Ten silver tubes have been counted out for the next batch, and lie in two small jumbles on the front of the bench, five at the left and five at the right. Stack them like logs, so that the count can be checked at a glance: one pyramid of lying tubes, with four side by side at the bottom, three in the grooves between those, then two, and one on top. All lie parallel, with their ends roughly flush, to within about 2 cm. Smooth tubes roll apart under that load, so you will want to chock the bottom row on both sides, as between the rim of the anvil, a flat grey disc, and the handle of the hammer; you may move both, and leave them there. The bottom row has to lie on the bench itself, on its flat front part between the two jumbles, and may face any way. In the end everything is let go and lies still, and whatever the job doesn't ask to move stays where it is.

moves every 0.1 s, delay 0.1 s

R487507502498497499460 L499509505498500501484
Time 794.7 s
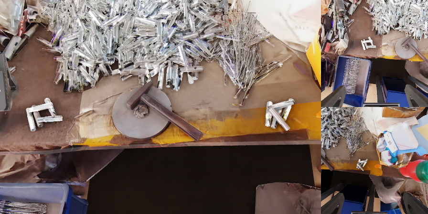C562 R562603325494589545600502509092 L427603313498590544600499507092

R473513505497494498460 L497518510495499501485
R475513505497494498460 L497518510495499501492
R475516508496495497478 L497523513495499501500
R475517510497496496488 L496525514495498502500
R469520511496495496500 L496527515494498502500
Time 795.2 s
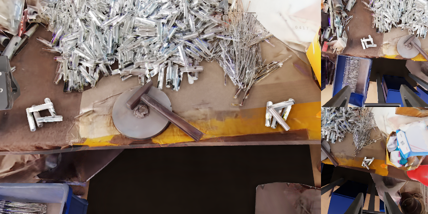C562 R553607325491591540598502519032 L427609316497592539600500507077

R465522511496494496500 L495530517493498502500
R467522513496495496500 L494532518493498502500
R467522513496495495500 L495532516493498502500
R467523512496495495500 L495532516493497503500
R466524512496495495500 L495532515493497503500
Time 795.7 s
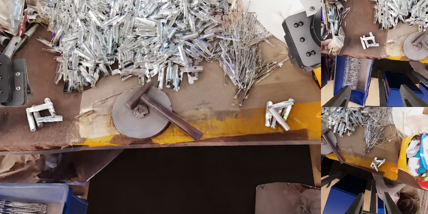C562 R537615328490594532595500532032 L425621322495596529600503508077

R467523511497495496500 L495532515493497503500
R467524511497494496500 L495533514493497503500
R467523511497494496500 L495534513492498503500
R467523511497494495500 L496534512492498502500
R465523512497494495500 L496534512492498502500
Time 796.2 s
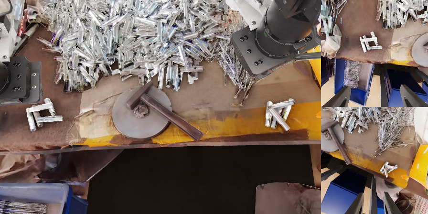C562 R523626331491597523590498544032 L424633328492598520599506509077

R464520514498493496500 L496535511491497503500
R464517514499493497500 L497535510491498503500
R465517513499493497500 L497536509491498503500
R465519512498492497500 L496535508491497503500
R465520512498492497500 L496535507491497503500
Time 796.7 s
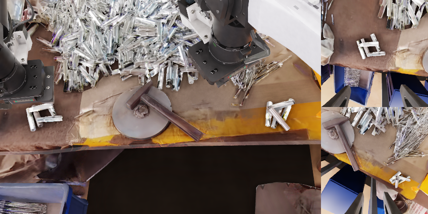C562 R509636334493599515584498554032 L423646333490599510599509510077

R465522511497491496500 L496535507491497503500
R464523510497491496500 L497535508491498503500
R464523508496490496500 L497532508491498503500
R466525506495489496500 L497520506494498503500
R468526504494489495500 L498507505497499502500
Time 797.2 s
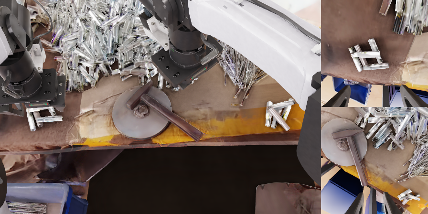C562 R494646339495599510578498562032 L422661336488599498599513510077

R471525501494489495500 L498498503
R481519496494491495500 L499496502
R487516493493492495500 L499497501
R490513493493493495500 L499497500
R490514494494493495500 L499498499
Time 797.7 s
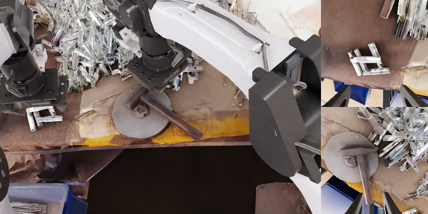C562 R483654343496600508572497570032 L421662337487599499599514510077

R491515491493493495500 L500501496
R494514488493494495500 L501502494497499500500
R495511490493495496500 L502502494497499500500
R497510490494495496500 L501501495
R496510490494495496500 L501501496
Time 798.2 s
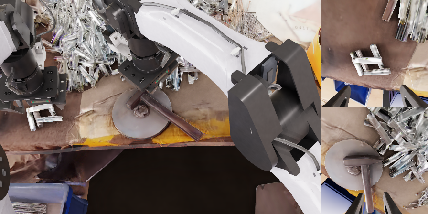C562 R479658344497600506568497573032 L421662338485599498598515511077

R496511489493495496500 L500501497
R496511489493495496500
R499509488493496496500
R502507486493497496500
R503505487494497497500
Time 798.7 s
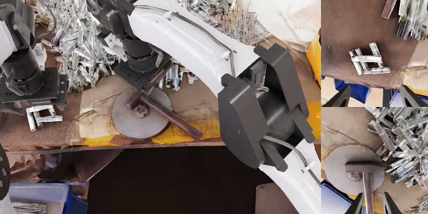C562 R477660345498600505567497575032 L421662337486599497598515511077

R502504487495498497500
R502504488495498497500
R502504488495498497500
R502504489495498497500
R502504493496498498500
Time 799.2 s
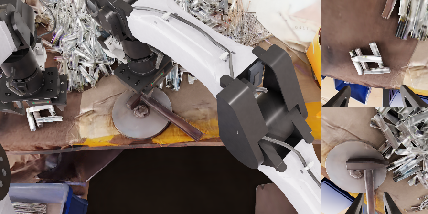C562 R477660343500600503566498575032 L421662337486599497598515511077

R501503496
R501501498
hold
hold
hold
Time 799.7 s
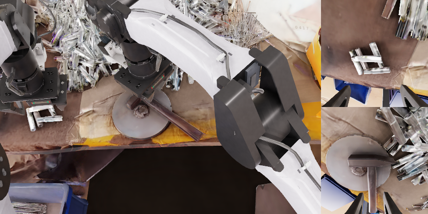C562 R477661341501600499565500576032 L421662337486599497598515511077

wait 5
R500505498 L495501505501499497500
R500509496 L491502509501497494500
R500514495 L489504514502496491500
R497512498 L486503518503495489500
R494505502504501504500 L488503518504496488500
R493501505505501505500 L492503518504497487500
R494496505505501505500 L497502514503499489500
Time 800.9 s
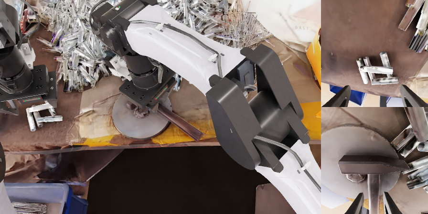C562 R479670339505600495564500577032 L415665340492600496598508519077

R494493505505501505500 L501504511503500490500
R494492505505501505500 L503504508503501492500
R495492504505501504500 L503504508503501493500
R495492503505501504500 L502506508503502494500
R496492503505501504500 L501508508503502495500
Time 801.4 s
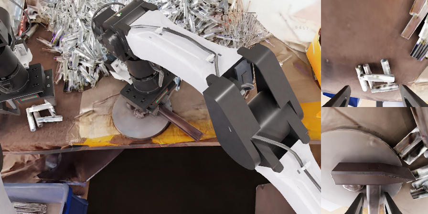C562 R478673339505600496564500577032 L415667342499600496597502522077

R496492503504501504500 L501507508503502496500
R496494503504501504500 L501508508504502496500
R495496503504501503500 L501509508504502496500
R496496503504501503500 L501509507504502496500
R496496503504501503500 L500506508504502497500
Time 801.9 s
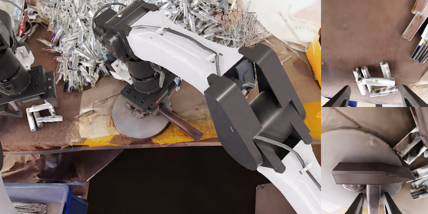C562 R478673339504600497564500577032 L415669342500600496597500522077

R496496503503501503500 L500505508504502497500
R497496502503501503500 L500504508503502497500
R497496502503501503500 L500503507503502497500
R497496502503501503500 L500503507503502497500
R496496503503501502500 L500502507503502497500
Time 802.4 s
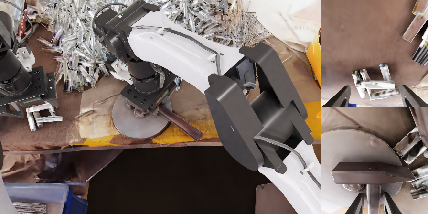C562 R478673339503600497564500577032 L415670342501600497598500522077

R497496503502501502500 L500500506503501498500
R497496502 L500500504
R497496502 L500499503
R498496502
R499496501
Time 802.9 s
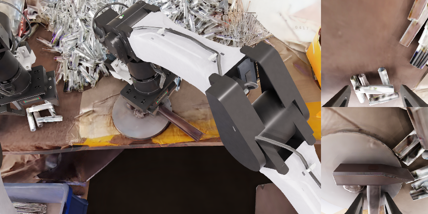C562 R478673340502600499564500577032 L415671344504600499598497520077

R500496500
R501496499
R501496499
R500496499
R500496500
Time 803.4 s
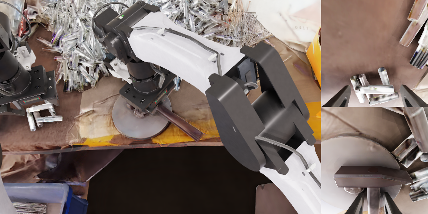C562 R477673340501600499565500576032 L415671344504600499598497520077

R500497500
R501497500
R501497500
R501498500
hold
hold
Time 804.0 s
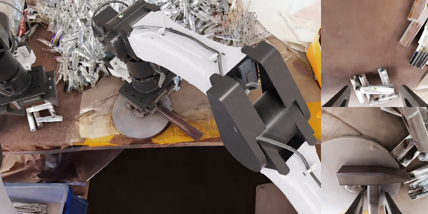C562 R477672340501600500565500576032 L415671344504600499598497520077

hold
hold
R501500499500500500469 L500499500500500500460
R501500499500500500469 L500499500500500500460
R501500499500500500483 L500499500500500500460
R501500499500500500483 L500499500500500500460
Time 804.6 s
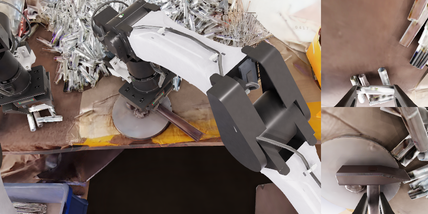C562 R477672340501600500565500576018 L415671344504600499598497520054

R501500499500500499483 L500499500500500500460
L500499500500500500460
R500492500 L499491500
R500483500 L499483500
R500475500 L499476499
R499469500 L500473496
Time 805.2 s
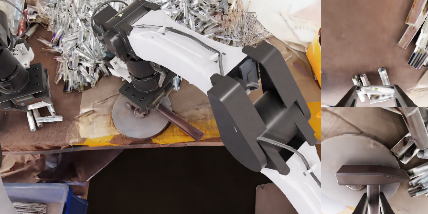C562 R477670340501600500565500576018 L415669345503600501598497521054

R508473498500508500490 L503475493497493500490
R517479494499515499490 L505477492497486500490
R526487493498522498490 L508479493497479500490
R530493493498525499490 L510481494498475501490
R533499497499528499490 L513481496499474501490
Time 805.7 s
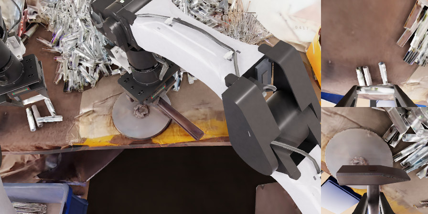C562 R480661338501600500573500568018 L414664345504600499595497532054

R531503501501529500490 L515481497499473501490
R526504505503529501490 L517480498500473502490
R523505506504529502490 L518479499500472502490
R522505506504528502490 L517480499500472502490
R523506507504529502490 L517480499501472502490
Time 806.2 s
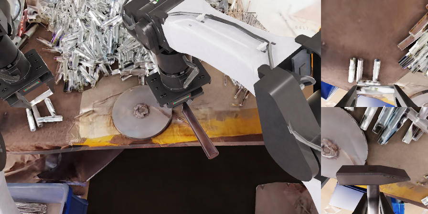C562 R494662334503600496591499541018 L419663345504600498580498560054

R523507507504529502490 L516481499501472503490
R523508506504529502490 L516482499501472503490
R523509506504529501490 L516483498500472503490
R523509506503528501490 L515485498500472503490
R521510507503527501490 L514485497500473503490
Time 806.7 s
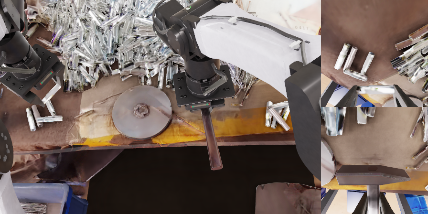C562 R504665332503600497600498509018 L424662347504600498557499582054

R519510506503525501490 L512486497500475504490
R516509506503521501490 L510486496500479504490
R509510507503514501490 L510488496500479504490
R503511508503509501490 L510489496500479504490
R500511509503505501490 L509489496500482504490
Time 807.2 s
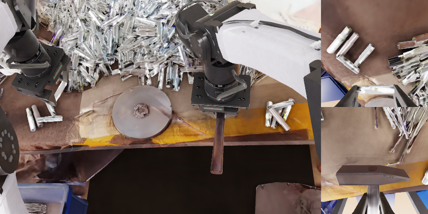C562 R511668331502600497599497485018 L428662347504600498533501594054

R500511508502504501490 L506489496500487504490
R500512507502503501490 L503489495500492503490
R501511506 L501489495500495503490
R501512506 L501489495500498503490
R501512506 L501489495500499503490
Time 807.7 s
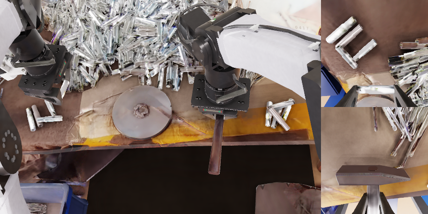C562 R511670331501600499599499483018 L430662347504600498521501598054

R501510506 L501489495500499503490
R502510505 L501489495501499503490
R502508505 L501491496
R502508505 L501495496
R502508505 L500502495
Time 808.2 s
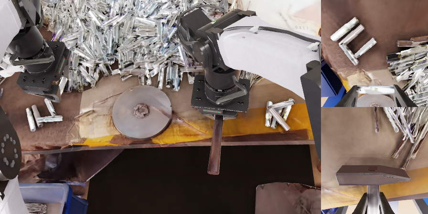C562 R511671332500600500599499483018 L430658347501600501520499598054

R502508505 L500506495
R502508504 L501506496
R502508502 L500504498
R501507501 L500503500
R501507499 L500502500
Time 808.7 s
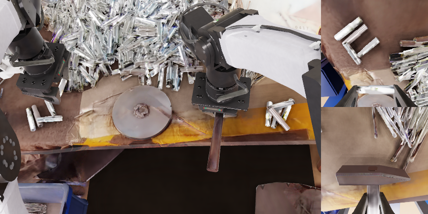C562 R511671333500600501598501481018 L430659346501600499520501598054

R501506499 L500502501
R501503499 L500502500
L500502500
L500502500
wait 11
R500499500500500500514
R500499500500500500510
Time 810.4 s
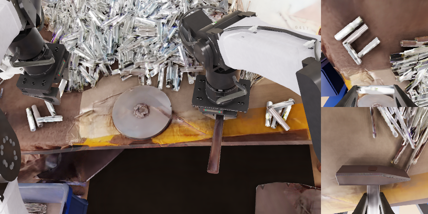C562 R511673333501600499598499481018 L430659346501600499520501598054

R500499500500500500508
hold
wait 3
R500491500 L509501500
R500482500 L517502498
R500473500 L530502497
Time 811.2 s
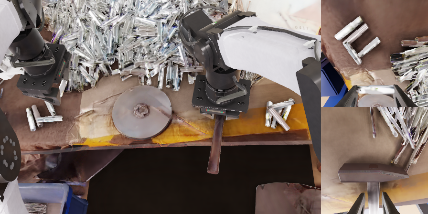C562 R511673333501600499598499481027 L430660345501600498520502598054

R499465501 L538499497
R504463500503492501500 L541495498503499500490
R511462498504485501500 L542491498504497500490
R519467496505479501500 L541487499505496500490
R525473494506475501500 L542485499506496500490
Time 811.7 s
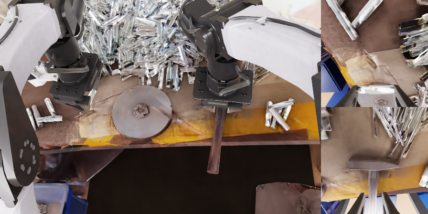C562 R512664334500600501599501486027 L446664342500600493524507597054

R530483491505472500500 L542485499506496500490
R530489492506470500500 L542487497506496499490
R527491497507469501500 L542488497505495499490
R524492500509469502500 L542488497505495499490
R523493502510469503500 L543489498505495499490
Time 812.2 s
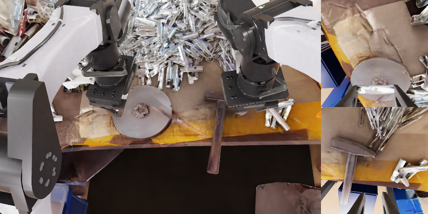C562 R525660329499600503599501514027 L463664339499600494524506597054

R522494503510468504500 L543490498505496499490
R512494505509475503500 L529490501505496499490
R509494505509477503500 L526492503505496498490
R507495505509478504500 L525493505505496498490
R509496503508479504500 L526494505504496498490
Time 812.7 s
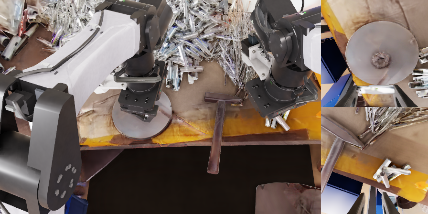C562 R534660328495600507591501541027 L477664336499600495523505597054

R507495505508484503500 L522494505504497499490
R503495506508485503500 L521495506503497499490
R501495505507486503500 L517499506502497499490
R502496505507487503500 L516500506502497499490
R502495505507489503500 L515500504
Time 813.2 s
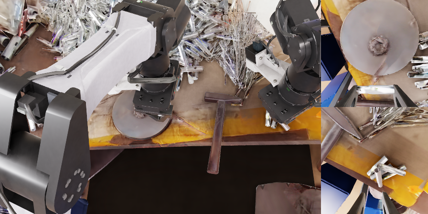C562 R539661327492599509584502554027 L483664335499600497522503598054

R501495505506490503500 L514499505502498499490
R500495505506490503500 L514499506502498499490
R500495505506490503500 L514499506502498499490
R501496504506491503500 L514499506502499499490
R499494505506493502500 L511498506502499499490
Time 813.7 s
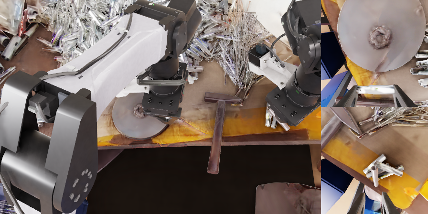C562 R541662326490599510579502561027 L487665334499600497521504598054

R497494505506494502500 L509498507503499499490
R495493506506495502500 L506497507503498499490
R496494505505496502500 L506497507502499499490
R496494505505497502500 L505497506
R496494505505497502500 L505497506
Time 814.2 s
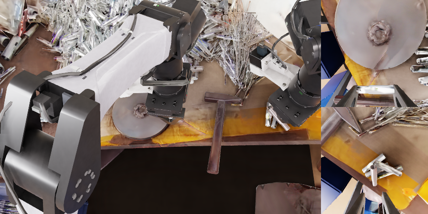C562 R542662327490599511577501564027 L488665334499600497521503598054

R496494504504497502500 L504498505
R497496503503498502500 L503499502
R498499502
hold
hold
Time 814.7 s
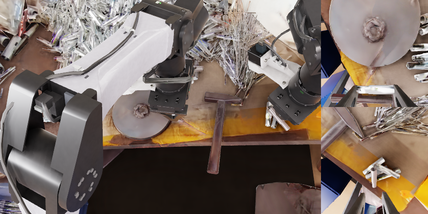C562 R541660328487598514575500566027 L490664336500600499521501598054

hold
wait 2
R501508499 L500507499
R502515499501499500500 L500513499
R502515499 L500513499
R500514503 L500516498
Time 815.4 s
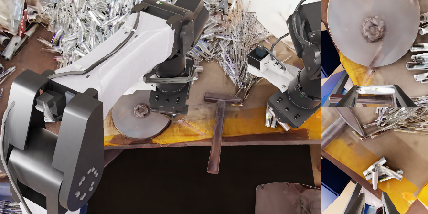C562 R541663327487598514575500566027 L490665336500600499521501598054

R499511507 L499517496
R498512506 L499517496
R498514504 L499517497
R498516503 L499516497
R498516502 L498515497
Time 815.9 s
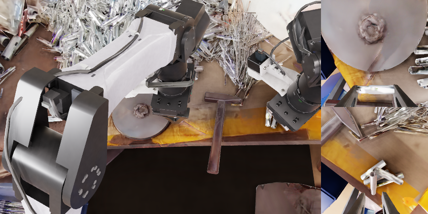C562 R541666328487598518575498566027 L490669336500600499521501598054

R498517501 L498514496
R498516501 L498514497
R498514501 L498512496
R498512500 L498511496
R499510499 L498509496
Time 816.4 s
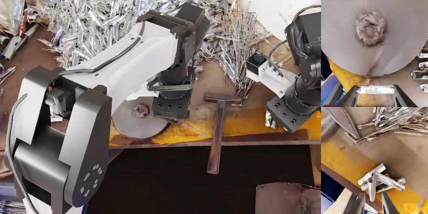C562 R540668329486597518575498566027 L490671336500600499521501598054

R499509498497500500500 L498508496
R499509498497500500500 L497508495
R499509498497500500500 L497508495
R499508498497500500500 L498506496
R500505498 L499503498
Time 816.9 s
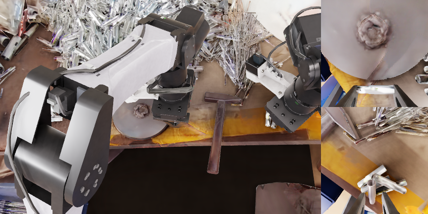C562 R540670329486598517575499566027 L490673335500600498521502598054

L500501500
hold
hold
hold
R500500500500500500473 L500499500500500500514
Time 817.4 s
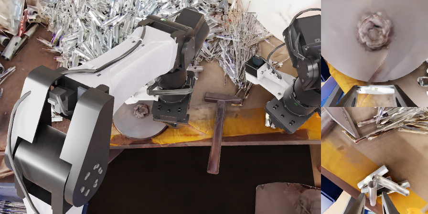C562 R540671329486598516575500566027 L490674335500600498521502598054

R500500500500500500473 L500499500500500500508
R500500500500500500490 L500499500500500500507
R500500500500500500490
R500500500500500500490
hold
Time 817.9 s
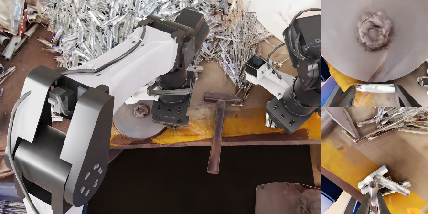C562 R540671329486598516575500566011 L490674335500600498521502598062

hold
R501492499 L500491500
R503484497 L500482500
R504477496 L500473500
R504469496 L500466500
R492464501499507499490 L487464499500498501500
R480463506496514498490 L473463497500495503500
R473471506494519497490 L460466496500494504500
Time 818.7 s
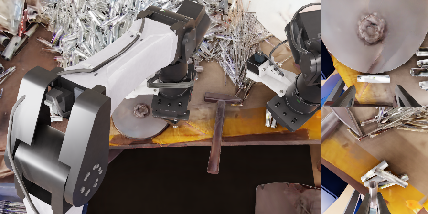C562 R539666328486598514576501565011 L490669336499600498520503598062

R473484502491521496490 L450467500502493504500
R481495497488523494490 L445471500502493505500
R484497497488523493490 L444479496501494506500
R483494501491523493490 L446484494500495506500
R482493502492522493490 L447485494500496506500
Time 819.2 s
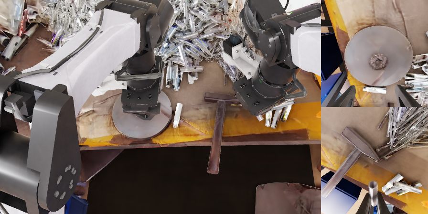C562 R526662331488599507587507549011 L474663337496600498508502600062

R482494501492522493490 L447484496501497506500
R482496501491522493490 L447484496501497506500
R482496500491522493490 L448484496501497506500
R482496500491522493490 L448486496501497506500
R481496499491522493490 L447487496501497506500
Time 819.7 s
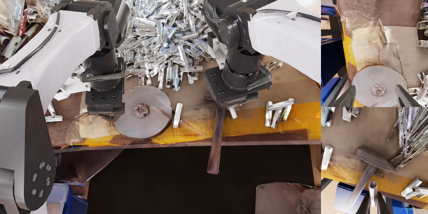C562 R515662334491600500596508527011 L455663337490599497499503600062

R482497499491521493490 L448487496501498506500
R481497498491521493490 L448487497502498506500
R481498497490520493490 L449488498502498506500
R482498496490519493490 L452488498502498506500
R488497494491515494490 L464488500503499505500
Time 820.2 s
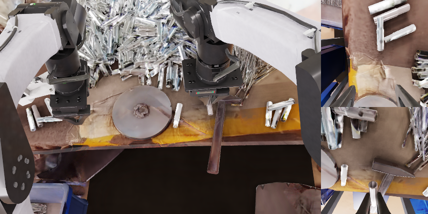C562 R504663337494600494600506505011 L437663337485599494490505599062

R492497492491514495490 L469489501503500505500
R494496491492512495490 L473490502503501504500
R493497492493511495490 L473491502503500504500
R493497492493509495490 L473492502503500504500
R495497492493508496490 L476492502503500504500
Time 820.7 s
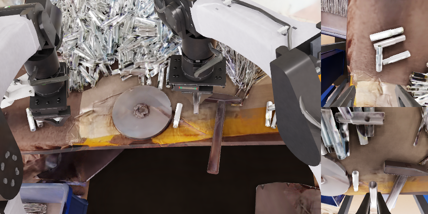C562 R499664338495599489599504491011 L427663336482598493486505599062

R498497492494507496490 L480492503503501504500
R499497492494506496490 L482493503503501503500
R499496492495505496490 L482494502503501503500
R497497493495505496490 L481494502502501503500
R498497492495505496490 L482494502502501503500
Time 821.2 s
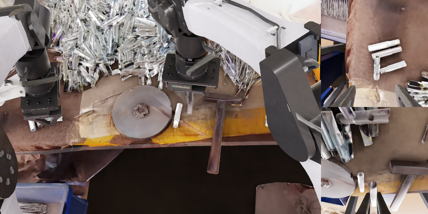C562 R496665339494599486599503484011 L423663337481598494485503599062

R500496492495504496490 L486494501502501503500
R502496492496503496490 L489494502502501503500
R504495492496502496490 L490494502502501503500
R504495492496501496490 L491494501501501502500
R504495492496501496490 L491494501
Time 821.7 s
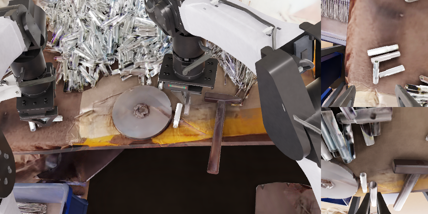C562 R495665338494599485598503481011 L421663337480598494484503599062

R503497493497500496490 L492495502
R503499494497500497490 L494495502
R503500496498500497490 L497495502
R503500499 L499495503
R502500500 L500495503
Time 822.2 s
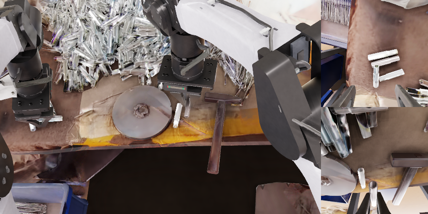C562 R495664336497598481598500481011 L419663336479598494485503599062

L500496503
L500496502
L500497501
L500497501
L500497501
L500498501
hold
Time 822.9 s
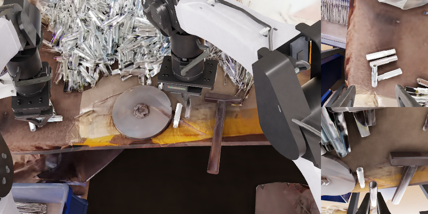C562 R496664336497598481598499480011 L419662337479598495485502599062

hold
hold
hold
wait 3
R498506498502500500490 L499508498500501500467
R496511496 L498514497500501499467
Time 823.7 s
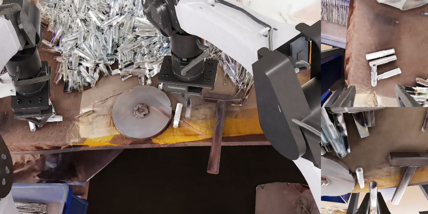C562 R496664336498598481598499481011 L419662337478598495485502599055

R496511495 L498515496500501499482
R496509497503500501490 L498519495
R497508501504501502490 L500519496
R498507501504501502490 L500519496
R498503503504501502490 L500519496
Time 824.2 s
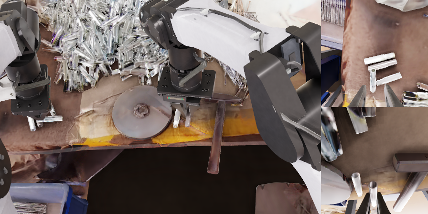C562 R495670334500598480598496481011 L417664337478598497485500599030

R497501503504500503490 L500519495
R497500503503500503490 L501519495498502498500
R498502501503500502490 L501520494498502498500
R498501501503500502490 L501521494497501498500
L502518495497501498500
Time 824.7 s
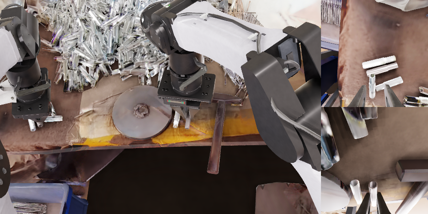C562 R495673334499598481598497481011 L416667337478598498485499599030

R498498501502500502490 L503516495497501498500
R498497501502500502490 L504516494496501498500
R498497501502500502490 L504516493496501498500
R498497501502500502490 L504516493496501498500
R498497501502500502490 L504516493496501498500
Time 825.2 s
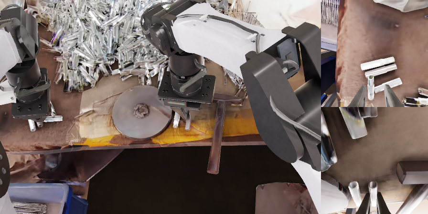C562 R495674334499598481598497481011 L416667338478598499485498599030

R498497501 L504514494496501498500
R498497501 L503512496497501498500
R498497501 L503510498498501498500
R498497501 L503507498
R498498501 L502503499
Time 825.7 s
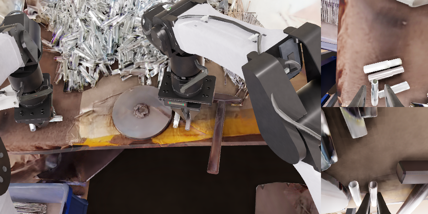C562 R495674334499598482598498481011 L416671336479598497486500599030

R498498501
R499498501
R499498501
R500498500
R500498500
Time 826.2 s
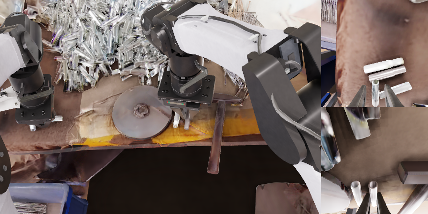C562 R495674334498599483598499481011 L417671336480598496487501599030

R500498500
R500498499
R500498499
R500498499
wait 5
R501499500500501500514 L500500500500500500471
R501499500500501500506 L500500500500500500471
L500500500500500500488
L500500500500500500489
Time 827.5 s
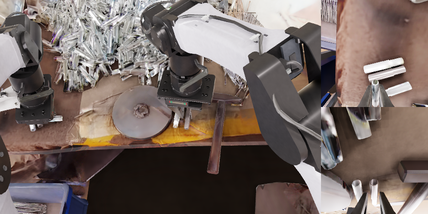C562 R495673334497599484598499481018 L417671336480598497487501599012

R501502499 L500500500500500500489
R501502499 L500500500500500500489
R501502499
R501494500 L501493500
R502486502 L503485500
R502478503 L504478501
R501470505 L506471501
R503472504501498500500 L515469502500507500490
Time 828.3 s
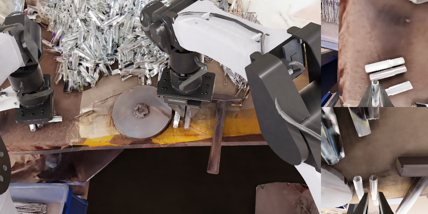C562 R494670335498599484598499480017 L417670336480598496487502599012

R507476501500497499500 L525470500499514499490
R514482499500495499500 L535473499498522498490
R518484501501494499500 L539473501500525498490
R524486503502492499500 L539474502501526497490
R529489502502491499500 L539477501500526497490
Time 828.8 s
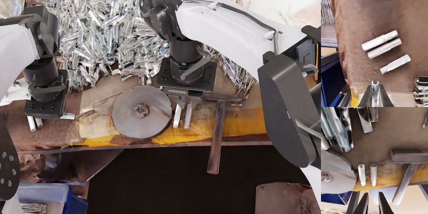C562 R496662335496599486598501482017 L427666337481598496506505600012

R533494501501490497500 L539481499499527497490
R534498502502489497500 L539483497499527497490
R534499503503489497500 L539483497499527497490
R534499504504488498500 L539483497499527497490
R531499509505488499500 L539484497499527497490
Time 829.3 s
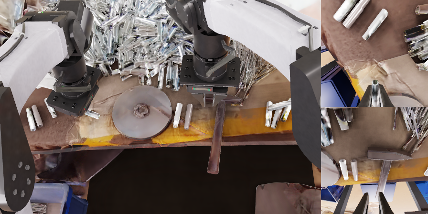C562 R507660333498599485599501490017 L442665337483599499539507592012

R530500511506488499500 L539484497499527496490
R530502512507488499500 L539484498499527496490
R530503511507488499500 L539484499499527496490
R530502511507488499500 L540484501500527496490
R529502513507488499500 L540485502500528496490
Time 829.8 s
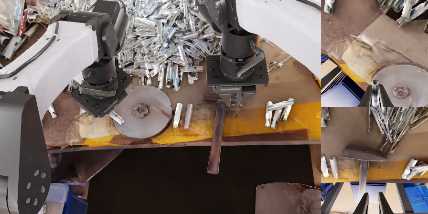C562 R518659333499599488600501499017 L456665336487599500567509573012

R529503512507488499500 L540488501499528496490
R530504512507487499500 L540491501498528496490
R530504511507487499500 L541494500497527497490
R530504512507487499500 L541497499496527497490
R529504513507488499500 L541498498496527497490
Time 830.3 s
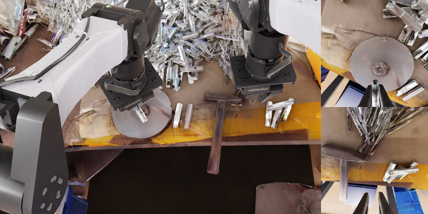C562 R529659334499600492600502509017 L471663337491600504588506547012

R529505513507488499500 L540497498496527497490
R530507512507488499500 L540497499497528497490
R530507511507487498500 L540497499497528497490
R521506511506489498500 L528496498497520497490
R512503512505492498500 L526496497497518497490
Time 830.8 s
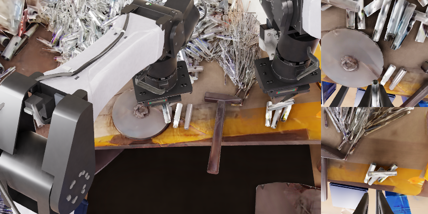C562 R540661334499600495598502518017 L486664337494600503599505515012

R505502511504494499500 L524496497497517498490
R504502510504495498500 L526496498497517498490
R504502509504496498500 L521497497498513498490
R504502509503497498500 L519497496497512498490
R504502507502498499500 L516496496498510498490
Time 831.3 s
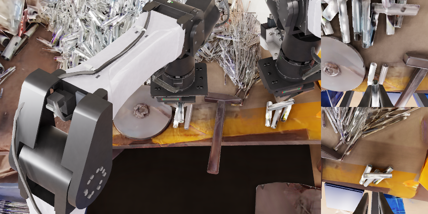C562 R541661335499600498597501523017 L493665337496600501600504496012

R503502505 L516496498498510498490
R502502503 L517497497498509498490
R501502502 L517496497498509498490
R500502501 L516497498498508498490
L515497497498508499490
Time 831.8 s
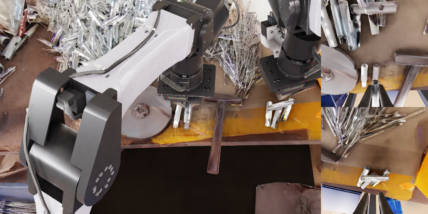C562 R542661337500600500597500525017 L497665337497600500599503487012

L513496497498507499490
L510496496499505499490
L507495496499503499490
L506495497
L506495497
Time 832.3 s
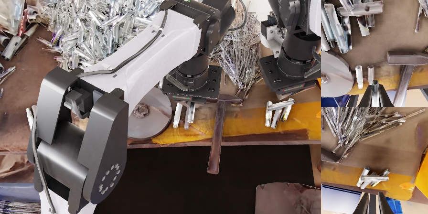C562 R542661337500600500597500525017 L499666337497600500598503481012

L506495497
L506495498
L504496499
L502499499
hold
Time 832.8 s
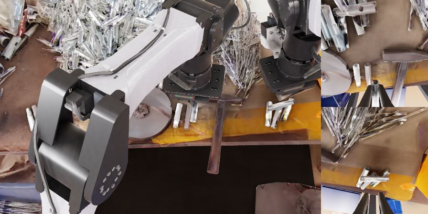C562 R542662337500600499597500525017 L501664336498600500598502480012

hold
hold
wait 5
R501506499500501500540 L502505501
R502512499500501500540 L503511502
R502517499500501500540 L503514502
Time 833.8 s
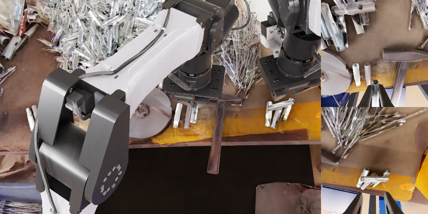C562 R542661337500600500597500525045 L501665336498600499598502480012

R502521497500502500522 L504516502
R501518496499501500512 L504512503
R501516496 L503512502
R500515497 L502513502
R501514496 L501513501
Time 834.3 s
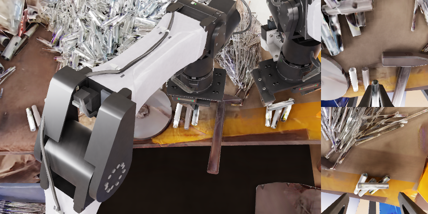C562 R542665338500600500597500524077 L501668336498600498598502480012

R501515495 L501514501
R501515495 L501514502
R501515494 L502513502
R501514494 L502513502
R500512495 L501511501
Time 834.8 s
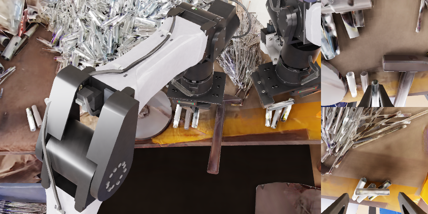C562 R542668338500600501597500524077 L501671336498600498598502479012

R500509495 L501509501
R501508494 L501507501
R501508493 L501507501
R501508493 L501507501
R500506494 L501507501
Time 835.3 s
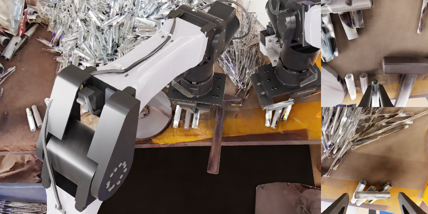C562 R542670338500600500597500524077 L501672336498600498598502479012

R500502498 L501505501
L501503501
hold
hold
hold
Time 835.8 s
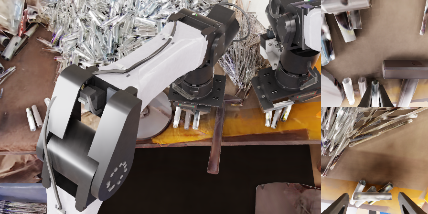C562 R542671337500600500597500524077 L502673336498600499598501479012

hold
R500500499500501500460 L499499499500499500514
R500500499500501500460 L499499499500499500505
R500500500500500500460 L500499500
R500500500500500499460 L500498501
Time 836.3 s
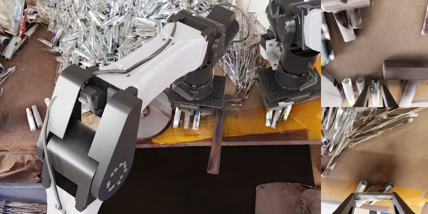C562 R542671337500600500597500523055 L501674336498600499598502480018

R500500500500500499460 L500498501
R500500500500500499460 L500498501
L500498501
R500492500 L500490501
R501485500 L500481501
R501477500 L501473501
R501470500 L500466501
R492467500501491500490 L486466500500497500500
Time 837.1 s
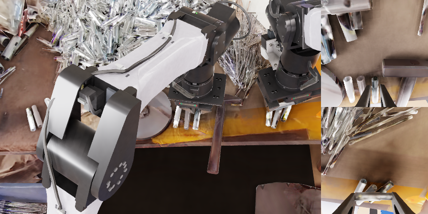C562 R542670336500600498597500522055 L502671337499600499598501480016

R485467498501483500490 L470469499499493500500
R479471496501478500490 L457473498499490500500
R476474495502476500490 L447474500500488500500
R478478495502477500490 L446477500500487500500
R480480496502478500490 L450481500500488500500
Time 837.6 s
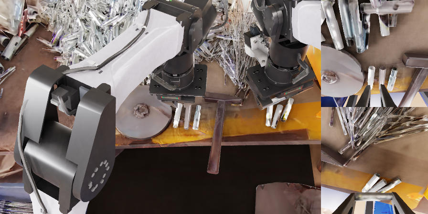C562 R536666336500600497593501538055 L491666338498600498599502489016

R480480498503478501490 L452484501501489500500
R480480499503478501490 L453485501501489499500
R479482499503477501490 L453485503502489499500
R478483499503477501490 L453485505504490499500
R478485498502477501490 L455486505504490499500
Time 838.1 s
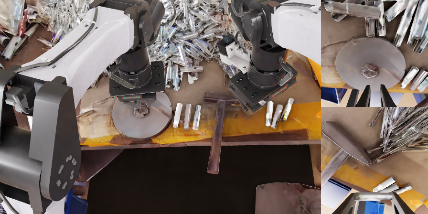C562 R529664334500600498581501559055 L472665338498600495600503507016

R478487498502478500490 L455487506504491499500
R478488498501478500490 L454487507504491499500
R478491498501478500490 L454488506505492499500
R479493497500477500490 L454488505505492499500
R479496496499477499490 L454488505505493499500
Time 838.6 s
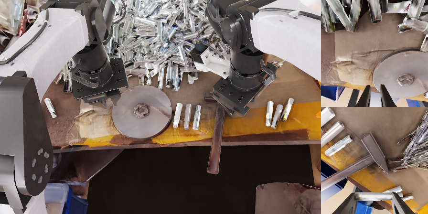C562 R520662333499600501565500576055 L454666340499600494597503524016

R479497497499477499490 L455488507505493500500
R478497497499477499490 L455489506504493500500
R479497497500478499490 L455490506504493500500
R480497497500479499490 L457490507504493500500
R485496498500483499490 L468491507504496500500
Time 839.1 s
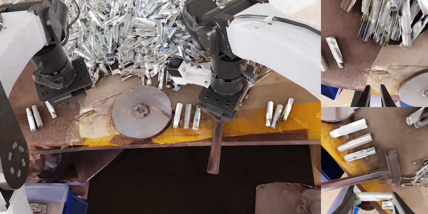C562 R512664332500600500545500589055 L436666341500600495592502538016

R487496499500485500490 L473492509504497500500
R489496500500486500490 L477494509503498500500
R489497500500487500490 L477495509503498500500
R488497500500488500490 L478497507
R489496500500489500490 L481499505501499500500
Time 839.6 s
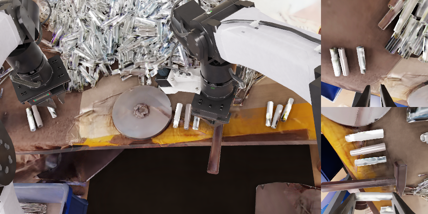C562 R509665331500600500532500595055 L427664342500600497589501545016

R490495501500490500490 L484499506
R491495502500491500490 L485499506501500500500
R492496501500492500490 L485498505
R492496500500492500490 L485498504501500500500
R492496499500492500490 L486498504
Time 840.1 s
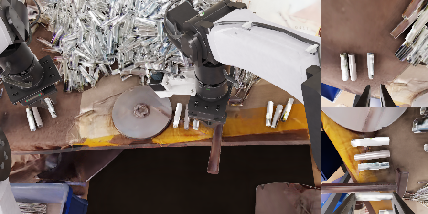C562 R507665331500600500526500597055 L423665343500600497588501548016

R493495500500493500490 L489497504
R494495501500494500490 L492497504
R495495501500495500490 L493497504
R495495501500496500490 L494497503
R495495501500496500490 L494497503
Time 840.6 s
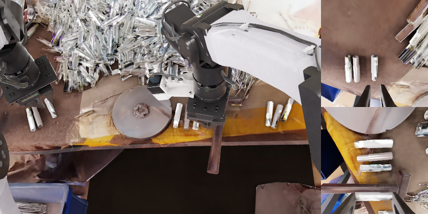C562 R506665330500600500523500597055 L421665343500600498587501549016

R497496500500497500490 L495498502
R499498498 L497499500
R501499498
R501499498 L501500498
L501500497
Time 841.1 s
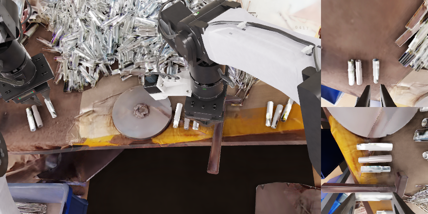C562 R505664331500600500520500598055 L419665344499600499588501547016

L501500498
L501500498
hold
hold
hold
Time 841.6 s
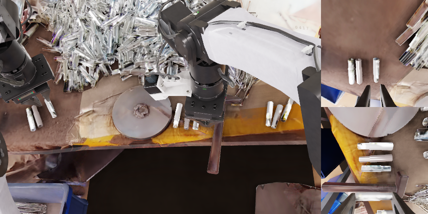C562 R505664330500600500520500598055 L419665344500600498588501547016

hold
R499507502 L501507501500499500513
R498513503 L501514501500499500513
R498513503 L501514502500499500507
R498516503 L501517502
R498515504 L501518502
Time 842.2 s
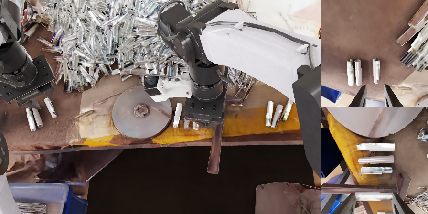C562 R505666330501600499520501598055 L419666344500600497588501547028

R498516503 L501517502
R499517502 L501517503
R500517501 L501516503
R500515501 L501515503
R500515501 L501515503
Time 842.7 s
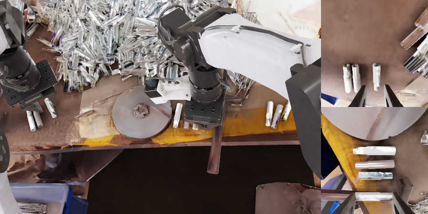C562 R504669331500600499520501598055 L419670343500600497588501547028

R499515501 L501515503
R499513501 L501513502
R500511501 L501510502
R500509501 L501508502
R500509501 L501507502
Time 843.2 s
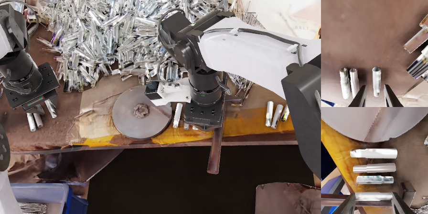C562 R504671331500600499520501598055 L419672344500600497588501547028

R500508500 L501507502
R501508500 L501507502
R501507500 L501506501
R500504501 L501504501
R500502501 L501502501
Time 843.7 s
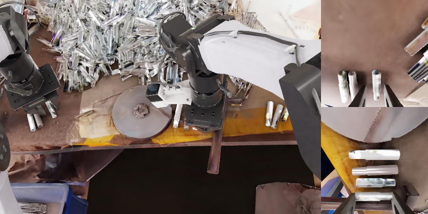C562 R504673331500600499520501598055 L419674344500600498588501547028

hold
hold
hold
hold
hold
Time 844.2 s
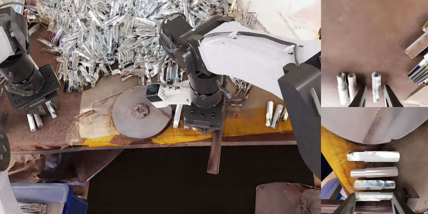C562 R504673331500600500520500598055 L419674344500600499588501548028

R500499500500500500514 L500500499500500500471
R500499500500500500508 L500500499500500500472
R500499500500500500507 L500500500500500500489
L500500500500500500489
L500500500500500500489
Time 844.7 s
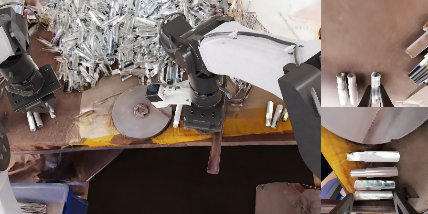C562 R504673331500600500520500598063 L419674344500600498588501548012

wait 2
R500491500 L500492500
R500482500 L500484500
R500474500 L500477500
R500466501 L500469500
R500468500501507500500 L500467501501504500490
R501472498501515500500 L501469501501509501490
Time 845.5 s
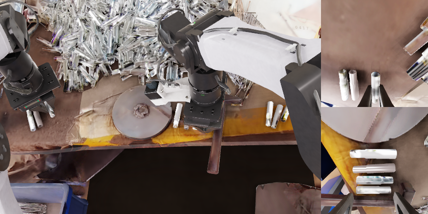C562 R504670331500600499520501598063 L419672344500600498588501548012

R502475495501522500500 L502471499501512500490
R502475494502526501500 L502471500501515501490
R501475495503528502500 L503470502502517501490
R501477494503529502500 L504469502502518501490
R502481491502529501500 L506470502502518501490
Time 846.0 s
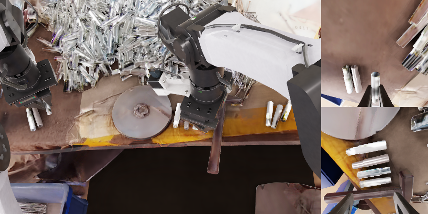C562 R505667330501600498543501590063 L420669344500600496592501539012

R503485488501529500500 L508470502503518501490
R503487487500529500500 L508471502503518501490
R503487487501530500500 L509471502503518501490
R504486488501530501500 L509470504504518501490
R504486488501530501500 L509469504504518501490
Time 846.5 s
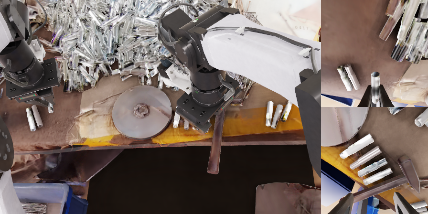C562 R505666328501600498570500572063 L423667344500600495597501522012

R503486489502530501500 L509470504504519501490
R502487490502530501500 L509471504504518501490
R501488490502529501500 L510472504504518501490
R500489491503529502500 L510473504504518501490
R501489491503530502500 L510473504504518501490
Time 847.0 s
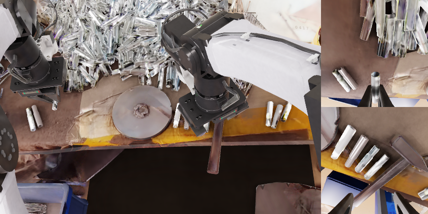C562 R507666324502600497589499545063 L426666345500600495600500505012

R500489492503530502500 L510474504504518501490
R498488495504530502500 L509476504504518501490
R497489496504529503500 L509478503504518501490
R497490497504522503500 L506478503504514501490
R497490497504522503500 L503478502504510501490
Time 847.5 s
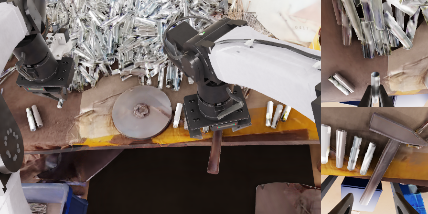C562 R508666321504600496599497514063 L430665345500600495599499488012

R497490497505524503500 L501478502504507501490
R497491495505527503500 L501478502504506501490
R498491495504528503500 L500478502504505501490
R497490498504521503500 L500478502504504501490
R496490501504514503500 L501479502503503501490
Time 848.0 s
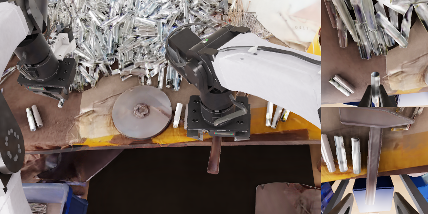C562 R509667319503600496599496487063 L430665345500600495598499482012

R495490502504508503500 L500483502503502501490
R496489501504505503500 L500491501
R496489501504503503500 L500499498
R496489501504502503500 L499503498
R497491501503502502500 L499503499
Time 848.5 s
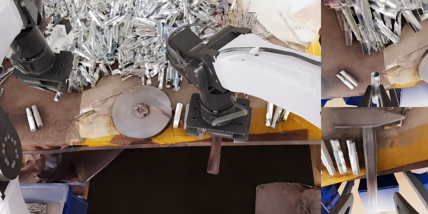C562 R509666319502600497598497479063 L431659346499600499598500480012

R498495501 L499503500
L499503500
L500503500
L500503500
L500503500
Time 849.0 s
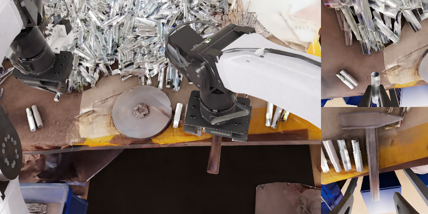C562 R508664319501600499597499477063 L431659346499600499598500480012

L500502500
L500502500
L500502500
L500502500
L500502500
L500502500
L500502500
L500502500
L500502500
L500502500
L500502500
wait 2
R501508501500498500467
R502514501500496500467
R502514501500496500483
R504518499499496499500
R503518500
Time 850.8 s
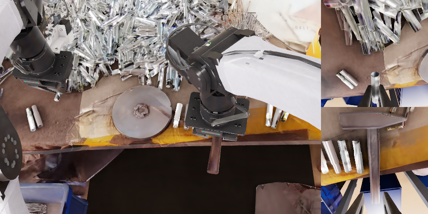C562 R508666319500600500598500479031 L431659346499600499598500480012

R503519499
R503519499
R504519499
R504518499
R504518499
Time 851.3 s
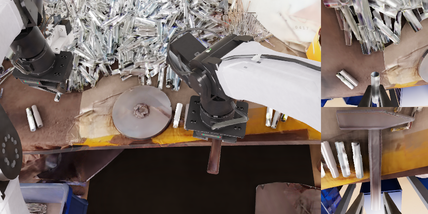C562 R508669319500600501598501480031 L431659346499600499598500480012

R504518499
R504516498
R505514498
R505511498
R505511498
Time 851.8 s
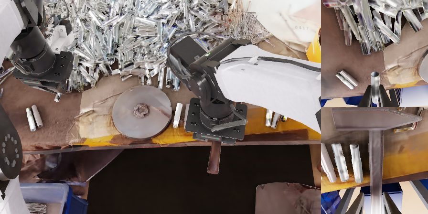C562 R508671320499600501598501480031 L431659346499600499598500480012

R505511497498499498500
R505511497498499498500
R505509497
R503505499
hold
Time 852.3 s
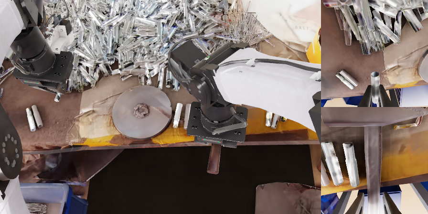C562 R508673319501600499598499481031 L431659346499600499598500480012

hold
hold
hold
hold
R501500500499500500469
R501500500499500500469
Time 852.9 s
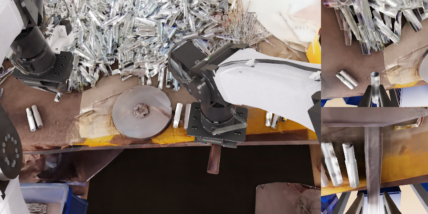C562 R508674319501600500598499482025 L431659346499600499598500480012

R500500500499500500482
R500500500499501500482
R500500500500501500482
R495499501
R490497502
R483497504
R477497505
R473497505
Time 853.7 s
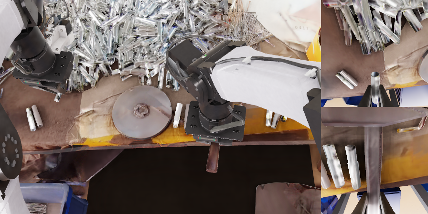C562 R507674320502600499598498482019 L431659346499600499598500480012

R471497504
R473497503
R474497503500502502490
R476497503500502503490
R477497502501502503490
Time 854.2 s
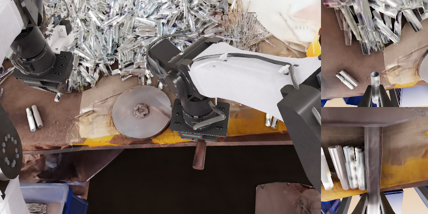C562 R501673322504600499598496482019 L431659346499600499598500480012

R481498500501502503490
R481498500501502503490
R480498501501501504490
R481498501501501504490
R482498500501501504490
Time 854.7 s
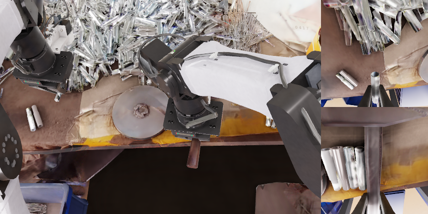C562 R499673322504600499598496481019 L431659346499600499598500480012

R484498500501501504490
R484498500501501504490
R487498500501501504490
R490499499501501504490
R493499499501501504490
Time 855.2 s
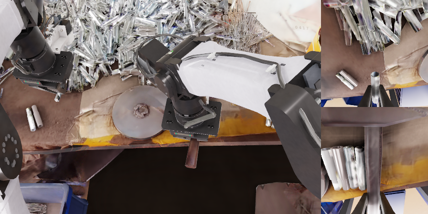C562 R498673322504600499598496481019 L431659346499600499598500480012

R494499499500501504490
R494499498500501503490
R495499498500501503490
R495499498500501503490
R494499498500501503490
R495499498500501503490
R495499498500501503490
R496499498
R496499498
R494497499
R492495500
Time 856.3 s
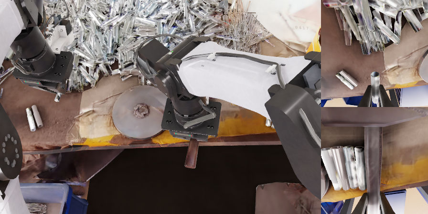C562 R498673322504600499598496480019 L431659346499600499598500480012

R489495500
R487495501
R488495501
R491495503
R493495504
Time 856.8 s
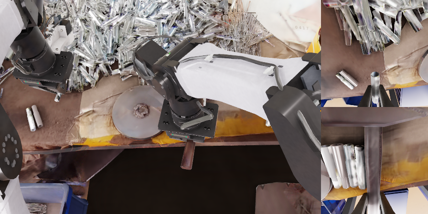C562 R496673321502600499598497480019 L431659346499600499598500480012

R493495505
R496496504
R499497503
R501497502
R501497502
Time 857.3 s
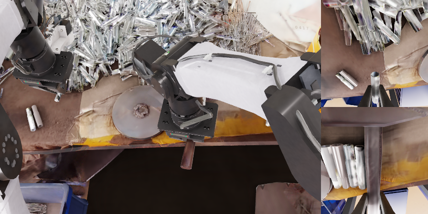C562 R496673321503600498598497479019 L431659346499600499598500480012

R500497502
R501497502
R501497502
R500497502
R500497502
R500497501
R500497501
R500497501
R499497501
R499497500
R499497500
R499498500
R500497501
R499497501
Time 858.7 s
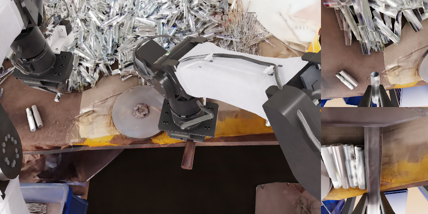C562 R496673322502600498598497480019 L431659346499600499598500480012

R499497500
R499498500
R500498501
R500498501
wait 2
R501499500500500500514
R501499500500500500509
R501491500500500500507 L506500499
R504486498 L512500498
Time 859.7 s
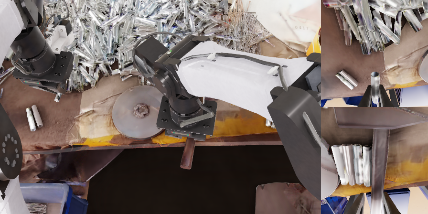C562 R494672322499600500598501481028 L431659346499600499598500480012

R506481497498500497500 L520501497
R507477496498500496500 L524499497
R516479495497492494500 L527496497
R525484495496485493500 L528493497503499500490
R534492496495479492500 L529489498504499500490
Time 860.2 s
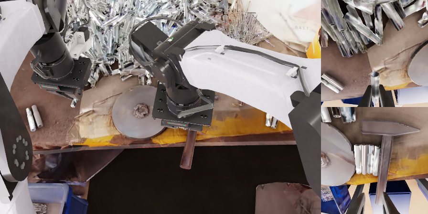C562 R493663324495600504599506485027 L440663343499600494598499478011

R540497498495476492500 L529486498505498500490
R541501497495474492500 L530483499506498500490
R542505494495472492500 L530482499506498499490
R542509492494471492500 L530482499506498499490
R542510493494470492500 L530483498506498499490
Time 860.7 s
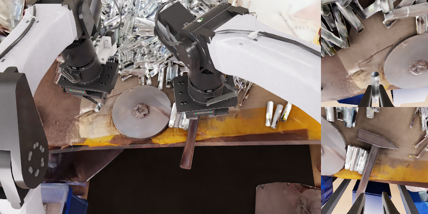C562 R503659327495600505599504513027 L452665341499600493597500477011

R540510494495470492500 L530484498505497499490
R539510494495470493500 L531484498505497499490
R538510495495470493500 L531484498506497499490
R538510496495471494500 L531484498505498499490
R538511497496471494500 L530485498505498499490
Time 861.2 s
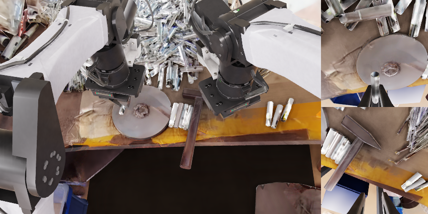C562 R516659329496600504589501545027 L465665339498600494597501476011

R537512496496470494500 L530486499505497499490
R535512497496470495500 L531487500505497498490
R534512499496470495500 L532488500505497498490
R526511497496478495500 L522488503505498498490
R523511496496479496500 L520490505505498498490
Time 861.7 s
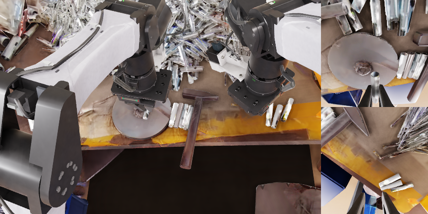C562 R528660330498600502570500571027 L477665335497600495597501476011

R522511496497481496500 L519491506504498498490
R524511496496482496500 L520492506504498498490
R519511495496487496500 L517492507504498498490
R516511494496489496500 L515495506503498498490
R514511493496490496500 L512496507503498498490
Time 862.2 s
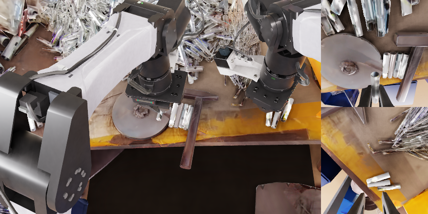C562 R533661332497600504554498584027 L484664334498600496597501477011

R516511493496491496500 L512497507503499498490
R517511494496492496500 L514496507503499498490
R516511494495492496500 L514496507503499498490
R516511493495492496500 L514496507503499498490
R514511493495493496500 L512496507503499498490
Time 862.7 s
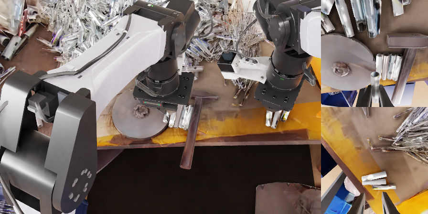C562 R536662333497600504544498590027 L487665333498600496597502477011

R512511492495495496500 L509495508503499498490
R509511491495498496500 L507494508503499498490
R508511491495499496500 L506493509503500498490
R508510490494500496500 L505493508502500498490
R508510491494501496500 L505493508502500498490
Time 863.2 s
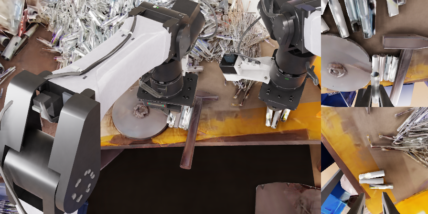C562 R537662333497600504539497592027 L488666333498600497598501478011

R508509491495501497500 L505494507
R507509491495501497500 L503495505
R506508492495501497500 L501497502
R503505495496500498500
R502504496497500499500 L499500498
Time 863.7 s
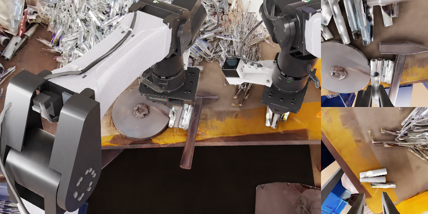C562 R539663332499600502539498592027 L490664336499600499598501478011

R501503497 L499500498
R501501498 L499500498
L499500498
L499500498
hold
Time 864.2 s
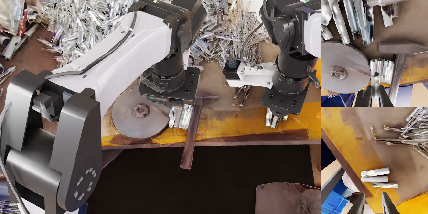C562 R539664331500600500539500592027 L490664336499600499598501478011

hold
hold
hold
hold
hold
R499506500500500500540 L501504500502501500490
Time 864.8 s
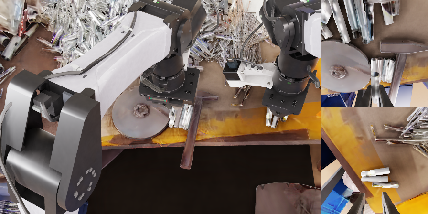C562 R539664331500600500539500592027 L489664335499600499598501478011

R499512499500501500540 L502508500504501499490
R499517499500501500529 L502511501504501499490
R498518502501501500509 L502511501504501499490
R497512506503501501505 L504505505505501498490
R496510509504501501500 L504504505505501498490
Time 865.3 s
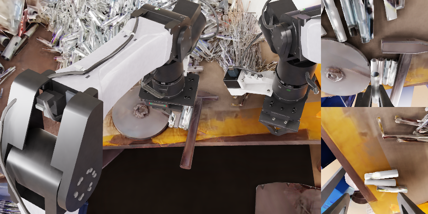C562 R540669328501600496539504592075 L489667334498600498597501478011

R496509509505501501500 L503505504505501499490
R497509508504501501500 L502505503504501499490
R497509507504501501500 L502505503504501499490
R497509507504501501500 L503505503504501499490
R497509507504501501500 L502506503503501499490
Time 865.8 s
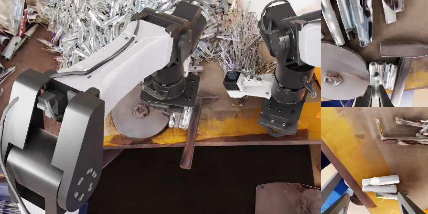C562 R540671329500600497539503592075 L489669335499600499597501477011

R497509507503501501500 L502507503503501499490
R497506507503501501500 L502506502503501499490
R497504507503501501500 L502506502
R497502506504501501500 L501505501
R497502506504501501500 L502504502
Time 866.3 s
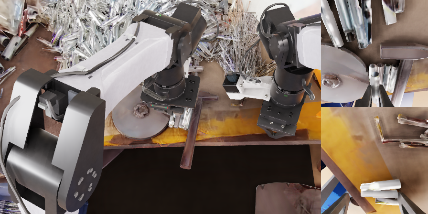C562 R540673329500600497539503592075 L490670335499600500597500477011

R497502506503501501500 L501504502
R497501507503501501500 L501504501
R497501506503501501500 L501503501
R498501504 L502500502
R499501502 L502497503
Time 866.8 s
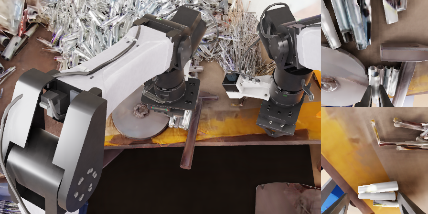C562 R539674330500600499539501592075 L490671335500600500597500477011

L500497502
L499497501
L499497500
L499498500
L499498500
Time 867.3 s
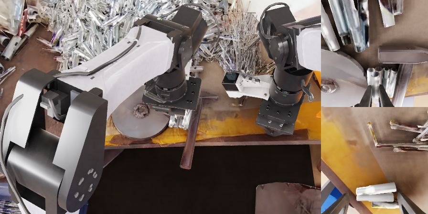C562 R539674330500600500540500592075 L490671335500600501597500477011

L499497500
L499497500
L499497500
L499497500
L499497500
L500497501
L500498501
L500498501
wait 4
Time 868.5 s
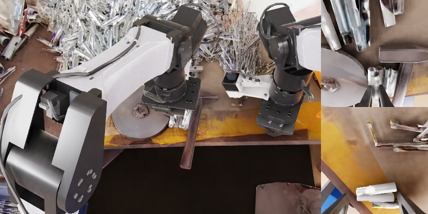C562 R539674330500600500540500592075 L490671335500600502597500477011

hold
R500499500500500500460 L500499500500500500514
R500499500500500500460 L500499500500500500505
R500499500500500500460
R500499500500500500460
R500499500500500500460
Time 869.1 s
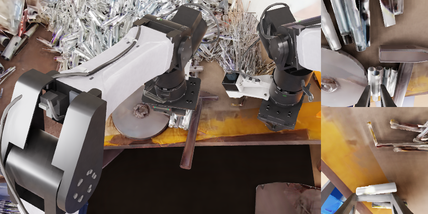C562 R539674330500600500540500592052 L490671335500600502597500477016

R500499500500500500460
hold
R500491500 L500492500
R500483500 L500485499
R500476500 L500478499
R499468503 L500474499
R497468505 L491477499499492500500
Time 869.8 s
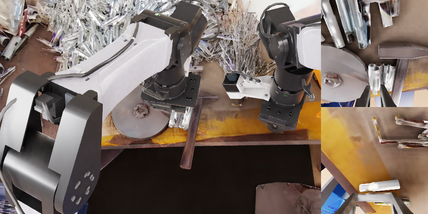C562 R540673329500600497540502592052 L490667336501600503597500477016

R496471504503499500490 L481482498498484501500
R494477502 L473489497497477501500
R491480501 L467493499497471500500
R486480502502498500490 L464497500498469500500
R484480504502498501490 L464501497497468500500
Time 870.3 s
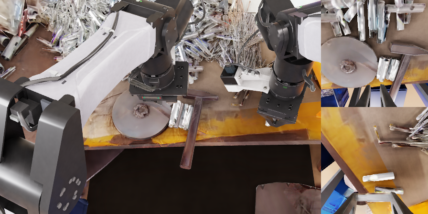C562 R538667330500600498539502592052 L484660337501600504600499494016

R482481504502498501490 L465505495496468501500
R481484504502498501490 L465506496496468500500
R480487502 L465506496496468500500
R479489502501498500490 L465506496497468500500
R478490503 L466505497497468500500
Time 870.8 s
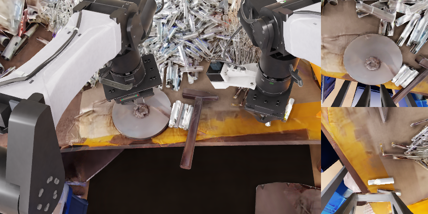C562 R531663330500600500536500593052 L471659338500600503596499529016

R478493503500498500490 L467506497497469500500
R479496503 L467506498498469500500
R479498502498498499490 L467507497497468500500
R479498502 L467506497498468500500
R478498502499498500490 L467506498498468500500
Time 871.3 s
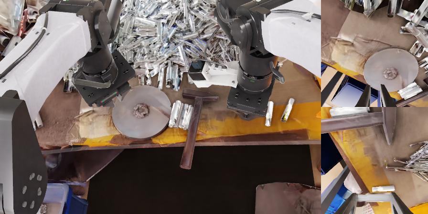C562 R523661331500600500533500594052 L459659338500600502580499560016

R478498502 L467507497498468499500
R479499502499498500490 L467507498498468499500
R478499503 L467508498498469499500
R478499502499498499490 L468508498498469499500
R477500502 L469508498498469499500
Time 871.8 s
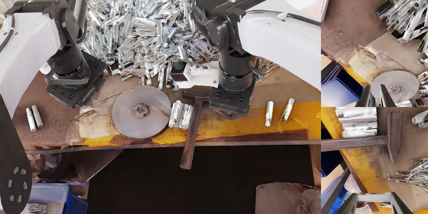C562 R516661332500600500530500595052 L446660339500600502554499584016

R477500501499498499490 L469509499498468499500
R478501501 L470510499498468499500
R479501501499498500490 L469510499498468499500
R479501502 L469511501498469499500
R478501502499498500490 L469512502498469499500
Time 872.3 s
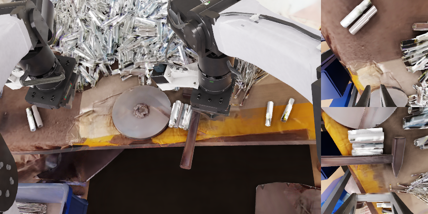C562 R507661332500600500527500596052 L434660339499600502522498597016

R477501502 L469513503497468499500
R477502501499498499490 L469515504497468498500
R479503501 L470518503496470498500
R482503500499498499490 L474519500495473498500
R485503500 L479518500496477498500
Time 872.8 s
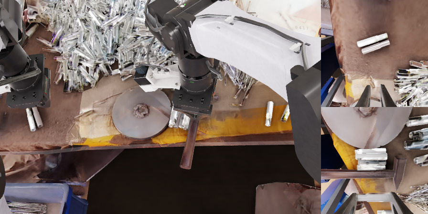C562 R499662333500600501525500597052 L422659340499600503488497599016

R490502500 L487517500496483498500
R490502501 L489517499496485498500
R491502501 L489517500496486498500
R490502501 L488517500496486497500
R490502501499499499490 L487517501496486497500
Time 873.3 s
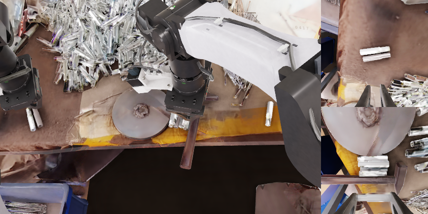C562 R496662333500600500524500597052 L417660340499600503472497596016

R490502501 L488518500495487497500
R490503501 L489518500495487497500
R492503500 L492518498495489497500
R494502500 L495517497495491497500
R496501500 L497516497495494497500
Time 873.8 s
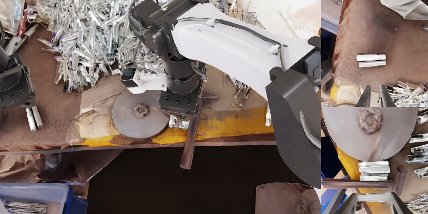C562 R494663333500600500523500597052 L413660341499600504462496593016

R496501501 L498516497495495497500
R496501501 L499516497495495497500
R496501501 L499517497495495497500
R497501500 L499515496495496497500
R499501499 L500509497497497498500
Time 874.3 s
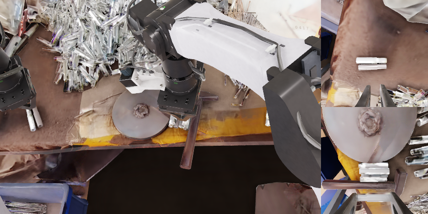C562 R493663333500600500523500597052 L412663341499600501459499591016

L501502498
L502499499
L502499499
L502499499
hold
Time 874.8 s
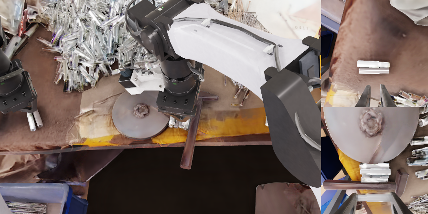C562 R493663333501600499523501597052 L412665341501600499457501590016

hold
hold
R501505501 L501505499500501500540
R503510501 L501511499500502500540
R503513501500501501490 L501515499500502500540
R502516501 L501519499500502500524
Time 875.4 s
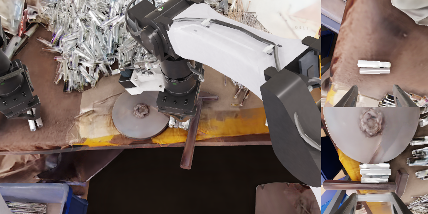C562 R493663333501600499523501597052 L412665340501600499457501590059

R502515501 L500518500500502500516
R500514502 L500518502
R500514502 L500519502
R500513502 L500519501
R500513502 L500519501
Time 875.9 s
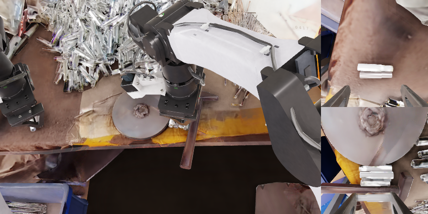C562 R493666332501600499523501597052 L412668340501600499457502590079

R500513502 L500519501
R500514502 L500519501
R501514501 L500519501
R501512501 L500516501
R501510501 L500514501
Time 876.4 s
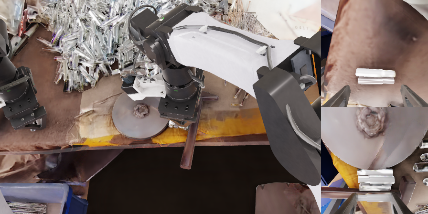C562 R493669333501600499523501597052 L412671340501600498457502590079

R501508502 L500512501
R501508502 L500511500
R501508501 L501511500
R501508501 L500510500
R501506501 L500506501
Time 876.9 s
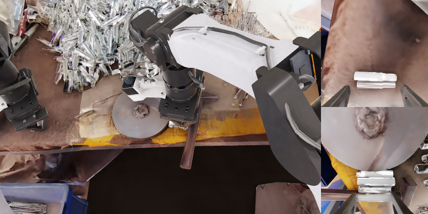C562 R493670333501600499523501597052 L412673340501600498457502590079

R501503501 L500502502
R501501502
hold
hold
hold
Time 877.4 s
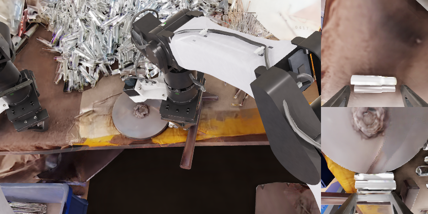C562 R494671333500600500524500597052 L412674340501600499458501591079

hold
hold
R500499499500500500514 L501500499500500500460
R500499499500500500508 L501500499500500500460
R500499499500500500507 L500500499500500500460
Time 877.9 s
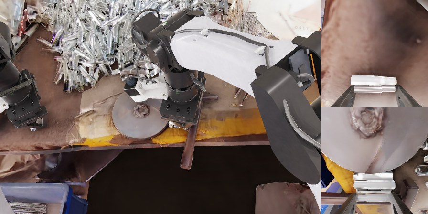C562 R494671333500600500524500597057 L412674340501600499458501591059

L500499499500500500460
L500499499500500500460
L500499499500500500460
hold
R499491500 L500492499
R499484500 L500484499
R499476500 L500476499
R499469500 L500468500
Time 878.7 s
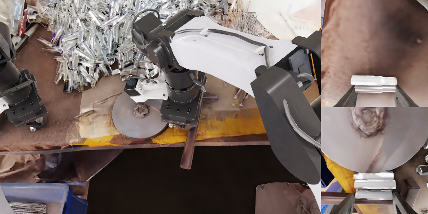C562 R494671333501600499524501597060 L412674340501600499459502591056

R509467501501501500500 L512463500501504500490
R521469500501503500500 L524460501502507501490
R534472500501504500500 L536463498502510501490
R542476500501505500500 L545467498502511501490
R543481498501504500500 L544473496502510500490
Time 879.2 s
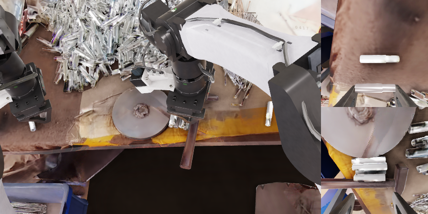C562 R499665334500600499528501596060 L419667340501600498465502594056

R541487498501503500500 L542480492500509500490
R539489499501502500500 L542484491499508500490
R536489503503501501500 L541484492500508500490
R536489506504501502500 L543484492501508500490
R536490506505501502500 L543483492501507500490
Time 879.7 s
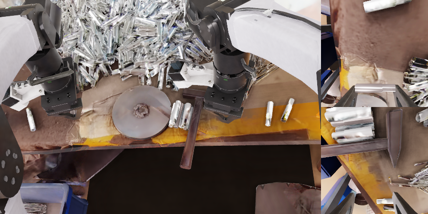C562 R517664332502600496536503593060 L438665339501600498483502599056

R535491507505501502500 L541483494501506500490
R535492507505501502500 L542484494501506500490
R535493507505501502500 L542485494501506500490
R535494507505500501500 L541485495501505500490
R535495507505500501500 L541486496501506500490
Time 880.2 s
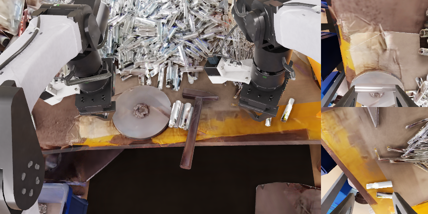C562 R533665332501600495543504590060 L456664338500600498498502600056

R535496507505500501500 L541486497502506500490
R535497507505500501500 L541487499502506500490
R523495507505499501500 L542489500501506500490
R510492506505497501500 L542492501501506500490
R500490506505496500500 L539496500499505500490
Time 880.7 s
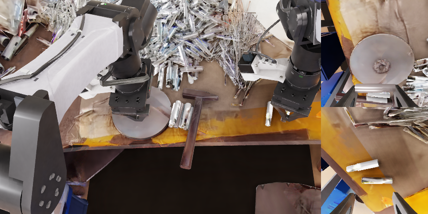C562 R546667333500600495548504588060 L473662336501600500513500599056

R498490504505496500500 L526498498
R498490504504497500500 L521498499498501501490
R498490504504497500500 L519497499499501501490
R498492503504497500500 L519496500
R498494503503498500500 L518497499499501501490
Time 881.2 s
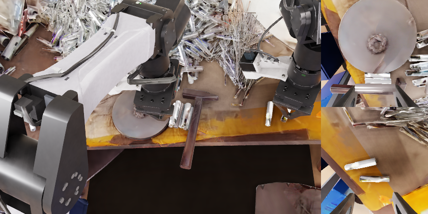C562 R547666334500600498547502588060 L484663335501600500521500598056

R499497502 L515496499
L511496500499500501490
L510496500
L510496500499499501490
L510497500499500501490
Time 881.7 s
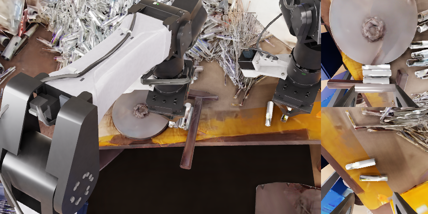C562 R546664334500600500545500589060 L490663335501600500525500597056

L509497500
L506496500
L504496500
L502495500
L502495500
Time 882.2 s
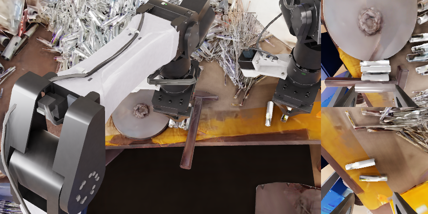C562 R546664334500600500545500589060 L492664335501600499527500596056

L502495500
L502496500
L501497500
hold
hold
hold
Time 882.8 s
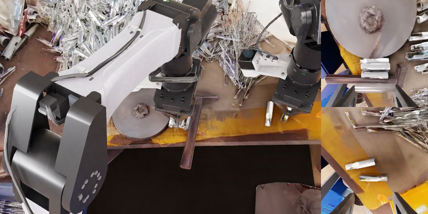C562 R546664334500600500545500589060 L493663335500600499525501597056

hold
hold
hold
R500508499499500500518 L501504501
R500514499499500500518 L501508501
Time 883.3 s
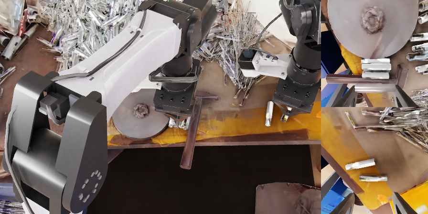C562 R546664334500600500545500589063 L492663335500600498525502597056

R500515499499500500509 L501509501
R499516501 L501510501
R499516502 L501512501
R499517501 L501513501
R500518500 L501514501
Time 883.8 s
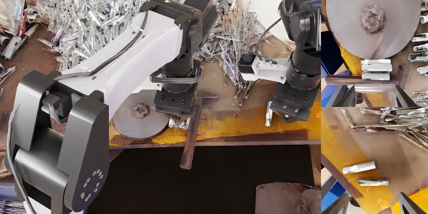C562 R546668334500600501545499589077 L493664335500600498525502597056

R500517500 L501514501
R500515500 L501513502
R500515500 L501513502
R500515500 L500514502
R500513499 L500512502
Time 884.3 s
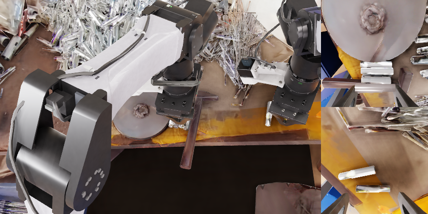C562 R546671334500600502545499589077 L493666334500600497525503597056

R500511499 L500510501
R500509499 L500508502
R500508499 L500508501
R500508498 L500508501
R500508498 L500508501
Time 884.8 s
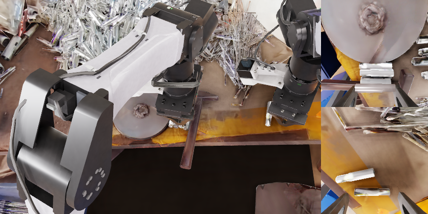C562 R546672335499600502545499589077 L493667335500600498525502597056

R500507498 L500505501
R500504499 L501503502
L501501502
hold
hold
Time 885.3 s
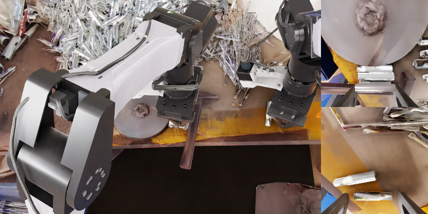C562 R546674334500600500545500589077 L493669335500600499525501597056

hold
hold
R500500499500500500460 L499500499500500500514
R500500500500500500460 L499500499500500500508
R500500500500500500460 L499500499500500500507
R500500500500500500460
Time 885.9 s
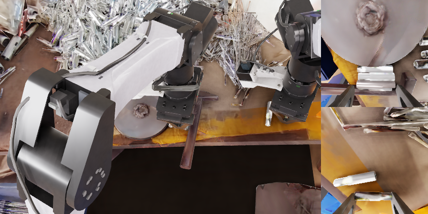C562 R546674334500600500545500589054 L493669335500600498525502597065

R500499500500500500460
R500500500500500500460
hold
R500492500 L500491501
R500484500 L500483501
R500476500 L500476501
R500468500 L500469501
R494464502 L485468500500505500500
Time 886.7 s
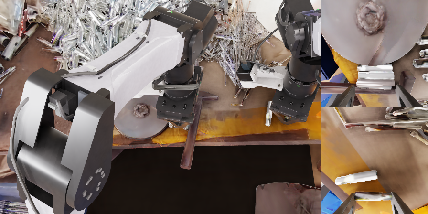C562 R546673334500600498545501589054 L493668335500600499525501597064

R487462501502498500490 L469470498500510500500
R479465499502497500490 L456474497500514501500
R475468498502498500490 L447476498500516500500
R474471498502499500490 L446481498500518500500
R473473499502500500490 L449486497500520500500
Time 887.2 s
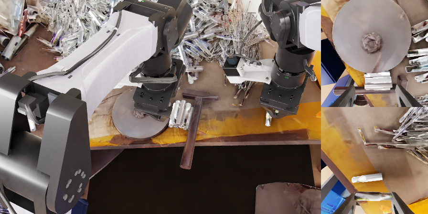C562 R539667334500600498539502592054 L482663336500600499533501594064

R473476499502500500490 L451488496500521500500
R472479500 L452487499501522500500
R472483499500501500490 L453487501502522499500
R472486499500501500490 L453487502503522499500
R472490498499501500490 L453488502504522499500
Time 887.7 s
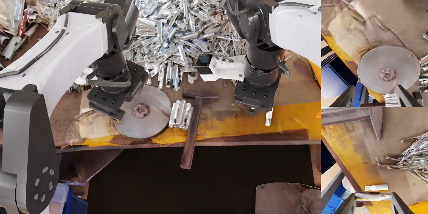C562 R526662335499600501534499594054 L463663335499600495551505586064

R472493497498501499490 L453489504504522499500
R471493499498501499490 L453489506505522499500
R471492500499501499490 L453490506505522499500
R472493499499501500490 L453491505505522499500
R472493498499500500490 L453491505505522499500
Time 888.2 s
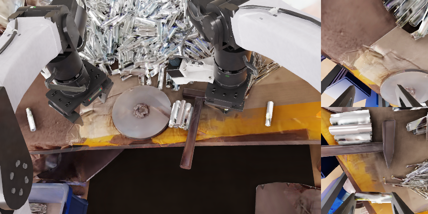C562 R513662334500600500530500595054 L444664335500600494567504574064

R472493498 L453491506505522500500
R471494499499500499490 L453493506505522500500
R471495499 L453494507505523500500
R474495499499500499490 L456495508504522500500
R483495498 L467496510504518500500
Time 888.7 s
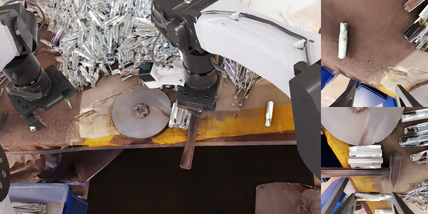C562 R501662334499600501525499597054 L426664335501600495580502560064

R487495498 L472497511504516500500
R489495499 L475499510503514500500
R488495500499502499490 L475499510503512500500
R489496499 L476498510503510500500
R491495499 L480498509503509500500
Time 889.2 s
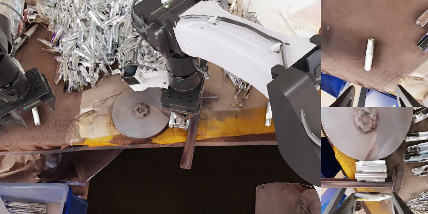C562 R494663334500600500524500597054 L417665335501600496588502548064

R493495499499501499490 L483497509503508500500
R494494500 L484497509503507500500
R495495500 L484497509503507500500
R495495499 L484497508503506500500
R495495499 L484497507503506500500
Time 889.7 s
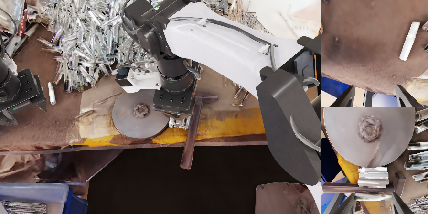C562 R491663334500600500522500597054 L413665336501600496591501542064

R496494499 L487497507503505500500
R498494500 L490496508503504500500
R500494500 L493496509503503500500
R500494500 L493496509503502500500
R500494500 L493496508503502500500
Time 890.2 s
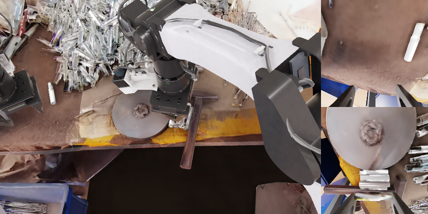C562 R490663334500600500522500597054 L411665336501600496592501539064

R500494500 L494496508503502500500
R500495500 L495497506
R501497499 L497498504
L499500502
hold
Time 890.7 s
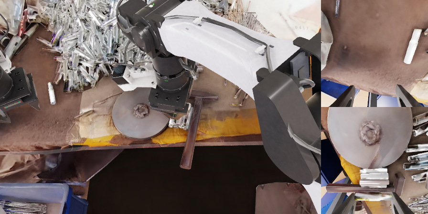C562 R490662334500600500524500597054 L409665337500600498593501537064

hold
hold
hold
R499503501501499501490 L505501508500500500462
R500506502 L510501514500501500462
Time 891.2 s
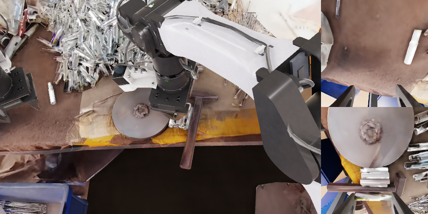C562 R490662334501600499525501597054 L409665338500600498593501537055

R500508502501498501490 L516502520500502500480
R500511501 L520503520499503500500
R500513501 L524503519498503500500
R500514501 L523504517498502499500
R499513502 L522506513497501499500
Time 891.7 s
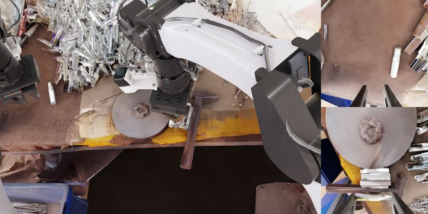C562 R490663334501600499525501597054 L412666347499600502595500532026

R499512502 L521507510496500499500
R499511502 L518506504495500499500
R499511502 L514508499495499499500
R499511502 L511510495495499499500
R500511501 L509511494496498499500
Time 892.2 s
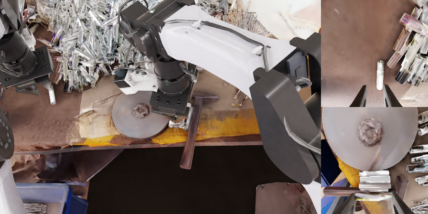C562 R490665334500600500525500597054 L417668353499600502596500529026

R500511501 L509512494496498499500
R500511501 L508512495497498500500
R500511501 L508514495497498500500
R500511501 L508516495497499500500
R501512501 L509518494497499499500
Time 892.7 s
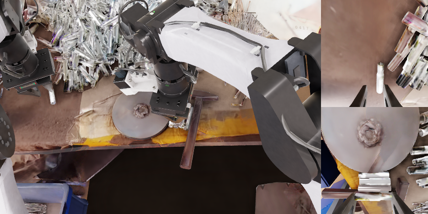C562 R490666334500600500525500597054 L417670353499600501596500529026

R500510501 L509515494497499499500
R500510501 L509512494497499499500
R500509501 L508509494497499500500
R500508501 L508508494497499500500
R501508501 L508508493497499500500
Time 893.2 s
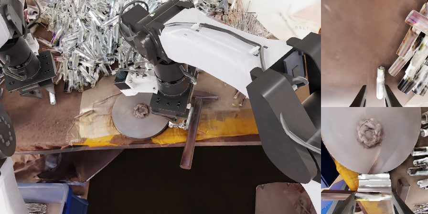C562 R490667334500600500525500597054 L417672353499600501596500529026

R501508500 L509508493497499499500
R500507501 L507507494497499499500
R500503502 L504503497
R499501502 L501501499
L500501498
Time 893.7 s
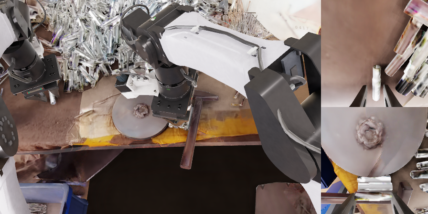C562 R490669334500600500524500597054 L419674352500600499595501530026

hold
hold
hold
R501499499499500500514 L500500499500500500474
R501499499499500500508 L500500499500500500474
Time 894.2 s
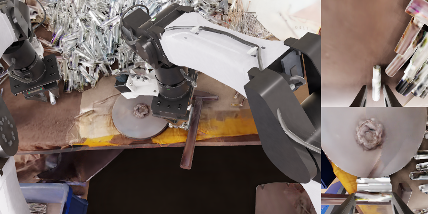C562 R490669334500600500523500597054 L419674352500600499595501530019

R501499499499500500507 L500500499500500500490
L500500500500500500490
L500500500500500500490
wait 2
R500492499 L500489500
R500485499 L500478499
R500477500 L500467500
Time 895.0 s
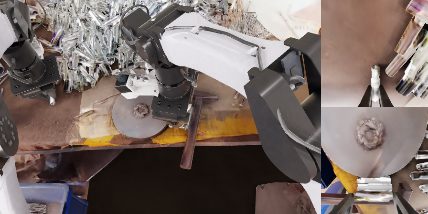C562 R490669334500600500523500597062 L419675352500600498595501530011

R499471501 L500457500
R507473500501508500500 L506456500501502501490
R515476498500516500500 L513460496501503500490
R523480498500524500500 L526465491501506500490
R529479500501529501500 L536463491502508500490
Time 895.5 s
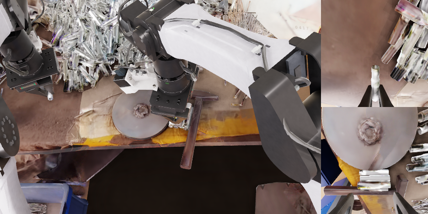C562 R491664334501600498528501596062 L421669351500600495596501529011

R532479499502532501500 L542464489504509501490
R530480500503532501500 L545468487503509501490
R519482500504524502500 L529474489503505500490
R517484502504524502500 L528477492503505500490
R518486502505526503500 L530479491503505500490
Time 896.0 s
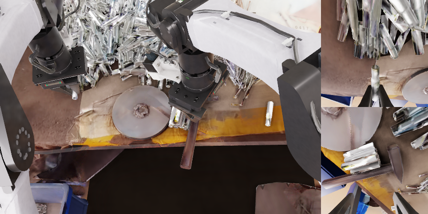C562 R502663333503600495556502583062 L437664348500600495599501516011

R514486504505521503500 L523479492504504500490
R516485506506523504500 L530477493505506500490
R516486508507525504500 L534477494506506500490
R513486506506521504500 L525478497506504500490
R515486507507523503500 L530479497506505500490
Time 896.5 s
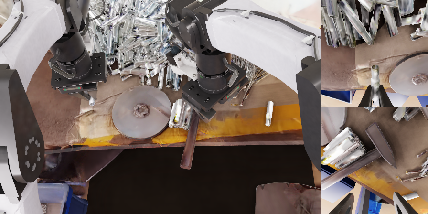C562 R510663332504600494575501567062 L448663343499600493600502508011

R516487508507525503500 L532480497506506499490
R513488506507521503500 L524480498506504499490
R516488507507523503500 L529480498506505499490
R517489507507525503500 L534480497507506499490
R513488507507521503500 L526481499507504499490
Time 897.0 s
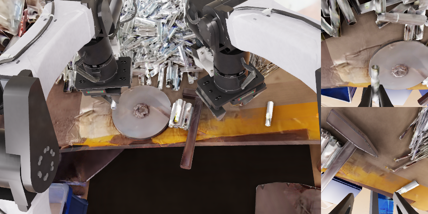C562 R516664332504600494588500547062 L460663340498600493600502500011

R515488508507523503500 L531481497507505498490
R517489508507525503500 L534481498507506498490
R513490507507521503500 L525481500507504498490
R516490507507523503500 L530482499506505498490
R516491507507525503500 L535483498506506498490
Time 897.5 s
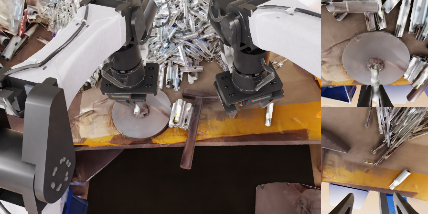C562 R524665332503600493597499524062 L472663336497600493600502491011

R513490507507520502500 L527483500506504498490
R514490508507521502500 L530483500506505497490
R512491508507520502500 L528484502506504497490
R513492506507520502500 L528485503506504497490
R510490507507516502500 L522485506506502497490
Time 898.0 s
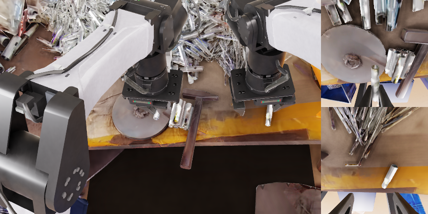C562 R530666332503600493600497503062 L482663332496600493599502483011

R507490508507514502500 L521486507506502497490
R506489508507513502500 L518488507505502497490
R507490507507513502500 L518489507505502497490
R507490506507512502500 L518490507505502498490
R506490507507511502500 L517491507504502498490
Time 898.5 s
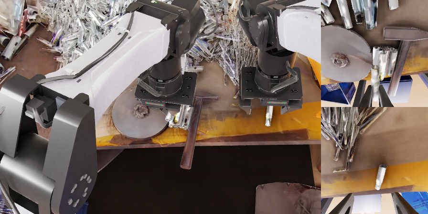C562 R533667332502600493599497489062 L488662331497600495598502480011

R505490507507510502500 L516492508504502498490
R505490507507510502500 L514493507503502498490
R505490507507510502500 L514493506503502498490
R503489507507508502500 L512492506503501498490
R501488507507507502500 L509492507503500498490
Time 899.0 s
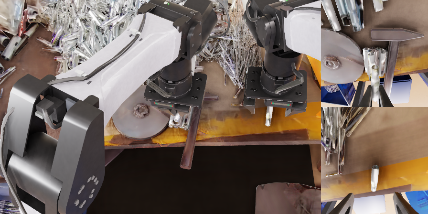C562 R536668332502600493598497482062 L492662330497600496597502477011

R500488507506505502500 L507492507503500498490
R500488506506505502500 L506492507503500498490
R500488506506504502500 L506492507503500498490
R500489506505503502500 L506492507503500498490
R500494504503502501500 L505493506503500498490
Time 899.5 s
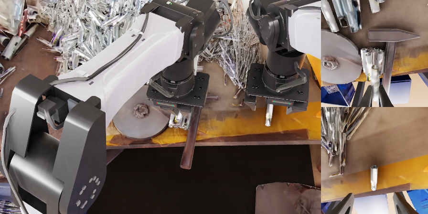C562 R536666333501600497598498478062 L493662331498600497597502477011

R500499502 L503495504
L502498501
L501498501
L501498501
hold
L500498501
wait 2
R500508500500500500467 L498502500503501499490
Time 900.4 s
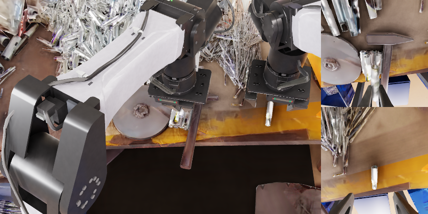C562 R536665333501600499597499476062 L494660332499600498597501477011

R501514500500500500467 L496505499505502499490
R501515499500500500483 L495506498505502499490
R501517499 L495503498505502499490
R501516500 L498498502506502498490
R501516500 L498497503505502498490
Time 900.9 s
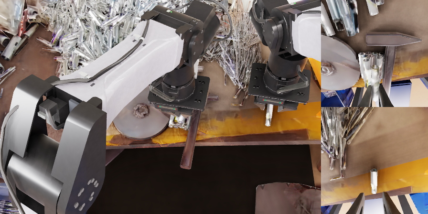C562 R536667333500600501597500476029 L494665331499600500597501477011

R501517499 L497499501504502499490
R500518498 L497500500503502500490
R500518497497499499500 L496501499502502500490
R500518497497499499500 L496501499502502500490
R500518497497499499500 L495502498502502501490
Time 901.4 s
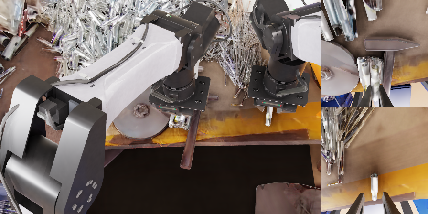C562 R536670334500600502597501476029 L494666332501600502597500477011

R500516497497499499500 L495502497
R501514496497499499500 L495500498
R501512496497499499500 L495499498
R501511496497499499500 L495499497
R501510496497499499500 L495498497
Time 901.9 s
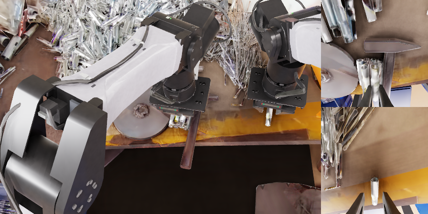C562 R536672334500600502597501476029 L494667333501600503597499477011

R501510495497499499500 L495499497
R501509495497499499500 L495497497
R500506497 L497495499
R500502499 L498495500
L499496501
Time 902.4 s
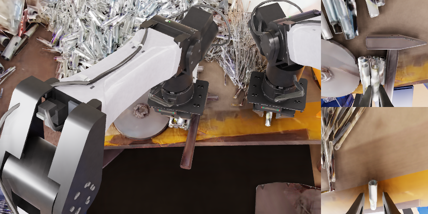C562 R537674333500600499597499476029 L493667332500600503597501476011

hold
hold
hold
R500499500500500500471 L500501500500500499514
R499499500500500500471 L500501500500500499506
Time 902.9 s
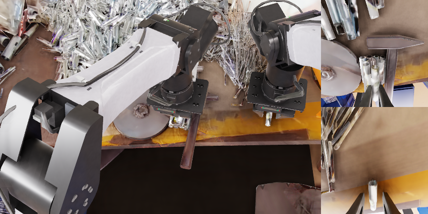C562 R537674333500600499597499476020 L493667332500600504597501475011

R499499500500500500489
R500499500500500500490
R500499501500500500490
R500499501500500500490
hold
R500492500 L501492499
R500484500 L501485499
R500477500 L501478498
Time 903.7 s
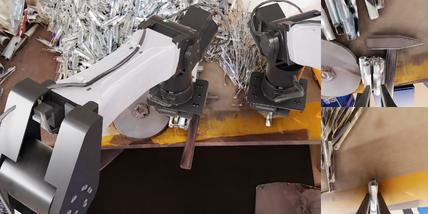C562 R537674333500600499597499476011 L493666332500600505597501474017

R500470501 L500473498
R495466500 L493465499498499500500
R491464499 L485460499497498501500
R483465498 L472462498496497501500
R476468496 L460467499496495502500
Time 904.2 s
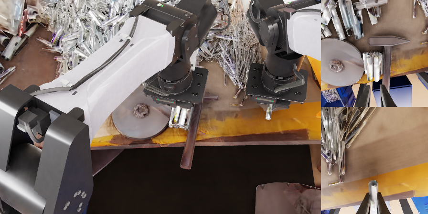C562 R535668334501600498597499477011 L493657333501600507597500474017

R474472495 L455474498495495502500
R473476495500503500490 L455479499495496502500
R472480496500504500490 L456482499495497501500
R472484496499504500490 L457483499496498501500
R471490495498504499490 L456484500496498500500
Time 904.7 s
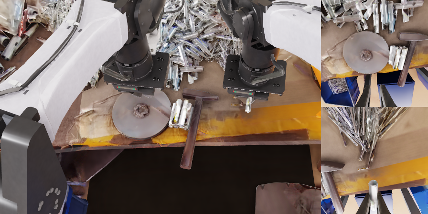C562 R524660335500600501598501479011 L475649335499600504598501482017

R471495495497505499490 L457485501497498500500
R472496495497505499490 L458486501497498500500
R471496495498505499490 L458488501497498499500
R470496496498505499490 L458488501497499499500
R471496496498504499490 L458489501497499499500
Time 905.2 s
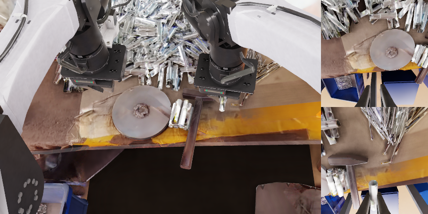C562 R511659335500600501598501479011 L458646338498600503599502487017

R471498496498504499490 L459490501497499499500
R472499495497504498490 L460493501496499499500
R474500495497504498490 L462496500496499499500
R482500495497504498490 L473500499495499498500
R486500495498504498490 L478505498494500498500
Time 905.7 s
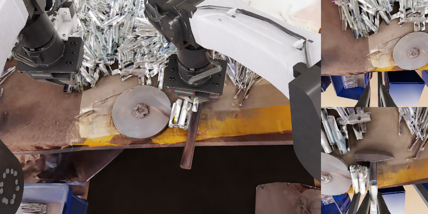C562 R499659336499600501598501479011 L440641340498600505600503491017

R489500495498504499490 L482508499493500498500
R488500496498504499490 L483510500493499498500
R488501496498503499490 L484512500493499498500
R490501496498503499490 L486512498493499498500
R492500496498503499490 L489511499494499498500
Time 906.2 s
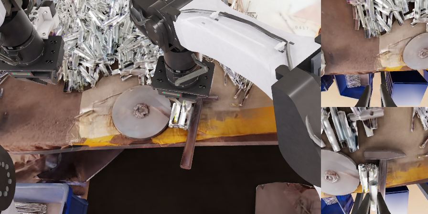C562 R494659336500600501597501478011 L433641341497600504600503492017

R493500496498503498490 L490510499494499498500
R493500496498503499490 L490510500494499498500
R493500496498502499490 L490511500494499498500
R494500495498502498490 L491511499493499498500
R495499496498502499490 L494511498493499498500
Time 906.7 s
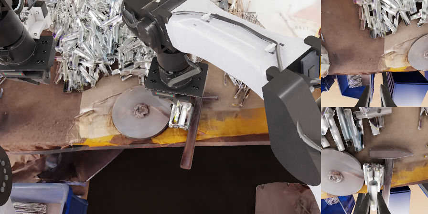C562 R491660336500600501597501477011 L429641341497600504600503493017

R497499495498502499490 L496510498494499498500
R500499495498502498490 L498510497494499498500
R500499495498503498490 L498510497494499498500
R500499496498503499490 L498510497494499497500
R500499496498502499490 L498510497494499498500
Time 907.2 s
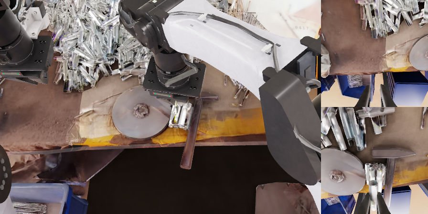C562 R490660336500600501597500477011 L428641341497600504600503493017

R500500497 L499509498495499498500
R500500497 L501506498496499498500
R500500498 L502501499
R500500498
hold
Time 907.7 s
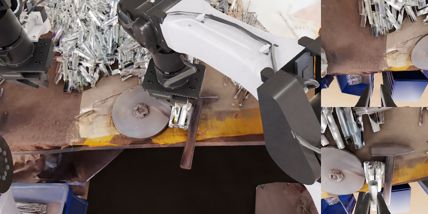C562 R490660335501600499597499475011 L428644341499600499600501493017

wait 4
R501505501500498500490
R501509501500497500490
R502512501500496500490
R502515501500496500490
R501517501501496500490
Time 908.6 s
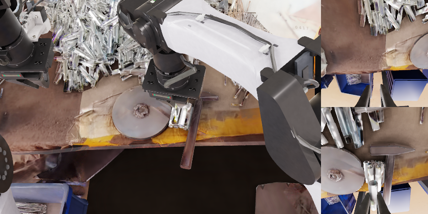C562 R491660334501600498597499476011 L428644341499600498600501493017

R500516503501497500490
R500515504501497501490
R499515504502497501490
R500513503
R500511503
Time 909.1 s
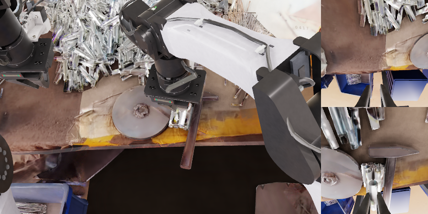C562 R491664334501600498597498477011 L428644341499600498600501493017

R499507504
R500507504
R500507503
R500507503
R501505502
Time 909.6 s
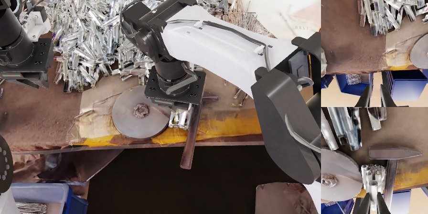C562 R491665334501600499597499477011 L428644341499600498600501493017

R500503503
R501502502
R501500502
hold
hold
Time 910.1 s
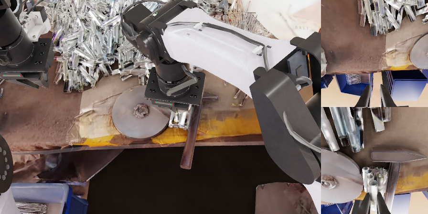C562 R490666334500600499598500479011 L428644341499600498600501494017

hold
R501500500500501499514
R501500500500501499506
hold
hold
hold
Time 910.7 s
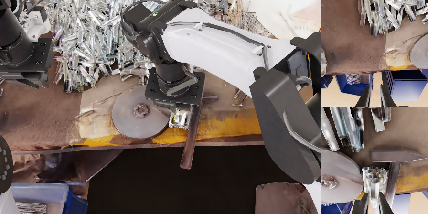C562 R490666334500600499598500479016 L428644341499600498600501494017

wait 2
R501492500
R501484500
R501477500
R501471500
R504464498500498500500
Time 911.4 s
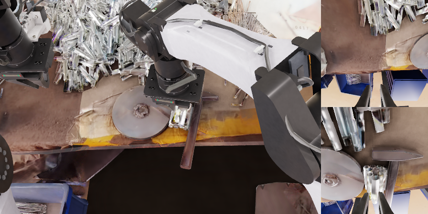C562 R490664335500600500598499479016 L428644341499600498600501494017

R507456495499496499500
R519449487499493499500
R530443479500490500500
R536453476500490500500
R534462478501491501500
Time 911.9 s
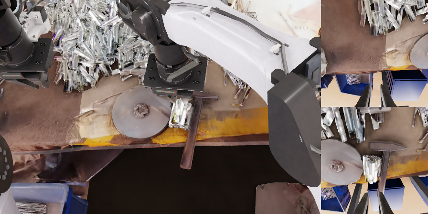C562 R493652333501600499599498484016 L428644341499600498600501494017

R528475482501493501500
R521486486500493500500
R517489489500494500500
R514486492502495501500
R513484492503496502500
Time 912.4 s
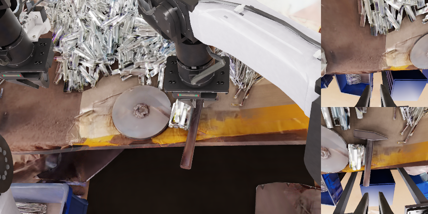C562 R501648327503600497600497491016 L428644341499600498600501494017

R513482493503497503500
R512483494503497503500
R510484496503497503500
R507486497503497503500
R504486498504498503500
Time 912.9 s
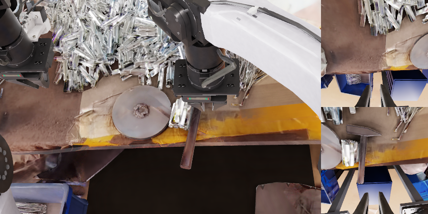C562 R505647325503600496600496493016 L428644341499600498600501494017

R503486498504498503500
R503485499504498503500
R502485500504498503500
R502487500504499503500
R502493500
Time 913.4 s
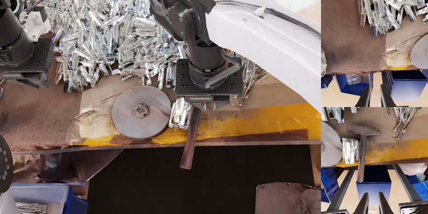C562 R505645325502600498600498494016 L428644341499600498600501494017

hold
R500502501
R499502502
R499502502
R499502502
R499502501
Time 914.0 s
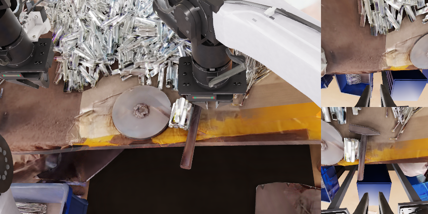C562 R506643324501600499600499495016 L428644341499600498600501494017

R499502501
hold
hold
hold
hold
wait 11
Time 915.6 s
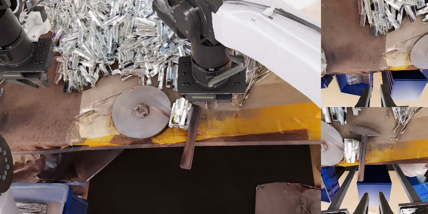C562 R506644325501600500600499495016 L428644341499600498600501494017

done
